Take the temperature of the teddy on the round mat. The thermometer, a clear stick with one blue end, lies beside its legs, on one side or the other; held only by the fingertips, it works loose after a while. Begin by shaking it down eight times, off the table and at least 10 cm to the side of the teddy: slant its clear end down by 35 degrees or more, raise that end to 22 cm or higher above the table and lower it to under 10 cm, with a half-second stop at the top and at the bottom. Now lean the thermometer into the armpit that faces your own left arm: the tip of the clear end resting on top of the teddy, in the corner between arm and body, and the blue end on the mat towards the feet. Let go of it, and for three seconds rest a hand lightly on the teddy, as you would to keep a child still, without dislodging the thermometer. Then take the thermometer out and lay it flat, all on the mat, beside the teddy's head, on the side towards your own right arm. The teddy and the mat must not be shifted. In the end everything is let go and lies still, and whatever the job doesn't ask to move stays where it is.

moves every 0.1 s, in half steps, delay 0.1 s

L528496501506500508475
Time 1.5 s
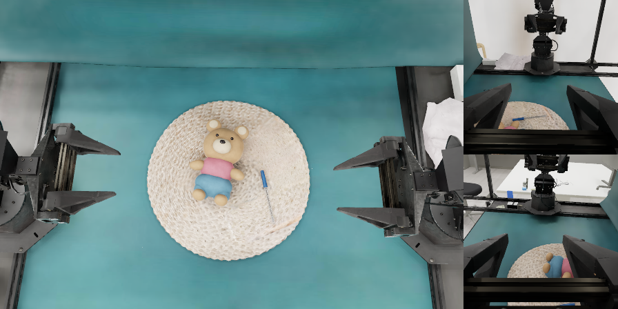C571 R540652288400503499499496600056 L455652293600496498498499400056

L556494501515498515475
L576490504519498519486
L584488506519498519500
L580488506519498519500
L581492510521500519500
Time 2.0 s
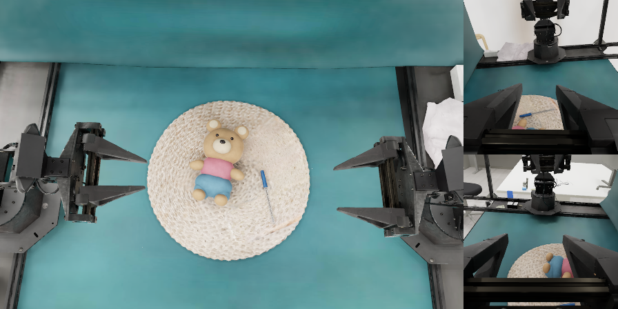C571 R540652288400503499499496600056 L468653293599510499497511401032

L581496512519500519500
L573500515519500517500
L573504515519500517500
L577508516521502519500
L567506517519500517500
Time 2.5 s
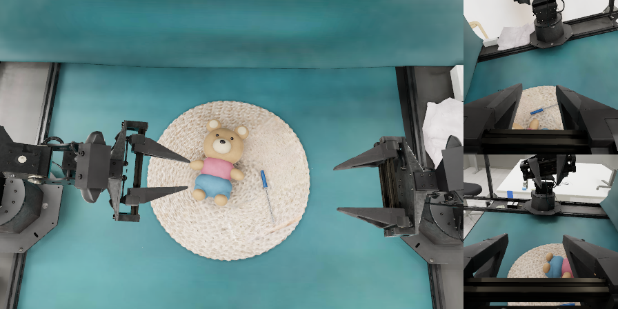C571 R540652288400503499499496600056 L486658294596529500491526404032

L565510519519502517500
L567514519521504519500
L557510517519504515500
L555514519519506517500
L559522521519506521500
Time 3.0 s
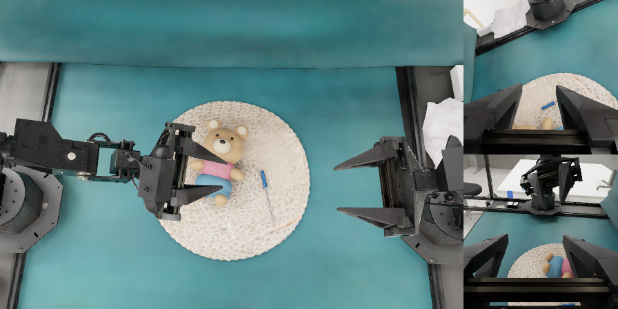C571 R540652288400503499499496600056 L498665295590544501482539410032

L547514518511504516500
L547516520513506515500
L551524522517508521500
L539512518513504513500
L537516518515508515500
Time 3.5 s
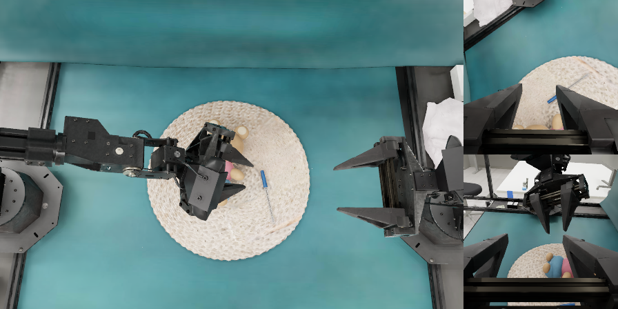C571 R540652288400503499499496600056 L508675298580560502468545417032

L541524520517512519500
L543534524519514525500
L539538526519514527500
L535536524517518527500
L531534523517520527500
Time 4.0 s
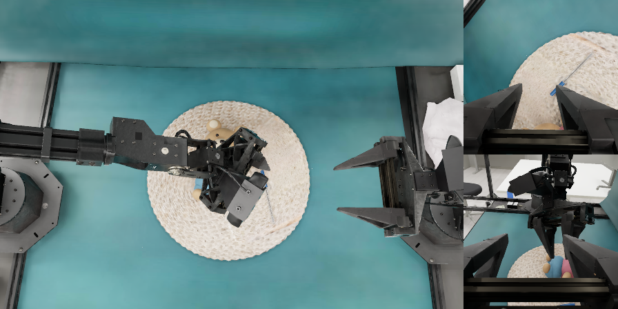C571 R540652288400503499499496600056 L515688301565576503448547429032

L525530523513518527500
L523528523513520527500
L519526521513522525500
L515522521511522526500
L513516519509522526500
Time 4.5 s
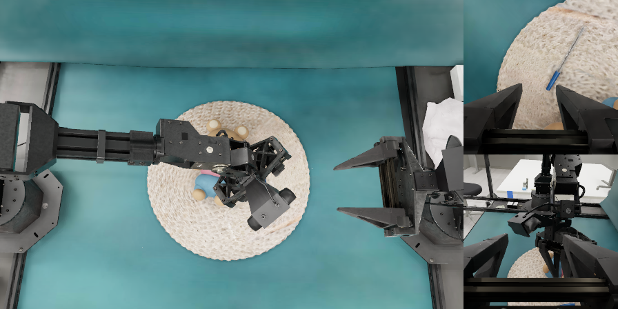C571 R540652288400503499499496600056 L519704303541591503423536448032

L511514520507522528500
L509510518507524526500
L507506518505522524500
L507490516503514514500
L507486514503514512500
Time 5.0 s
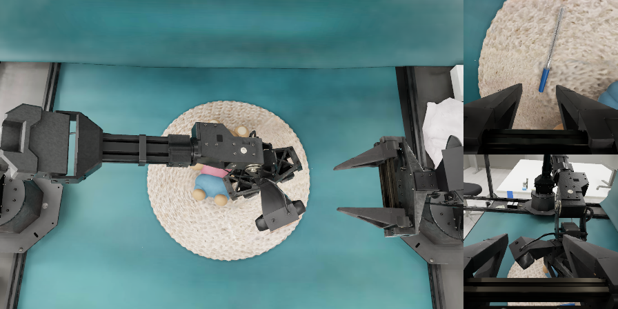C571 R540652288400503499499496600056 L519713305520598502409519464032

L507484514501514512500
L507482514500514510500
L507478512500510506500
L507476514500510508500
L507478512498514510500
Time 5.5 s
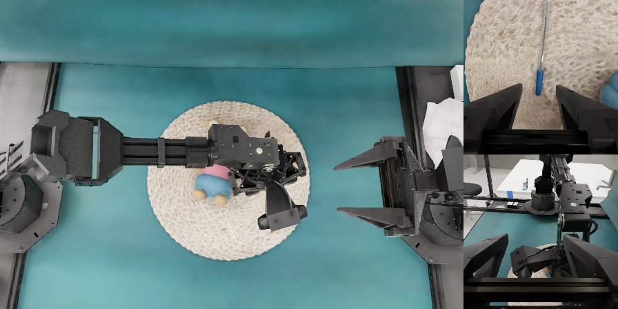C571 R540652288400503499499496600056 L519717306507600502404507475032

L505480512499516512500
L505474514498510508500
L507466512
L509464512
L508462510500498492500
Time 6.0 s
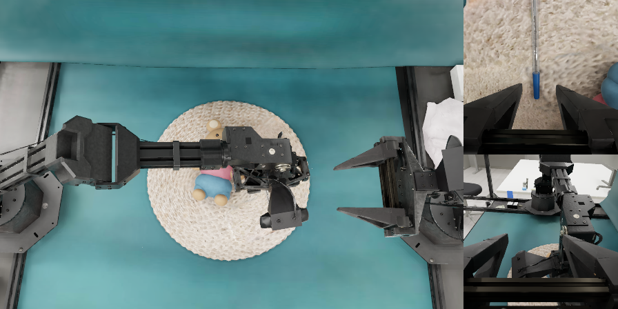C571 R540652288400503499499496600056 L519720306496600501401496483032

L508462510500498492500
L506464510500498492500
L508464510500498492500
L508464506500500492500
L506472500
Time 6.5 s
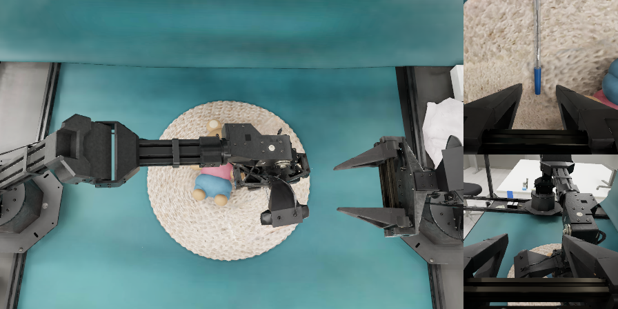C571 R540652288400503499499496600056 L519718308497600501402498482032

L504482498
L502492498
hold
hold
hold
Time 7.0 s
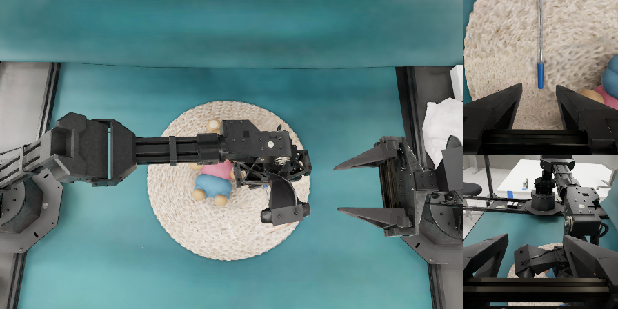C571 R540652288400503499499496600056 L520715308500600501402500483032

L496516504500500500494
L492532506500500500494
L490542508
L490544508
L490536504
L492536504
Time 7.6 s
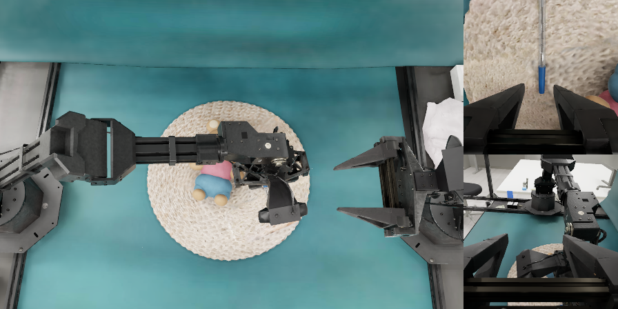C571 R540652288400503499499496600056 L520719308502600501402502483027

L492536502
L492538502
L492544502500498506500
L490548502500498508500
L490550502500498508500
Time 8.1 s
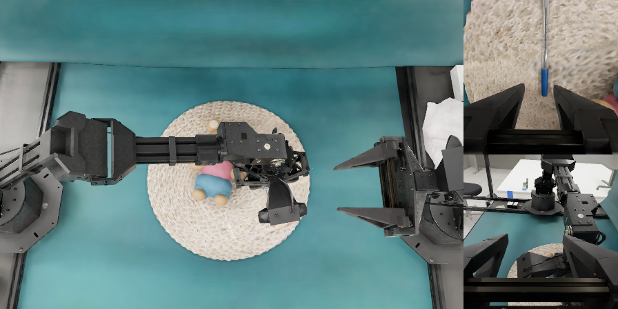C571 R540652288400503499499496600056 L520721309503600501402503483027

L490546502500500508500
L488540501498500508500
L490534500500498508500
L490532502500498506500
L490532502500498506500
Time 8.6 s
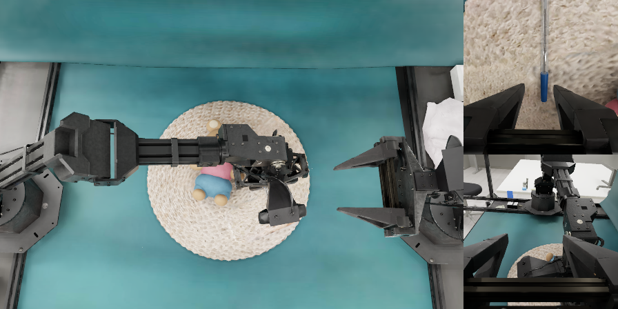C571 R540652288400503499499496600056 L520723309503600501401503483027

L490528500500500506500
L488526501500500506500
L492518500
L496510500
L498506500
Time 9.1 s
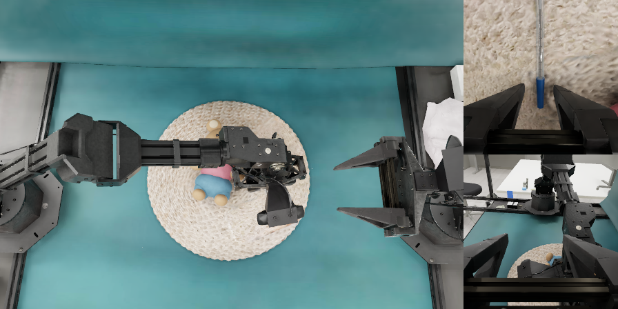C571 R540652288400503499499496600056 L519727309500600501401500483027

hold
hold
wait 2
L500500500500498500473
L500500500500498500473
L500500500498500500487
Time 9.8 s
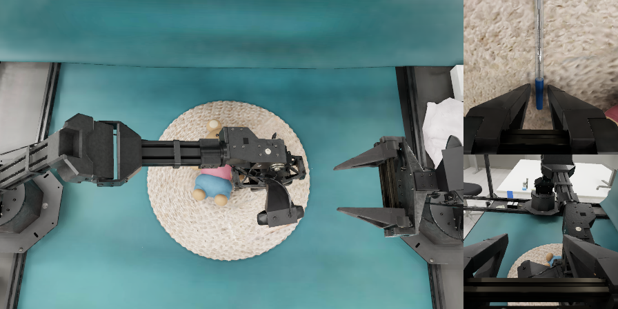C571 R540652288400503499499496600056 L519727309500600501402500483010

L500498500500500500495
L500498500500500500495
L500500500500500500495
L494458500500496502495
L490420498502492502495
L486398499506476502495
L488384501510466500495
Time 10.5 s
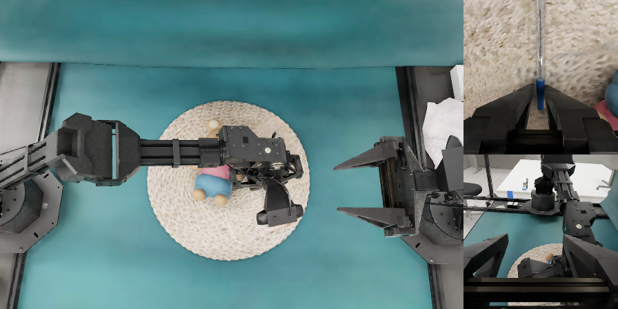C571 R540652288400503499499496600056 L516724309495600501403495478006

L482396495512460501495
L478406493512460503495
L475410487510460504495
L471416485510462504495
L467416485510462504495
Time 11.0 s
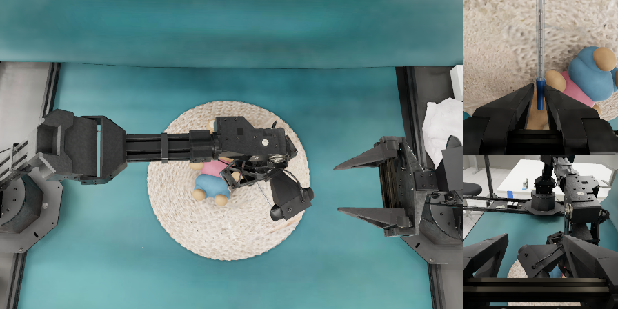C571 R540652288400503499499496600056 L508707310485599507418492443006

L463422486508460506495
L459428486506460506495
L453432488506460508495
L449436486504460510495
L447440486504460510495
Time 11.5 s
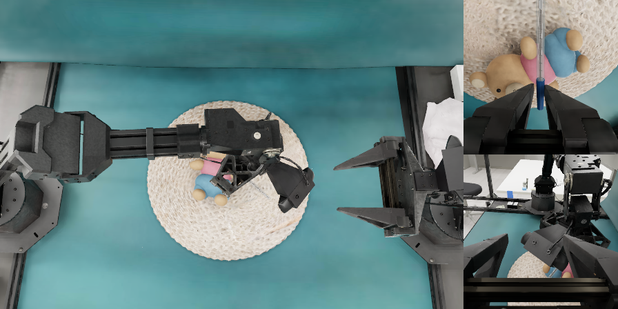C571 R540652288400503499499496600056 L500697309476597506440490421006

L447444488502458510495
L446446490502458510495
L444448495500458510495
L442448497500456510495
L440452497498456510495
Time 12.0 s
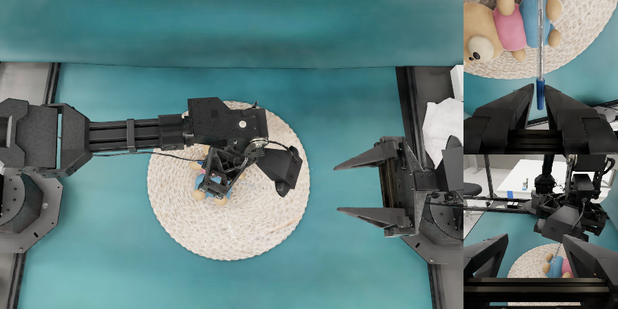C571 R540652288400503499499496600056 L488688306466594499470488405006

L440454495496456510495
L442456495496458510495
L442456495496458510495
L440458493494458510495
L440462493494456510495
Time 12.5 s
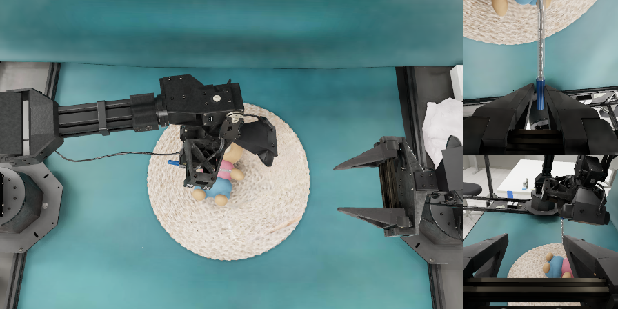C571 R540652288400503499499496600056 L476680305460590484506485401007

L440462493492456510495
L440464493492456510495
L440466491492456508495
L442466491490456508495
L442468491490458508495
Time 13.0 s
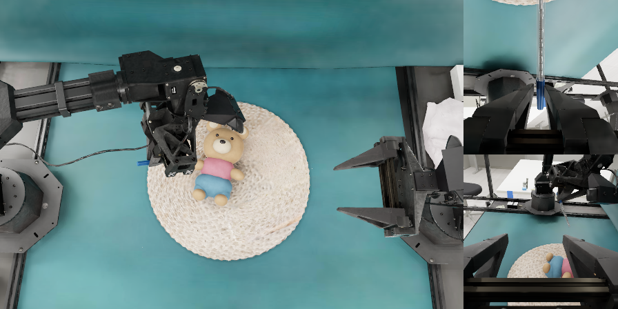C571 R540652288400503499499496600056 L463673304461586466541482410007

L444470493490458508495
L442470493490456506495
L444470491488456507495
L446468492488456507495
L446470492486456507495
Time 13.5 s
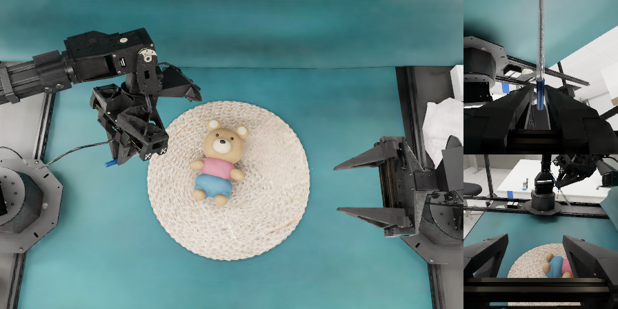C571 R540652288400503499499496600056 L450667303472581448570480431007

L448468490486456507495
L448466490486456507495
L456456492486458505495
L460448494486458503495
L476464495488474503495
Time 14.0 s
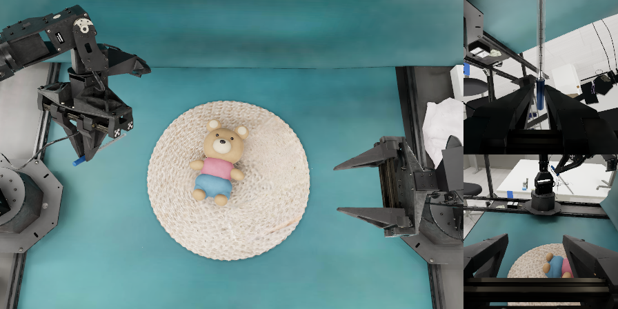C571 R540652288400503499499496600056 L439658301490575435590478462007

L490484496492488502495
hold
L502502496
hold
hold
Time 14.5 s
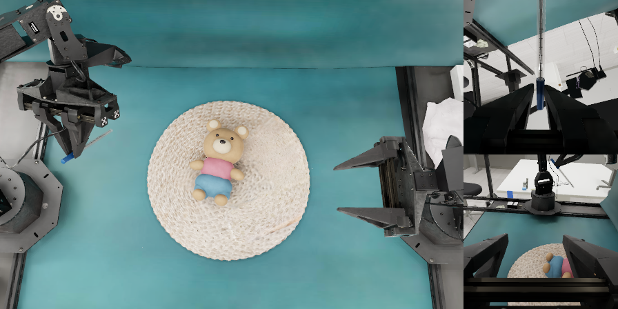C571 R540652288400503499499496600056 L437655301496573432593477471007

hold
hold
hold
hold
hold
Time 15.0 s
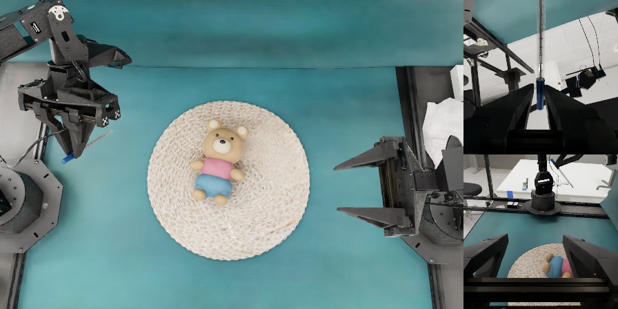C571 R540652288400503499499496600056 L437655301496572431593478471007

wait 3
L500530500
L500560500
L500576502
L498582502
L498582502
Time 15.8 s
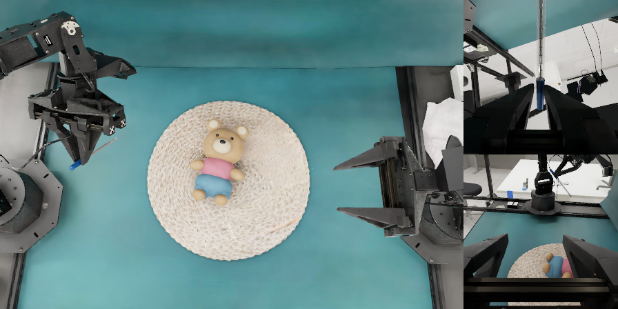C571 R540652288400503499499496600056 L437665301495572430593478471007

L500582502
L500582502
L500582502
L498582502
L498582502
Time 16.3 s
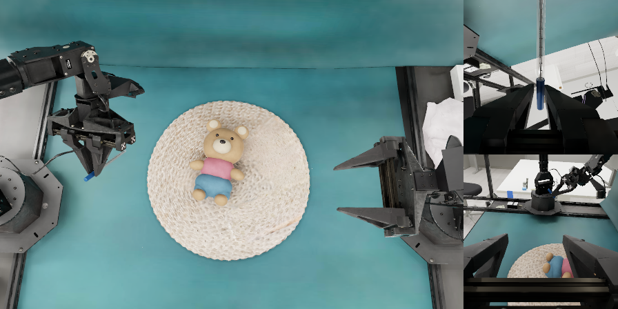C571 R540652288400503499499496600056 L437683301495572430593478471007

L498552500
L498524502
L498506500
hold
hold
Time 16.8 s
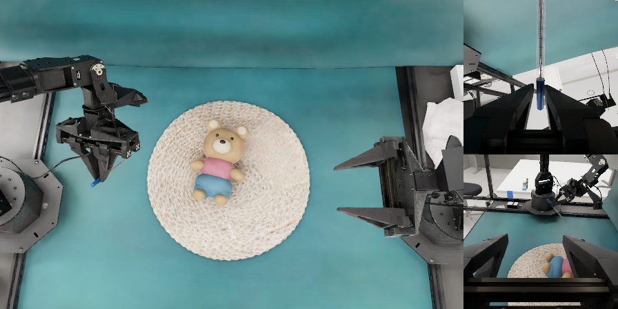C571 R540652288400503499499496600056 L437691301495572431593478471007

hold
hold
hold
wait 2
L500452500
L500406502
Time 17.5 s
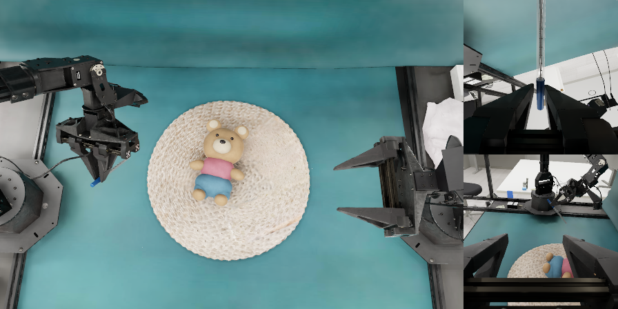C571 R540652288400503499499496600056 L436690301495572430593478470007

L504372504
L506362504
L504360502
L504360502
L504406502
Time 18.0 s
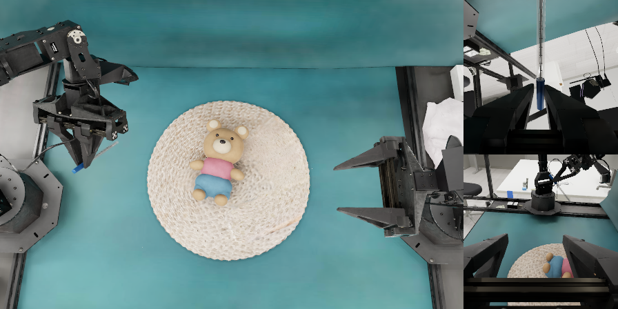C571 R540652288400503499499496600056 L436665301494572430593479471007

L504452502
L502482502
L504490502
L504490502
L504490502
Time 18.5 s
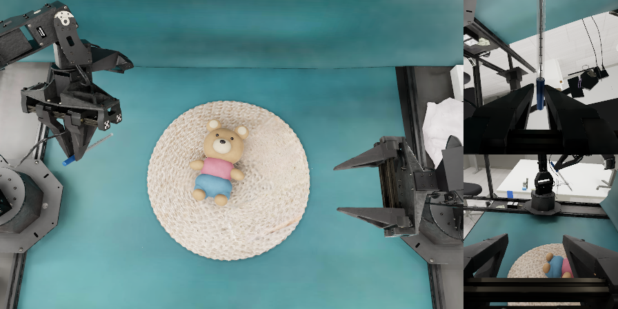C571 R540652288400503499499496600056 L437657301494572430593478470007

L502492502
L502496500
hold
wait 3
L500528502
L500556500
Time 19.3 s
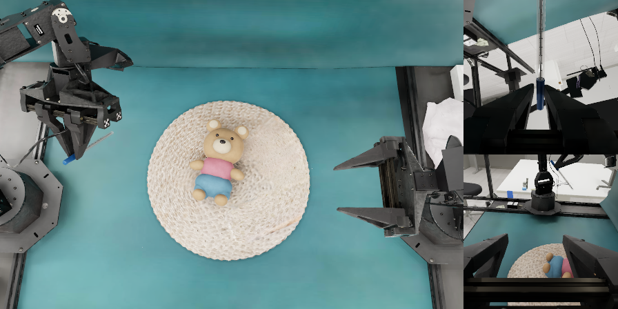C571 R540652288400503499499496600056 L437656301496572431593478471007

L498578500
L496586498
L496590498
L494592498
L494590498
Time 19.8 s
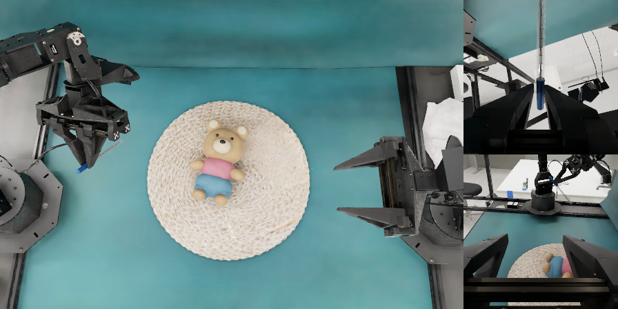C571 R540652288400503499499496600056 L438671301497573432593476471007

L494590498
L494590498
L492590496
L490562494
L492532494
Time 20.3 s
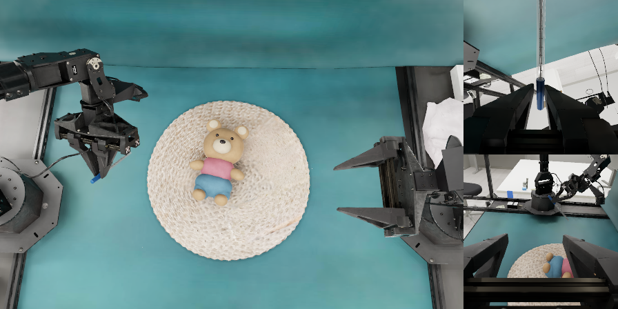C571 R540652288400503499499496600056 L438688301497573432593477471007

L490516494
L490512494
L490512494
L490510494
L494506496
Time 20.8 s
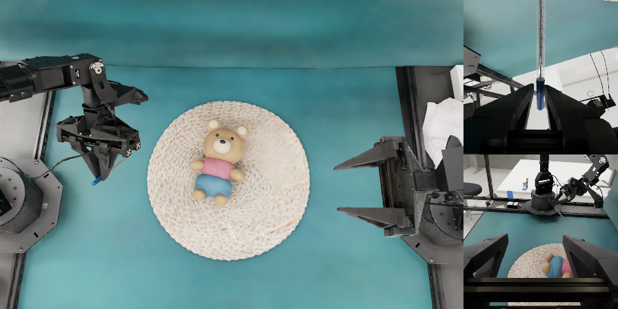C571 R540652288400503499499496600056 L437691301496573431593477471007

L496504498
L496504498
hold
L500454500
L502406502
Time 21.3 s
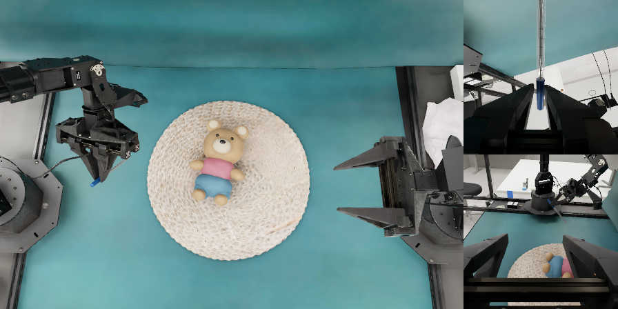C571 R540652288400503499499496600056 L436691301495572430593478470007

L504370504
L504360502
L504358502
L502356502
L502404502
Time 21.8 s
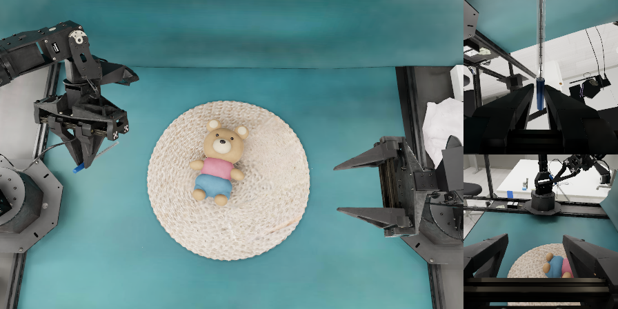C571 R540652288400503499499496600056 L437665301494571430593479471007

L502450500
L502480502
L502488500
L504488502
L504488502
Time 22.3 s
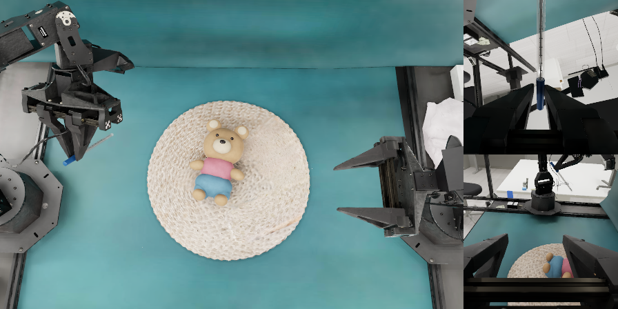C571 R540652288400503499499496600056 L437657301494571430593479470007

L502492500
L500494500
hold
hold
hold
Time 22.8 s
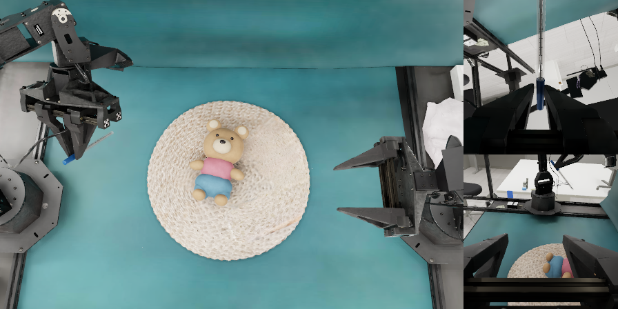C571 R540652288400503499499496600056 L437656301495572431593478471007

hold
L500528500
L500556500
L498578500
L496588498
L496590500
L496592498
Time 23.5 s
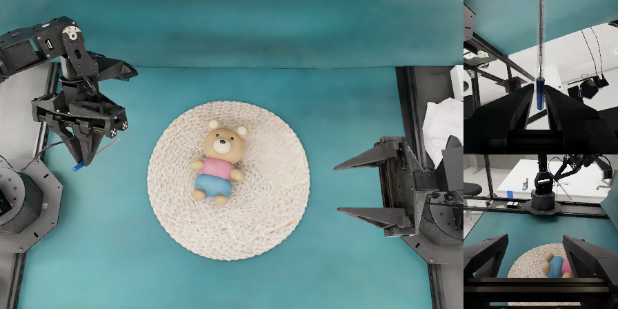C571 R540652288400503499499496600056 L437669301497573432593477471007

L496590498
L494590498
L494590498
L494590496
L492562496
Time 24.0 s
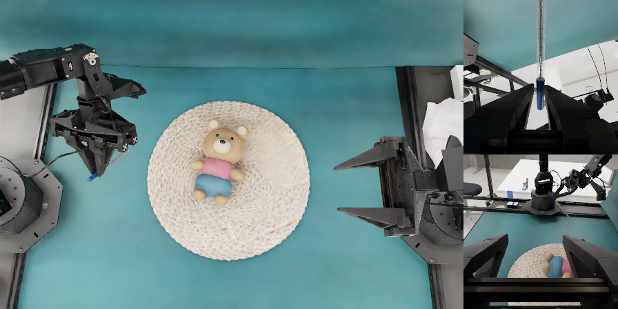C571 R540652288400503499499496600056 L438685301497573432593477471007

L492534496
L492516494
L492512494
L490512494
L490512494
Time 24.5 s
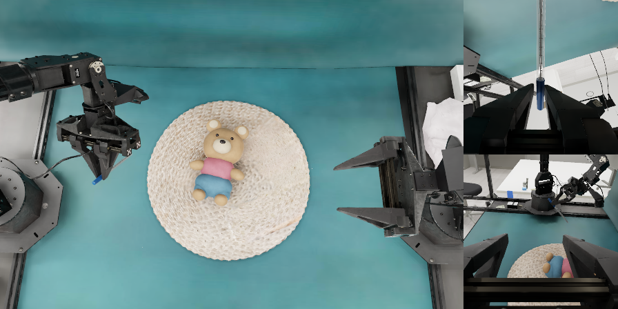C571 R540652288400503499499496600056 L438690301497573432593477471007

L494508496
L496504498
hold
hold
L500454500
L500406500
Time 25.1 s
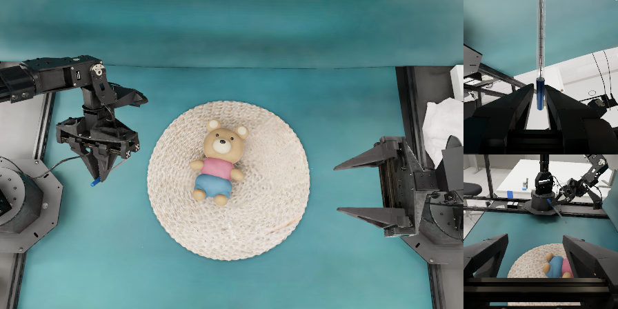C571 R540652288400503499499496600056 L436690301495572431593478470007

L504370502
L504360502
L504358502
L502356502
L502402500
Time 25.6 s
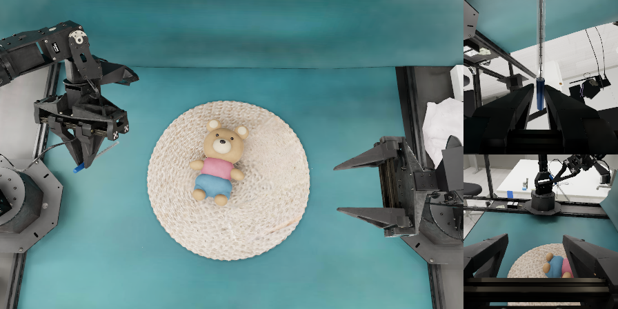C571 R540652288400503499499496600056 L437665301494571430593479471007

L502450500
L502480500
L502486502
L504488500
L504488500
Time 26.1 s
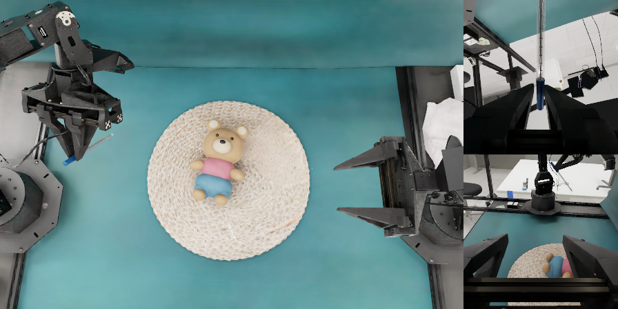C571 R540652288400503499499496600056 L437657301494571430593479470007

L502492502
L500494500
hold
hold
hold
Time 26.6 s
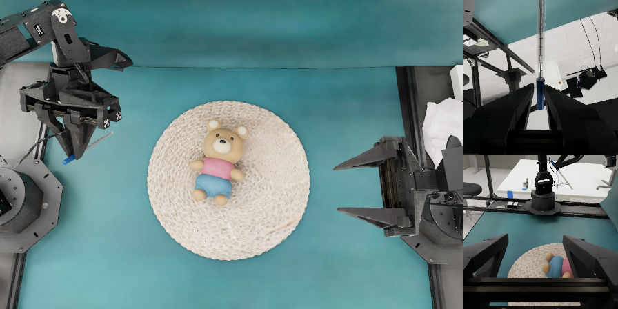C571 R540652288400503499499496600056 L437656301495572431593478471007

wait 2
L500530500
L502556500
L500578500
L496586500
L496590500
L496590500
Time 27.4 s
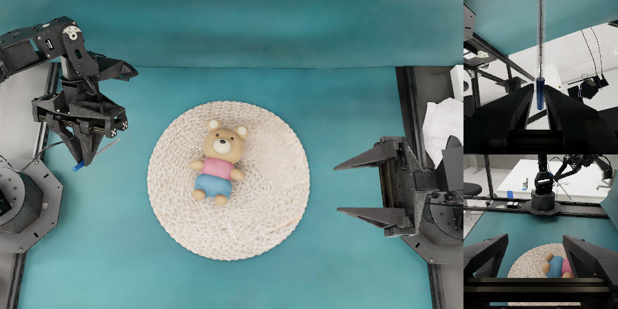C571 R540652288400503499499496600056 L437667301497573432593477471007

L496590498
L494590496
L494590496
L494590496
L494562496
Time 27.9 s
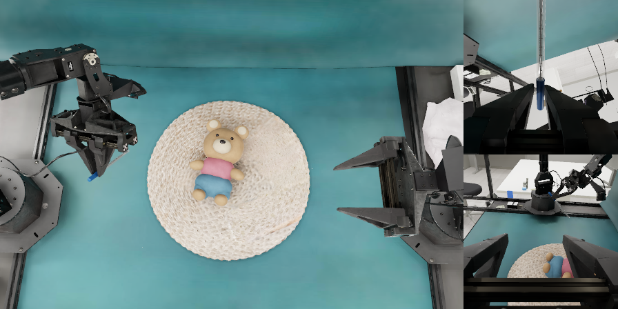C571 R540652288400503499499496600056 L438685301497573432593477471007

L492532494
L490516494
L492512494
L492510494
L492510494
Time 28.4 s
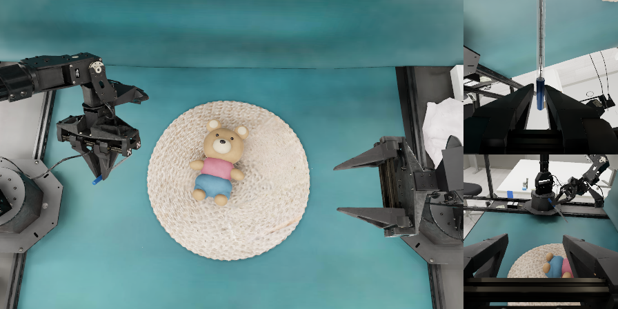C571 R540652288400503499499496600056 L438690301497573432593477471007

L494508496
L496504498
hold
hold
L500454500
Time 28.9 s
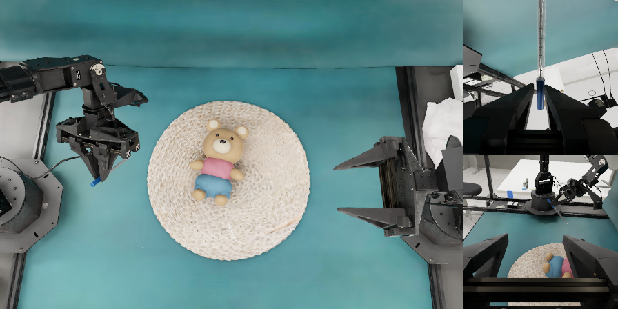C571 R540652288400503499499496600056 L437691301495572431593478471007

L500406500
L502370502
L504360502
L504358502
L504356502
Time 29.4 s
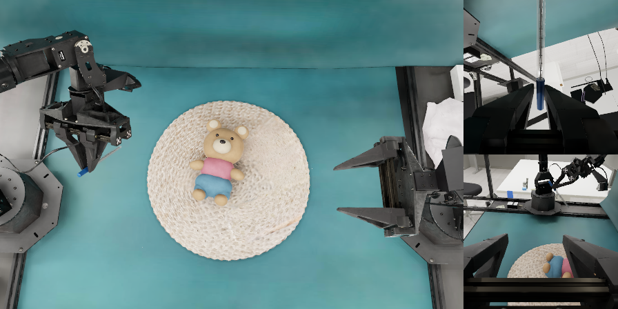C571 R540652288400503499499496600056 L436671301494571430593479471006

L502404502
L500452500
L502480500
L504486502
L504486502
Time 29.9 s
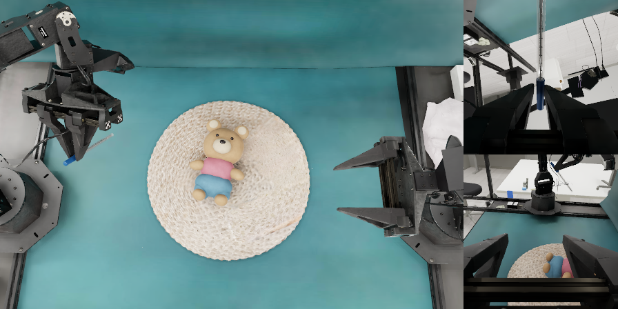C571 R540652288400503499499496600056 L437658301494571430593479470006

L504488502
L502492500
L500494500
hold
hold
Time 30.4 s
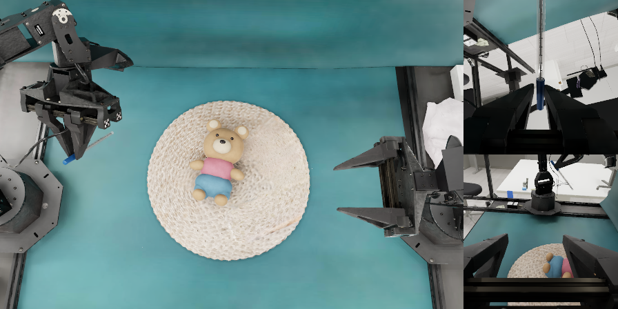C571 R540652288400503499499496600056 L437656301495572431593478471006

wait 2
L500530500
L500556500
L498578500
L496586500
L496590500
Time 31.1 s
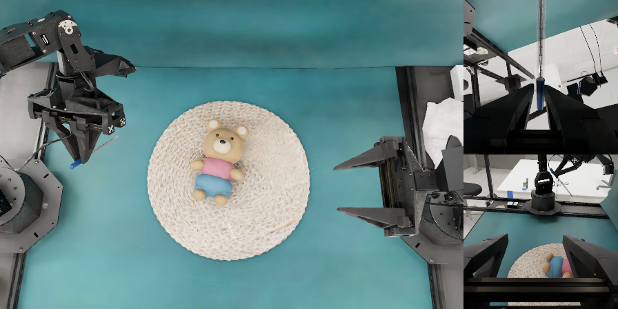C571 R540652288400503499499496600056 L437664301497573432593477471006

L496592498
L496592498
L494590496
L494590498
L494590496
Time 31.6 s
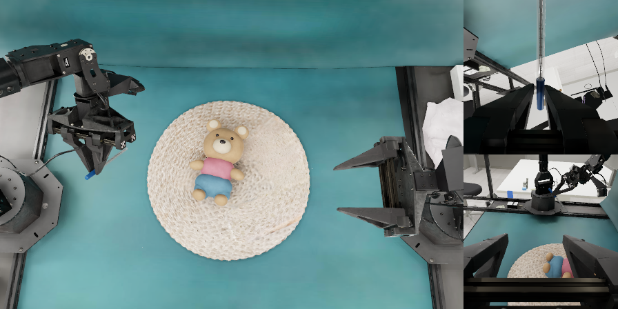C571 R540652288400503499499496600056 L438682301497573432593477471006

L492562496
L490534496
L490516494
L492512494
L492510494
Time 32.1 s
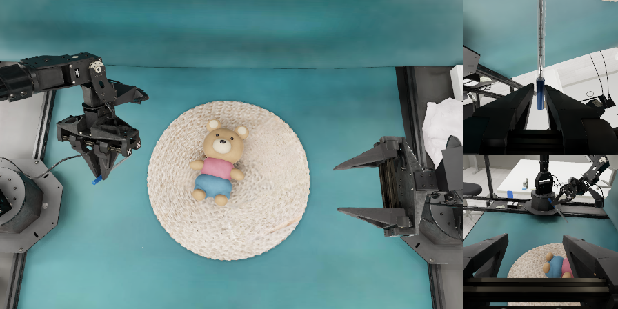C571 R540652288400503499499496600056 L438690301497573432593477471006

L492510494
L494508496
L496506498
L498502498
hold
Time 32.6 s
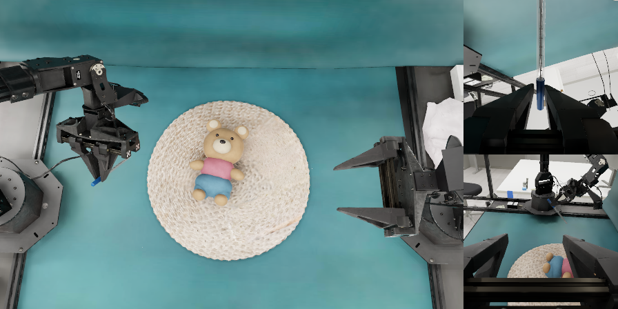C571 R540652288400503499499496600056 L437691301495572431593478471006

L498452500
L500406500
L502370502
L504360502
L504358502
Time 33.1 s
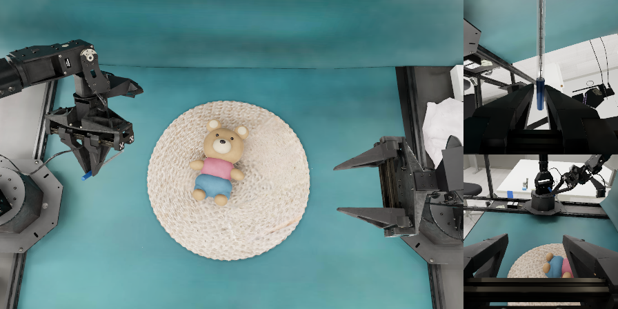C571 R540652288400503499499496600056 L436677301494571430593479471006

L504358502
L502404502
L502450500
L502480500
L502486500
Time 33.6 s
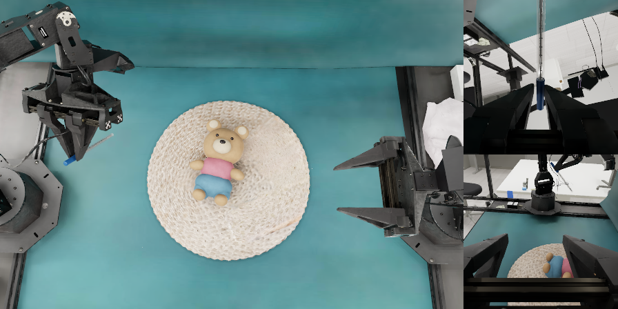C571 R540652288400503499499496600056 L437658301494571430593479470006

L504488502
L502488500
L502492500
L502494500
hold
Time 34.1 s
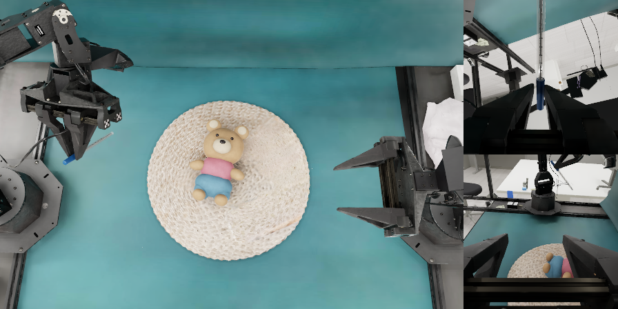C571 R540652288400503499499496600056 L437656301495572431593478471006

hold
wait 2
L500528500
L500556500
L498580500
L496588500
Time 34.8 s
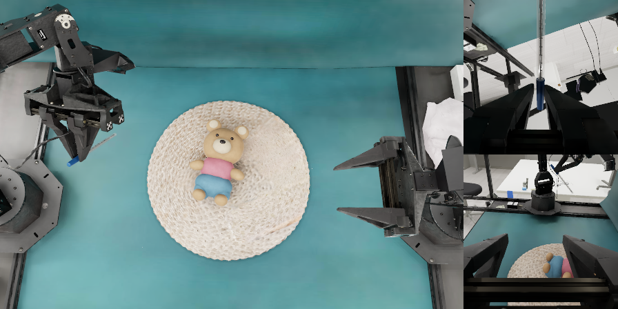C571 R540652288400503499499496600056 L437661301497573431593477471006

L496590500
L496590500
L496590498
L496590498
L494592498
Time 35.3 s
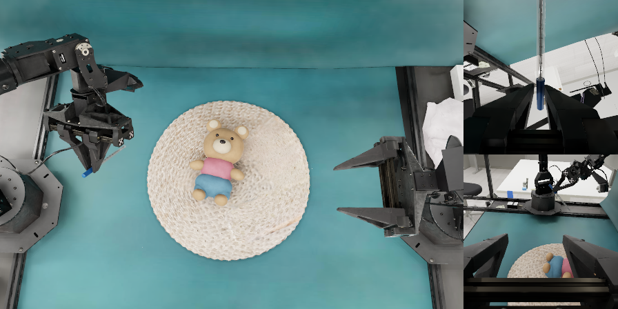C571 R540652288400503499499496600056 L438678301497573432593477471006

L492590496
L492562496
L492532496
L492516496
L490512494
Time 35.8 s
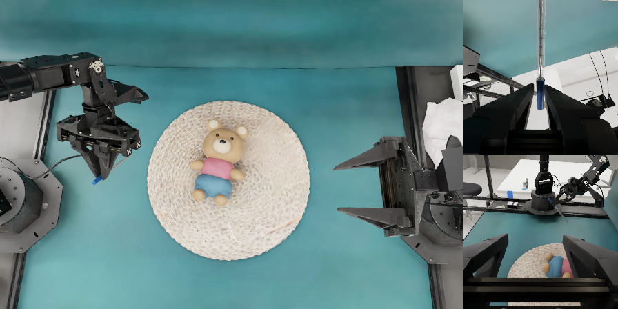C571 R540652288400503499499496600056 L438690301497573432593477471006

L490512494
L490510496
L494508498
L496504498
hold
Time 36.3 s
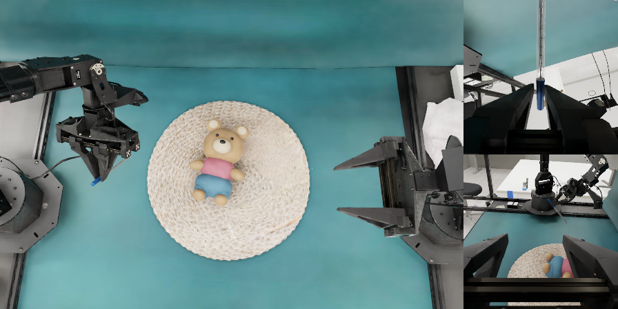C571 R540652288400503499499496600056 L437691301495572431593478470006

hold
L500454498
L500406500
L504370502
L506360502
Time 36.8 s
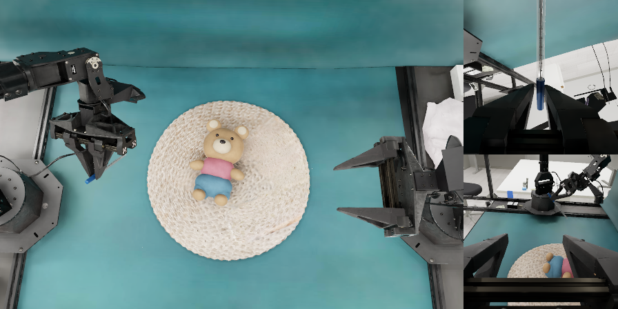C571 R540652288400503499499496600056 L436682301494571430593479470006

L504358502
L502358502
L502404500
L502452500
L504480500
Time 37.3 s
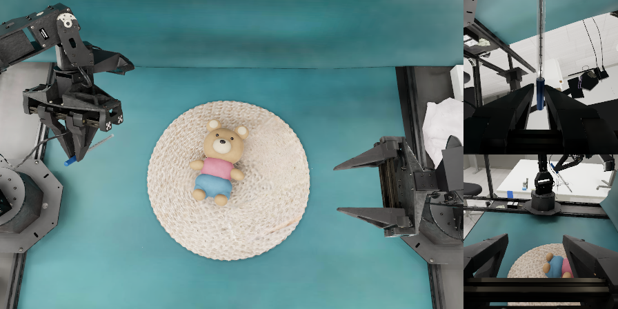C571 R540652288400503499499496600056 L436658301494571430593479470006

L504486502
L504488502
L504488500
L502492500
L500494500
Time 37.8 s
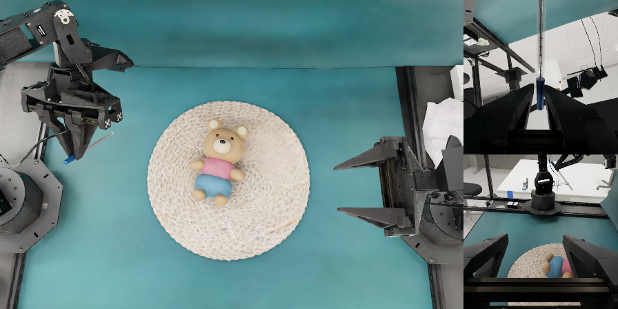C571 R540652288400503499499496600056 L437656301495572430593478471006

hold
hold
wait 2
L500530500
L500556500
L498578500
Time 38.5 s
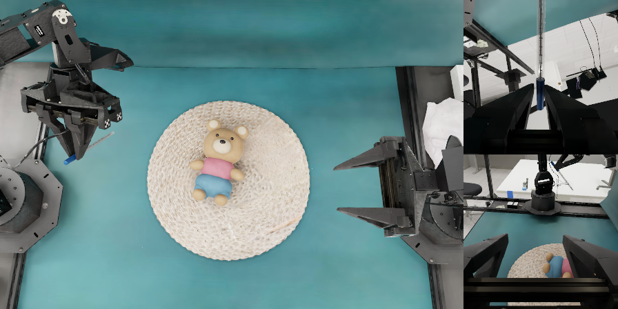C571 R540652288400503499499496600056 L437658301496572431593477471006

L498586500
L498590498
L496592498
L494590498
L494590498
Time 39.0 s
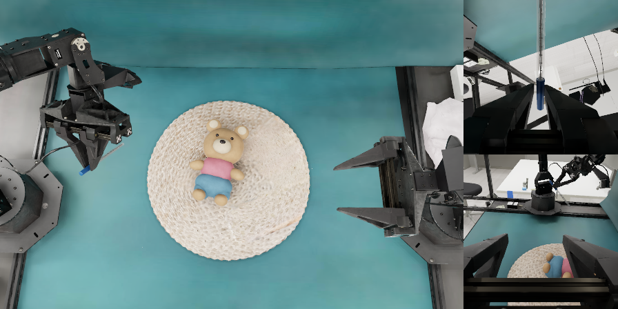C571 R540652288400503499499496600056 L438675301497573432593477471006

L494590498
L492590496
L492562496
L492534496
L492516494
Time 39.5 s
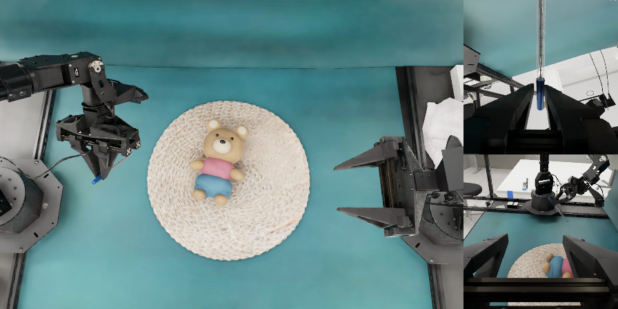C571 R540652288400503499499496600056 L438689301497573432593477471006

L492510496
L492510494
L494508496
L496506498
L498502498
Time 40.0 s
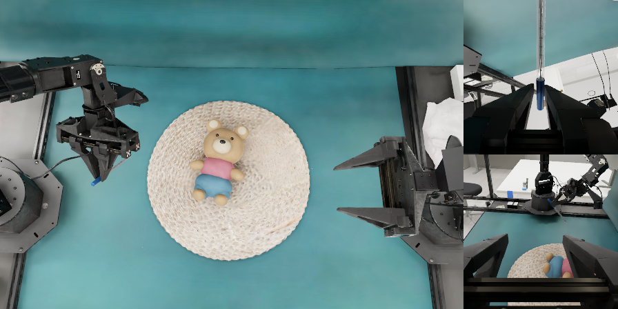C571 R540652288400503499499496600056 L437691301495572431593478471006

hold
hold
L498454500
L500406500
L502370502
L504358502
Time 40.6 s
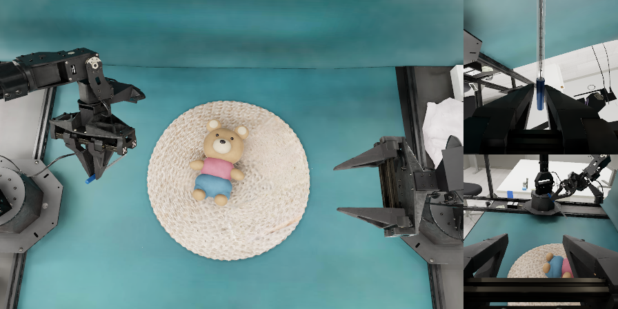C571 R540652288400503499499496600056 L436682301494571430593479471006

L504358502
L504358502
L502404502
L502450500
L502480500
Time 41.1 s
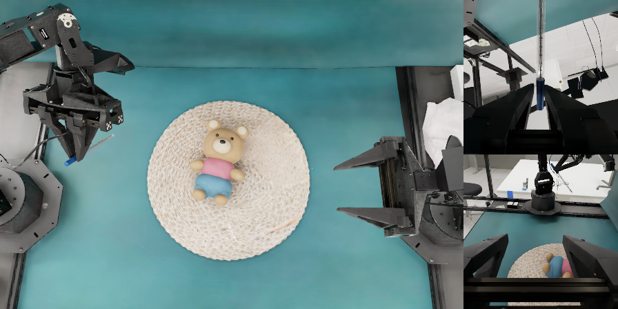C571 R540652288400503499499496600056 L437658301494571430593479470006

L502486500
L502488500
L504488502
L502492502
L502494500
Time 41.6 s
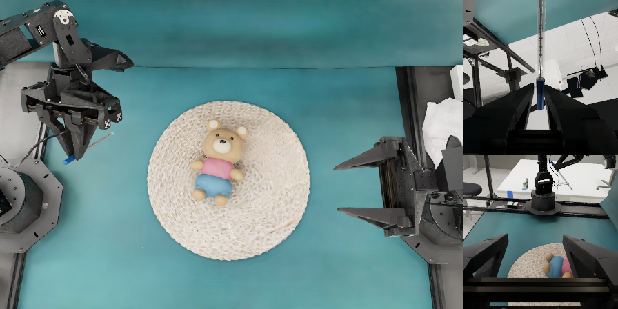C571 R540652288400503499499496600056 L437657301495572431593478470006

hold
hold
hold
hold
R500500500500500500460 L500528500
R500500500500500500460 L500556500
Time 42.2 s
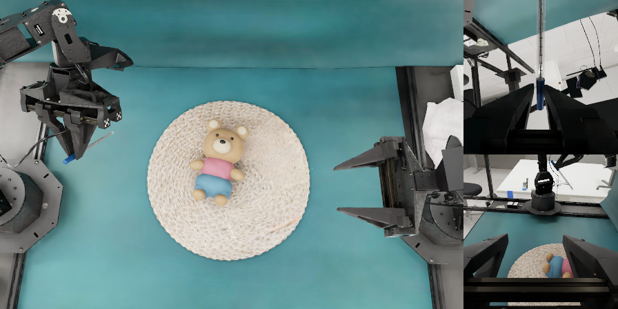C571 R540652288400503499499496600044 L437657301496572431593478471006

R500500500500500500464 L498578500
R500500500500500500483 L496586498
R500500500500500500495 L496590498
L496590498
L494590498
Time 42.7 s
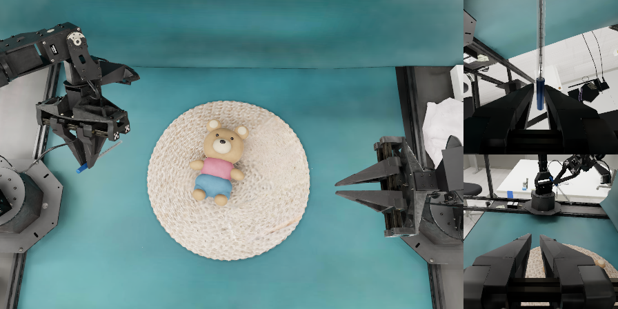C571 R540652288400503499499496600005 L438671301497573432593477471006

L494590498
L494590498
L492590496
L492560496
L492532494
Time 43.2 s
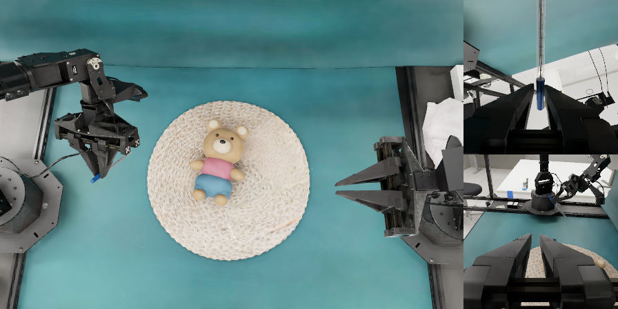C571 R540652288400503499499496600005 L438688301497573432593477471006

L490516494
L490512494
L492510494
L490510494
L494506496
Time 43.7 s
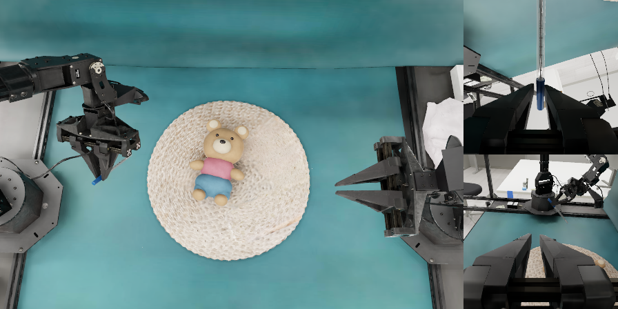C571 R540652288400503499499496600005 L437690301496573431593477471006

L496504498
hold
hold
R480508507500502492500 L508504500510504498495
R459516516499506484500 L520508499520508493495
R441524525497508478500 L532508499528510491495
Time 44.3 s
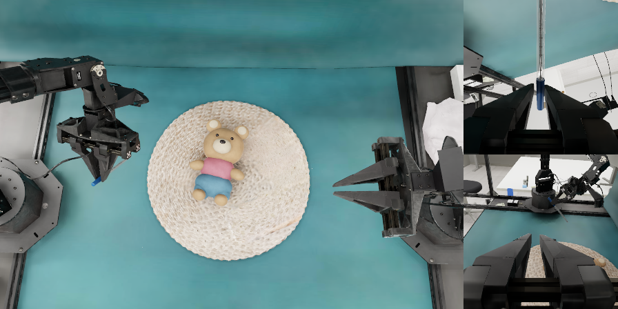C571 R537655288400507500499496600005 L438693301494575434592478467006

R433528533497512476500 L540506500534510488495
R445522531499510482500 L538500502530508489495
R445526531497510482500 L540500504529508487495
R441530533497510482500 L542502504531508487495
R451526530499508484500 L540500504529508487495
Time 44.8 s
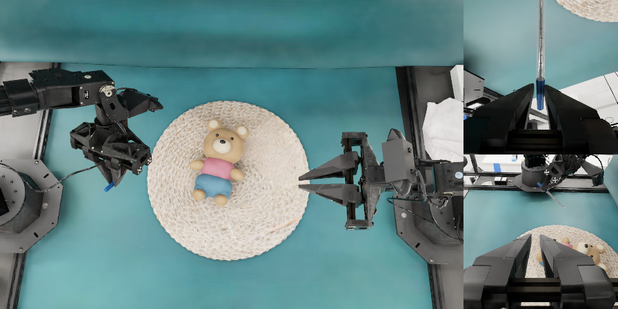C571 R526662293403523505505498600005 L443695300494586450588481457006

R453528530499508486500 L542502504531508485495
R450534534497508484500 L546502506535508484495
R459526530497508488500 L540498504527506485495
R461530532499508486500 L542500504529508485495
R456536534497508484500 L548504506537508482495
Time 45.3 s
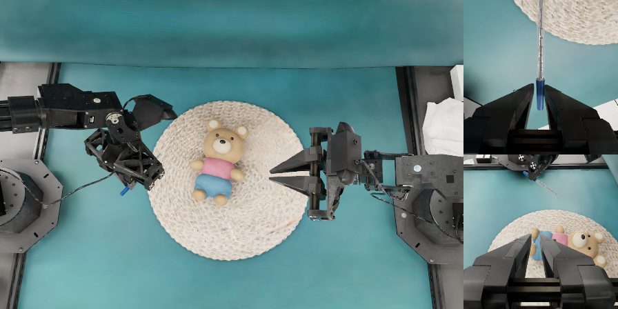C571 R515671298407536509510499600005 L450699300498595469584485447006

R467524528498508490500 L540498504529506485495
R471524529498508492500 L542500502529506483495
R465534532498508490500 L548504508535504480495
R462542538497508486500 L556510503541508478495
R464544538497508486500 L552516500541510480495
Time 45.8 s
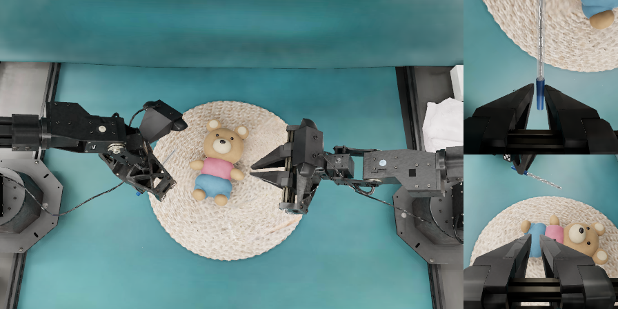C571 R508681304413547513514499599005 L458701301507600493580490441006

R477522527500506492500 L534512500527506487495
R481518525498506494500 L530512503525506487495
R481518523498506494500 L530512505525504487495
R483520525500506494500 L530512501525504487495
R487506519 L522506499518504491495
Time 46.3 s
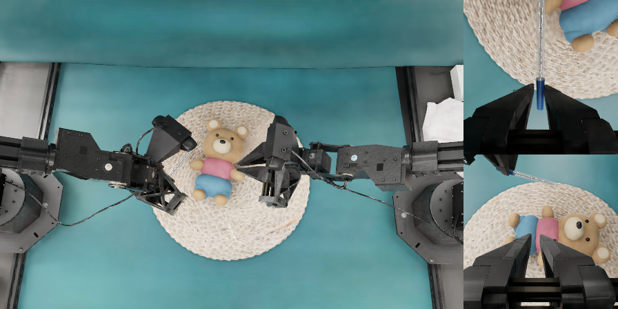C571 R503691308418555515517500598005 L465705301517598514577496436006

R489502517500504500500 L518506501514504491495
R489500517500504500500 L518506503514502491495
R491500516500504500500 L518506501514502491495
R491498516 L516504499512502493495
R493498514500502500500 L514504499512502493495
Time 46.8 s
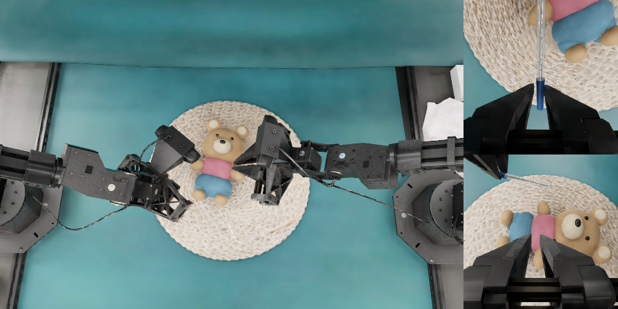C571 R501695310421559516519500598005 L468707301521595524576499435006

R491496516 L514502501512502491495
R491496516500504500500 L516504501512502491495
R493492514 L512502499508502494495
R494488510 L508500500506502496495
R496482510 L506496500
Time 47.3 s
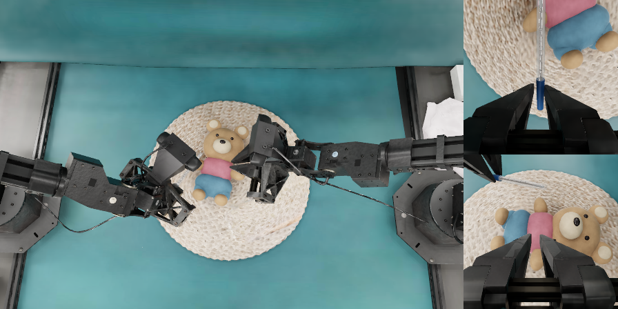C571 R500698312422561516520500598005 L470709301525592530575501434006

R496482506 L506496500
R498482508 L506496500
R498482508 L506494500
R498482508 L504496498
R498484504 L504496500
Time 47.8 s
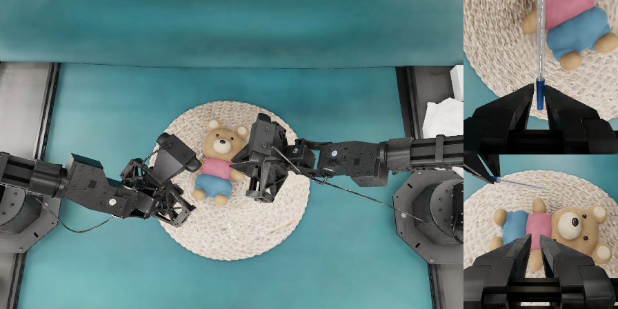C571 R500698312422560517521500598005 L470709301526592531575501434006

R498486502
R500494500
R500496500
hold
hold
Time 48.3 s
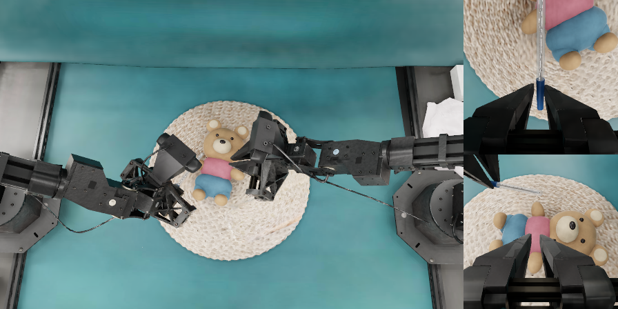C571 R499696313421559517521500598005 L470709301526591531575501434006

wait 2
R490516502 L502520496
R480530503 L502542494
R484532503 L498540494
R484532503 L492542494502500502495
R484532503 L494542494
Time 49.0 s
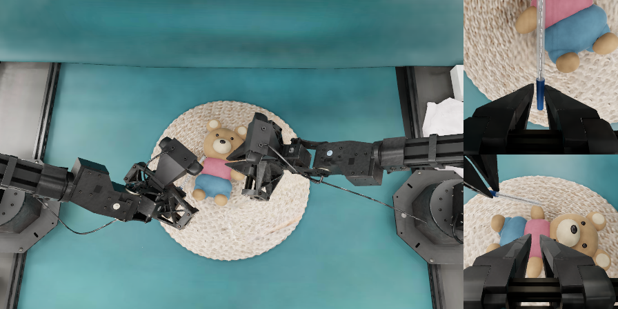C571 R497699313421559518521499598005 L472713300528591531575499434006

R484534503 L492544496
R488528501 L492536498
R490528500 L490530498
R490526500 L490526498
R490524500 L490526498
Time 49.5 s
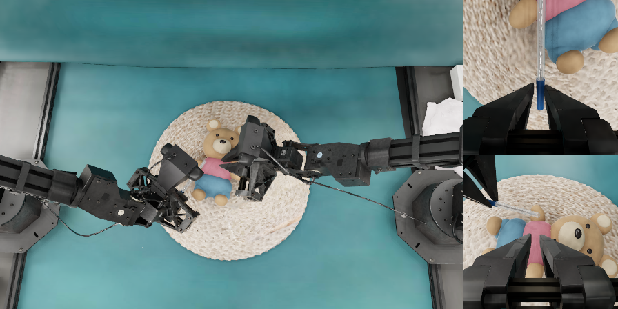C571 R494703314421559518521499598005 L472719299528591531575499434006

R490526500 L492526498
R490524500 L490526498
R492524500 L490524500
R494518498 L490518498
R496512498 L490514500
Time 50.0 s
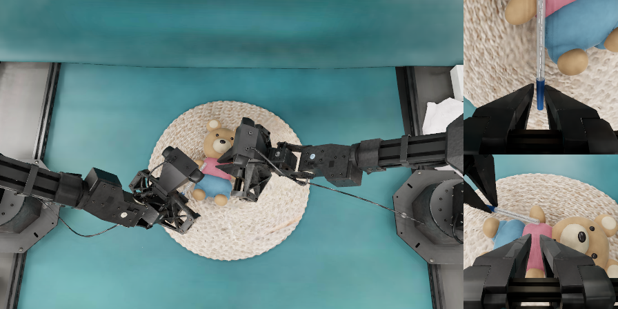C571 R492706314421559518521499598005 L472723299528591531575499434006

R500512498 L490510498
R500510498 L488510501
R500512498 L490508500
R500512498 L488510501
R500506498 L492506500
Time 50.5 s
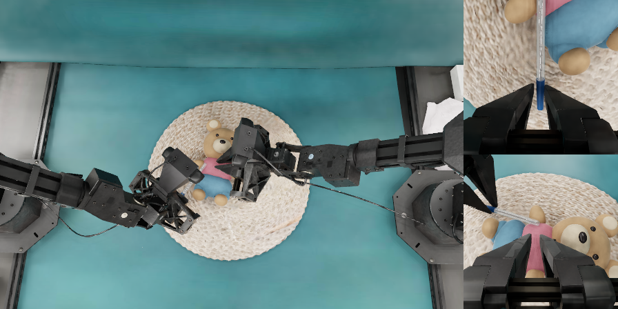C571 R492707314421559518521499598005 L472724299528591531575500434006

R500504498 L494504498
hold
hold
hold
hold
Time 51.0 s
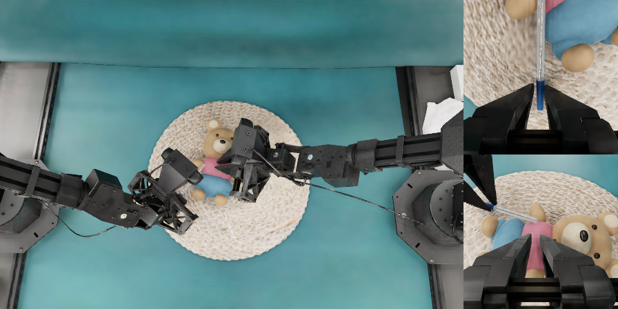C571 R492708314421559518521499598005 L471724299527591532575501434006

hold
L500500500500498500518
L500500500502498500518
L500500500502500500513
hold
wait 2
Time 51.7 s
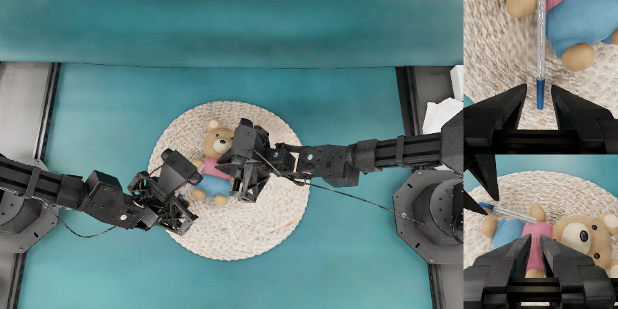C571 R492708314421559518521499598005 L471724299527591532575501434022

hold
R502506500 L500500502
R500512500
R502518498
R504520500 L502500500
R504520500 L500502500
R504522500
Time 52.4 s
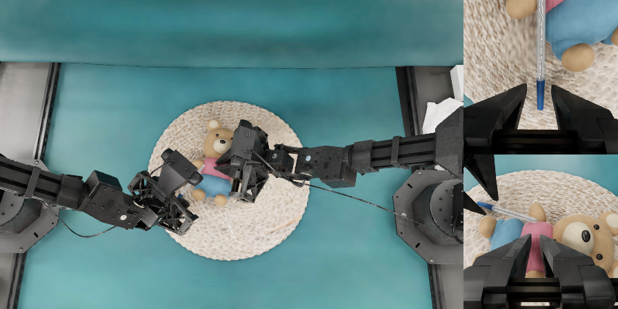C571 R491710314421559518521499598005 L471724299527591532575501434022

R506518500
R506512500
R508508498
R508508498
R508508498
R508506498
R508506498
R506506500
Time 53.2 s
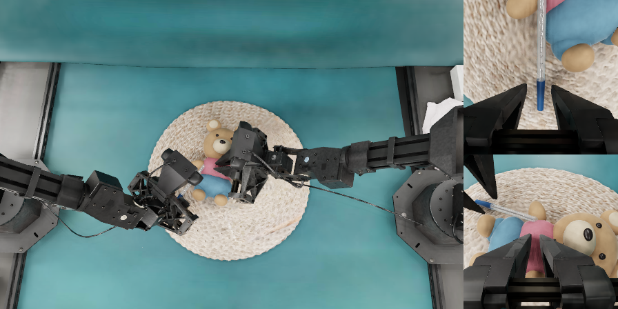C571 R491711314421559518521499598005 L471724299527591532575501434022

R504504498
R504504498
R504504500
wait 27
R492474502502500508500 L500500500500500500478
R484446503503498516500 L500500500500500500478
R496424494505498520500 L500500500500500500491
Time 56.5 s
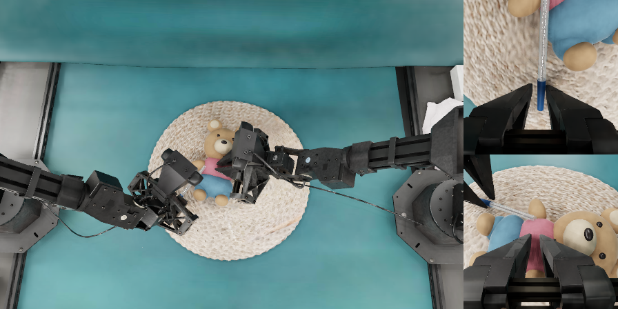C571 R492711314421558518521500598005 L471724299527591532575501434008

R507406486505496520500 L500500500500500500495
R515406479505496518500 L500500500500498500495
R521410471505494518500 L500500500500500500495
R526412467505492518500
R529416469505492516500
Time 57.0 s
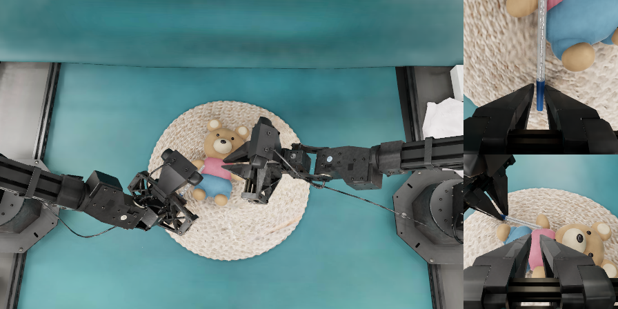C571 R497694310414549517519499598005 L471724299527591532575501434006

R531420471505494516500
R537422468503494516500
R537426468505494516500
R550420466505492518500 L504470502
R564416461505492520500 L506442502
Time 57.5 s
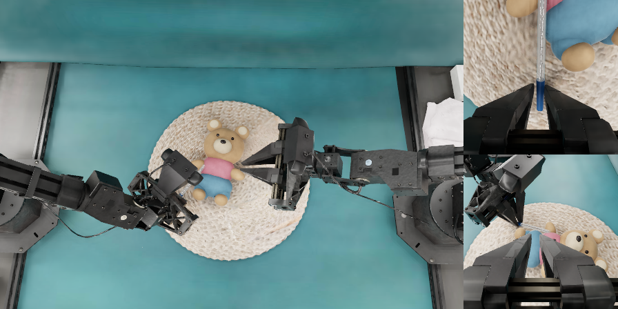C571 R506681305410541515515499599005 L471724299526591532575502434006

R576416456505490522500 L530412507496492500495
R580422454505490524500 L553396514494486498495
R576438460505490522500 L559418519490476500495
R570452465503490520500 L557442521488472501495
R565462471503492516500 L553464518488472503495
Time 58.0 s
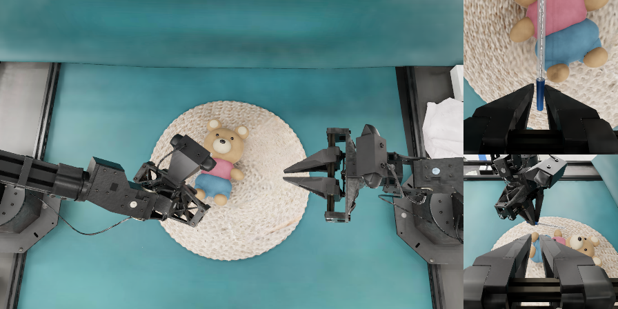C571 R525665296403525509509497600005 L478709301520593531582502443006

R563468473503492516500 L555476517488472505495
R567474473503492518500 L557480517488472505495
R565480473503492518500 L555482519490474504495
R567488475503490518500 L557484519488472503495
R569496475501490520500 L559486519488472501495
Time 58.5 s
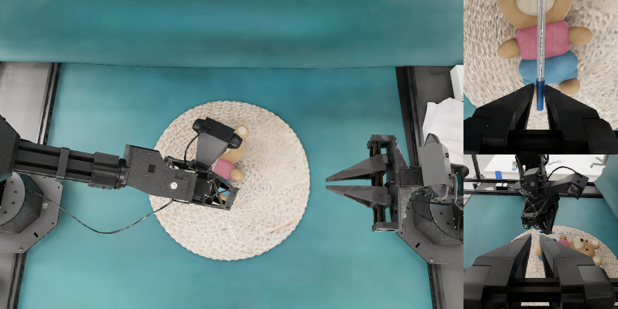C571 R540660291401512505504497600005 L488707304510596527591502458006

R567500475501490520500 L557486519488472501495
R539502484501492512500 L565486523486466501495
R514500491 L573488527484462501495
R498496496 L579492528482458499495
R494496498 L581496530480458497495
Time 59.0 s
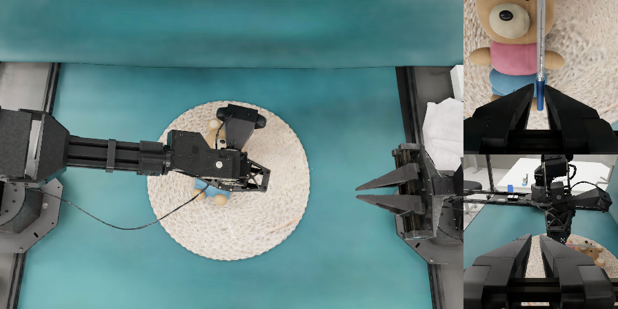C571 R551660288400502500500496600005 L501707307501598518598503481006

R494496498 L579502528480458497495
R494496498 L577508526482458495495
R494496500 L565524523484462495495
R496494500 L551532518484466493495
R498492500 L535518512490478492495
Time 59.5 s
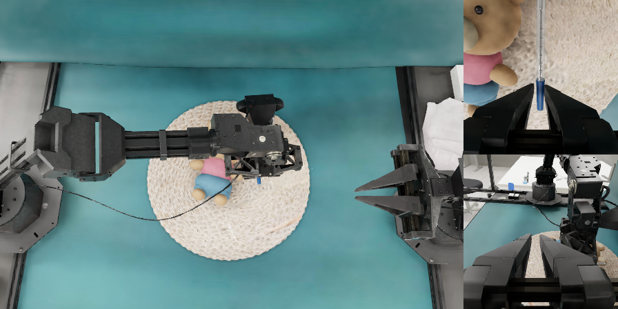C571 R550661287400503499499496600005 L515714311496600504599503511006

R498492500 L523514511496488492495
R498492500 L516514509498494492495
R498494500 L514516507500496494495
R500498502 L508510510
L504508510
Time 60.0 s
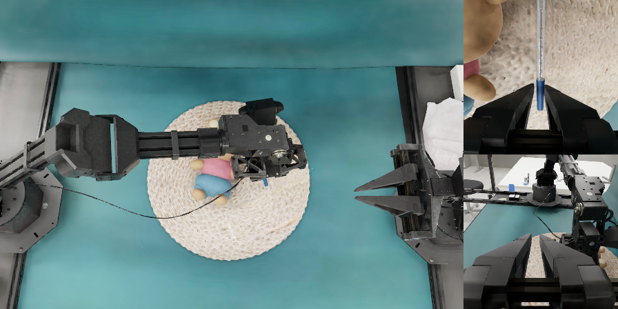C571 R550660287400502499499496600005 L518722312497600501598502518006

L506504510
L502504508
L502504508
L502504508
L502504508
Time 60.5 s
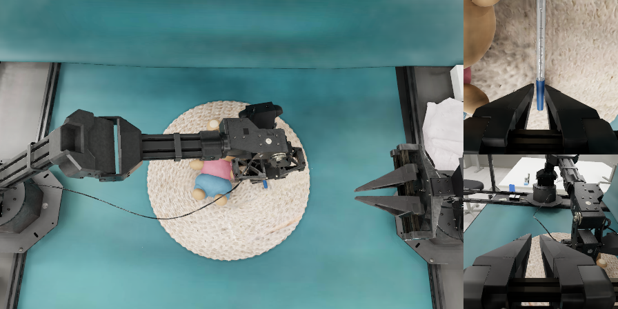C571 R550660287400502499499496600005 L519726312498600501598502518006

L502498508
L504492508
L502492508
L502492508
L502492508
L502492508
L502492508
L500492508
L500494506
L500492508
L500494506
L500492506
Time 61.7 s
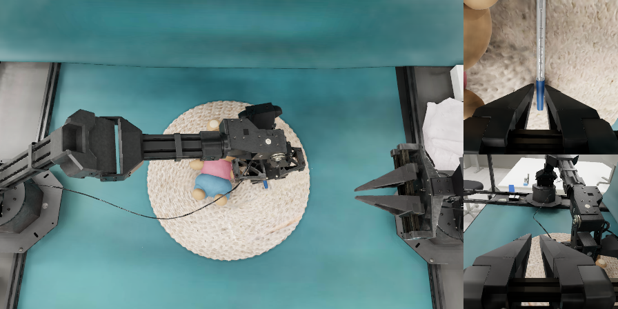C571 R550660287400502499499496600005 L519727312498600501598501519006

L500494502
L500496498
L502494496
L502494498
L502494498
L502496496
L502496496
L504494496
R500500500500500498516 L502496496500502498515
R500500500500500498516 L502496496500502498515
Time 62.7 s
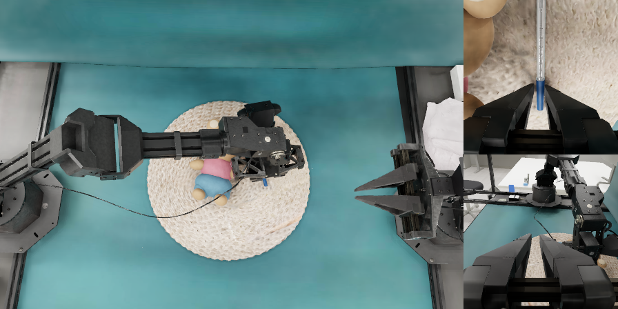C571 R550660287400502499499496600008 L519727313498600501598501520007

R500498500500500500509 L502498496500502498511
R500496500
R500496498
hold
hold
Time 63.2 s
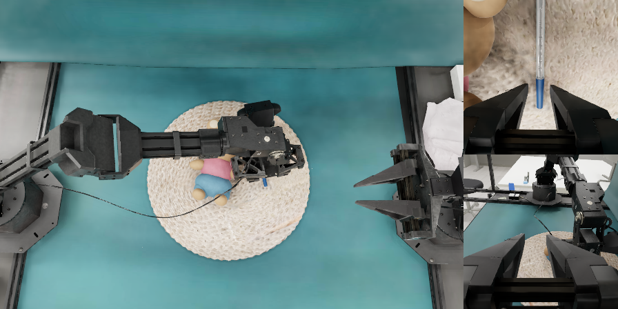C571 R550661287400503499499497600019 L519727313499600501598501520019

L500474498
L500448498
L498426500
L500414500
L500420500
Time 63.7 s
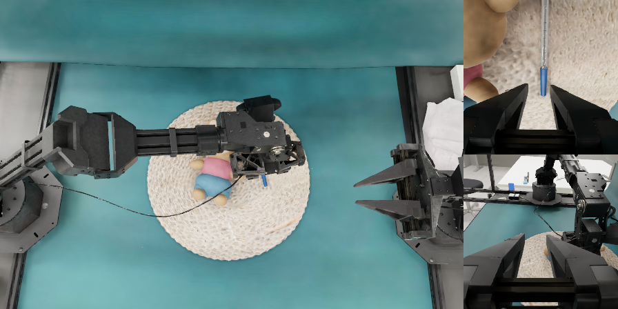C571 R550661287400503499499497600019 L518719313498600501598502519019

L494420498
L490424496
L488430497
L494454498
L490464494
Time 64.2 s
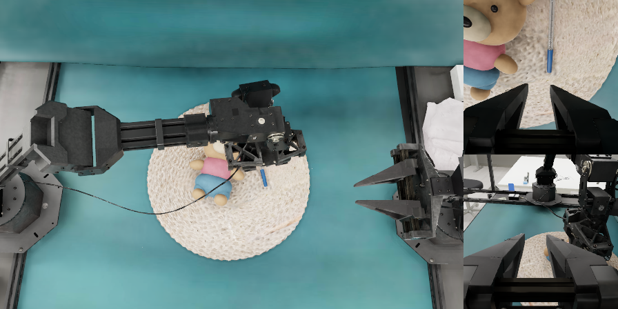C571 R550660287400503499499496600019 L515704313499600501598501520019

L486470495500500496500
L482472495
L484482495
L486488495
L488490497
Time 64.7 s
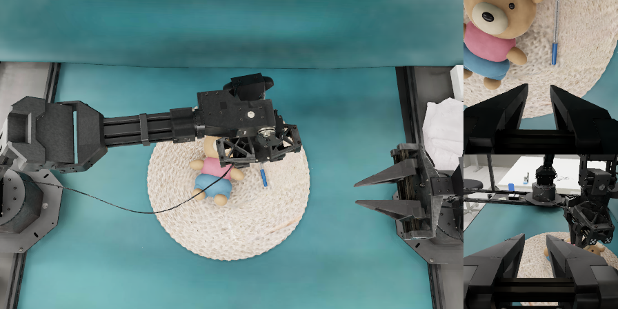C571 R550660287400503499499496600019 L512697312501600501598499520019

L490492496
L490492494
L490492494
L492496496
L496500496
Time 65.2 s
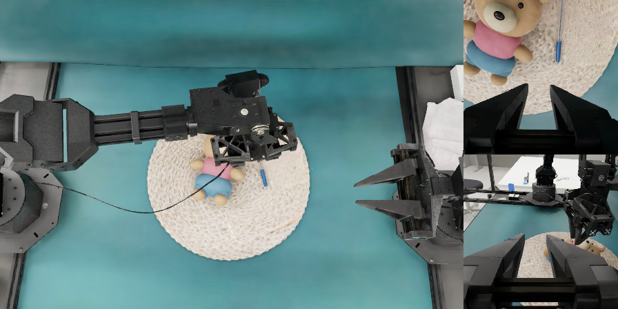C571 R550660287400503499499496600019 L510694312501600501598498520019

L498504494
L498506496
L498506496
L500506496
L500506496
L500504498
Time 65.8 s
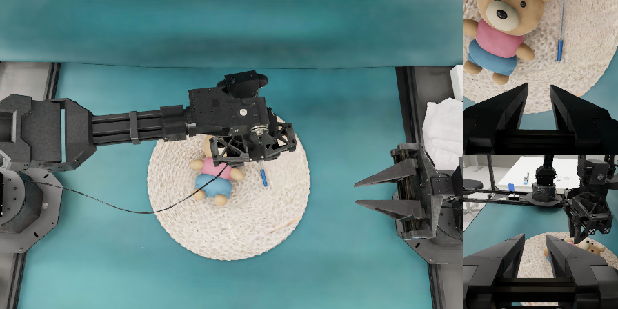C571 R550660287400503499499496600019 L510693311501600501598499519019

hold
L500504502
hold
hold
hold
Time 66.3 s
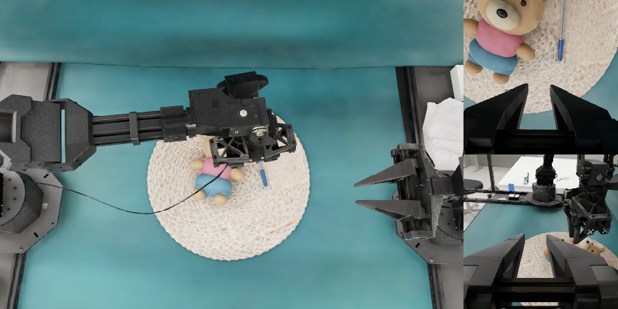C571 R550660287400503499499496600019 L509694311501600501598499519019

hold
hold
hold
hold
hold
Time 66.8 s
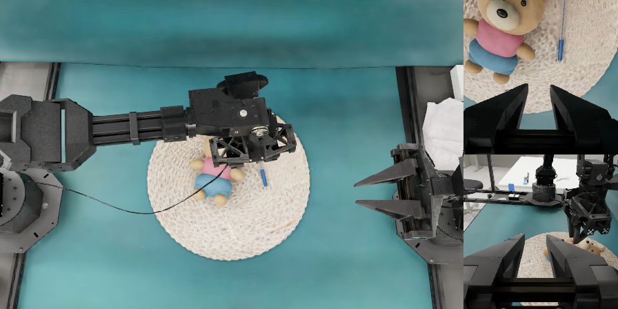C571 R550660287400503499499496600019 L509694311501600501598499519019

hold
hold
hold
hold
hold
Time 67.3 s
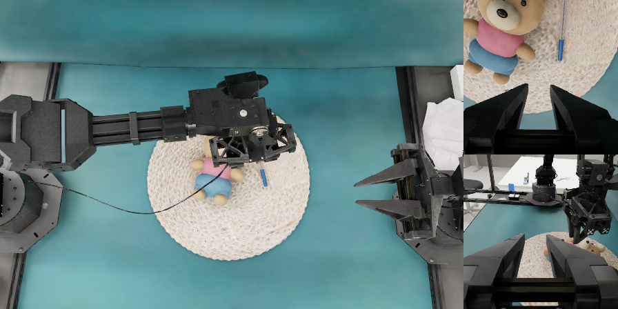C571 R550660287400503499499496600019 L509694311501600501598499519019

done
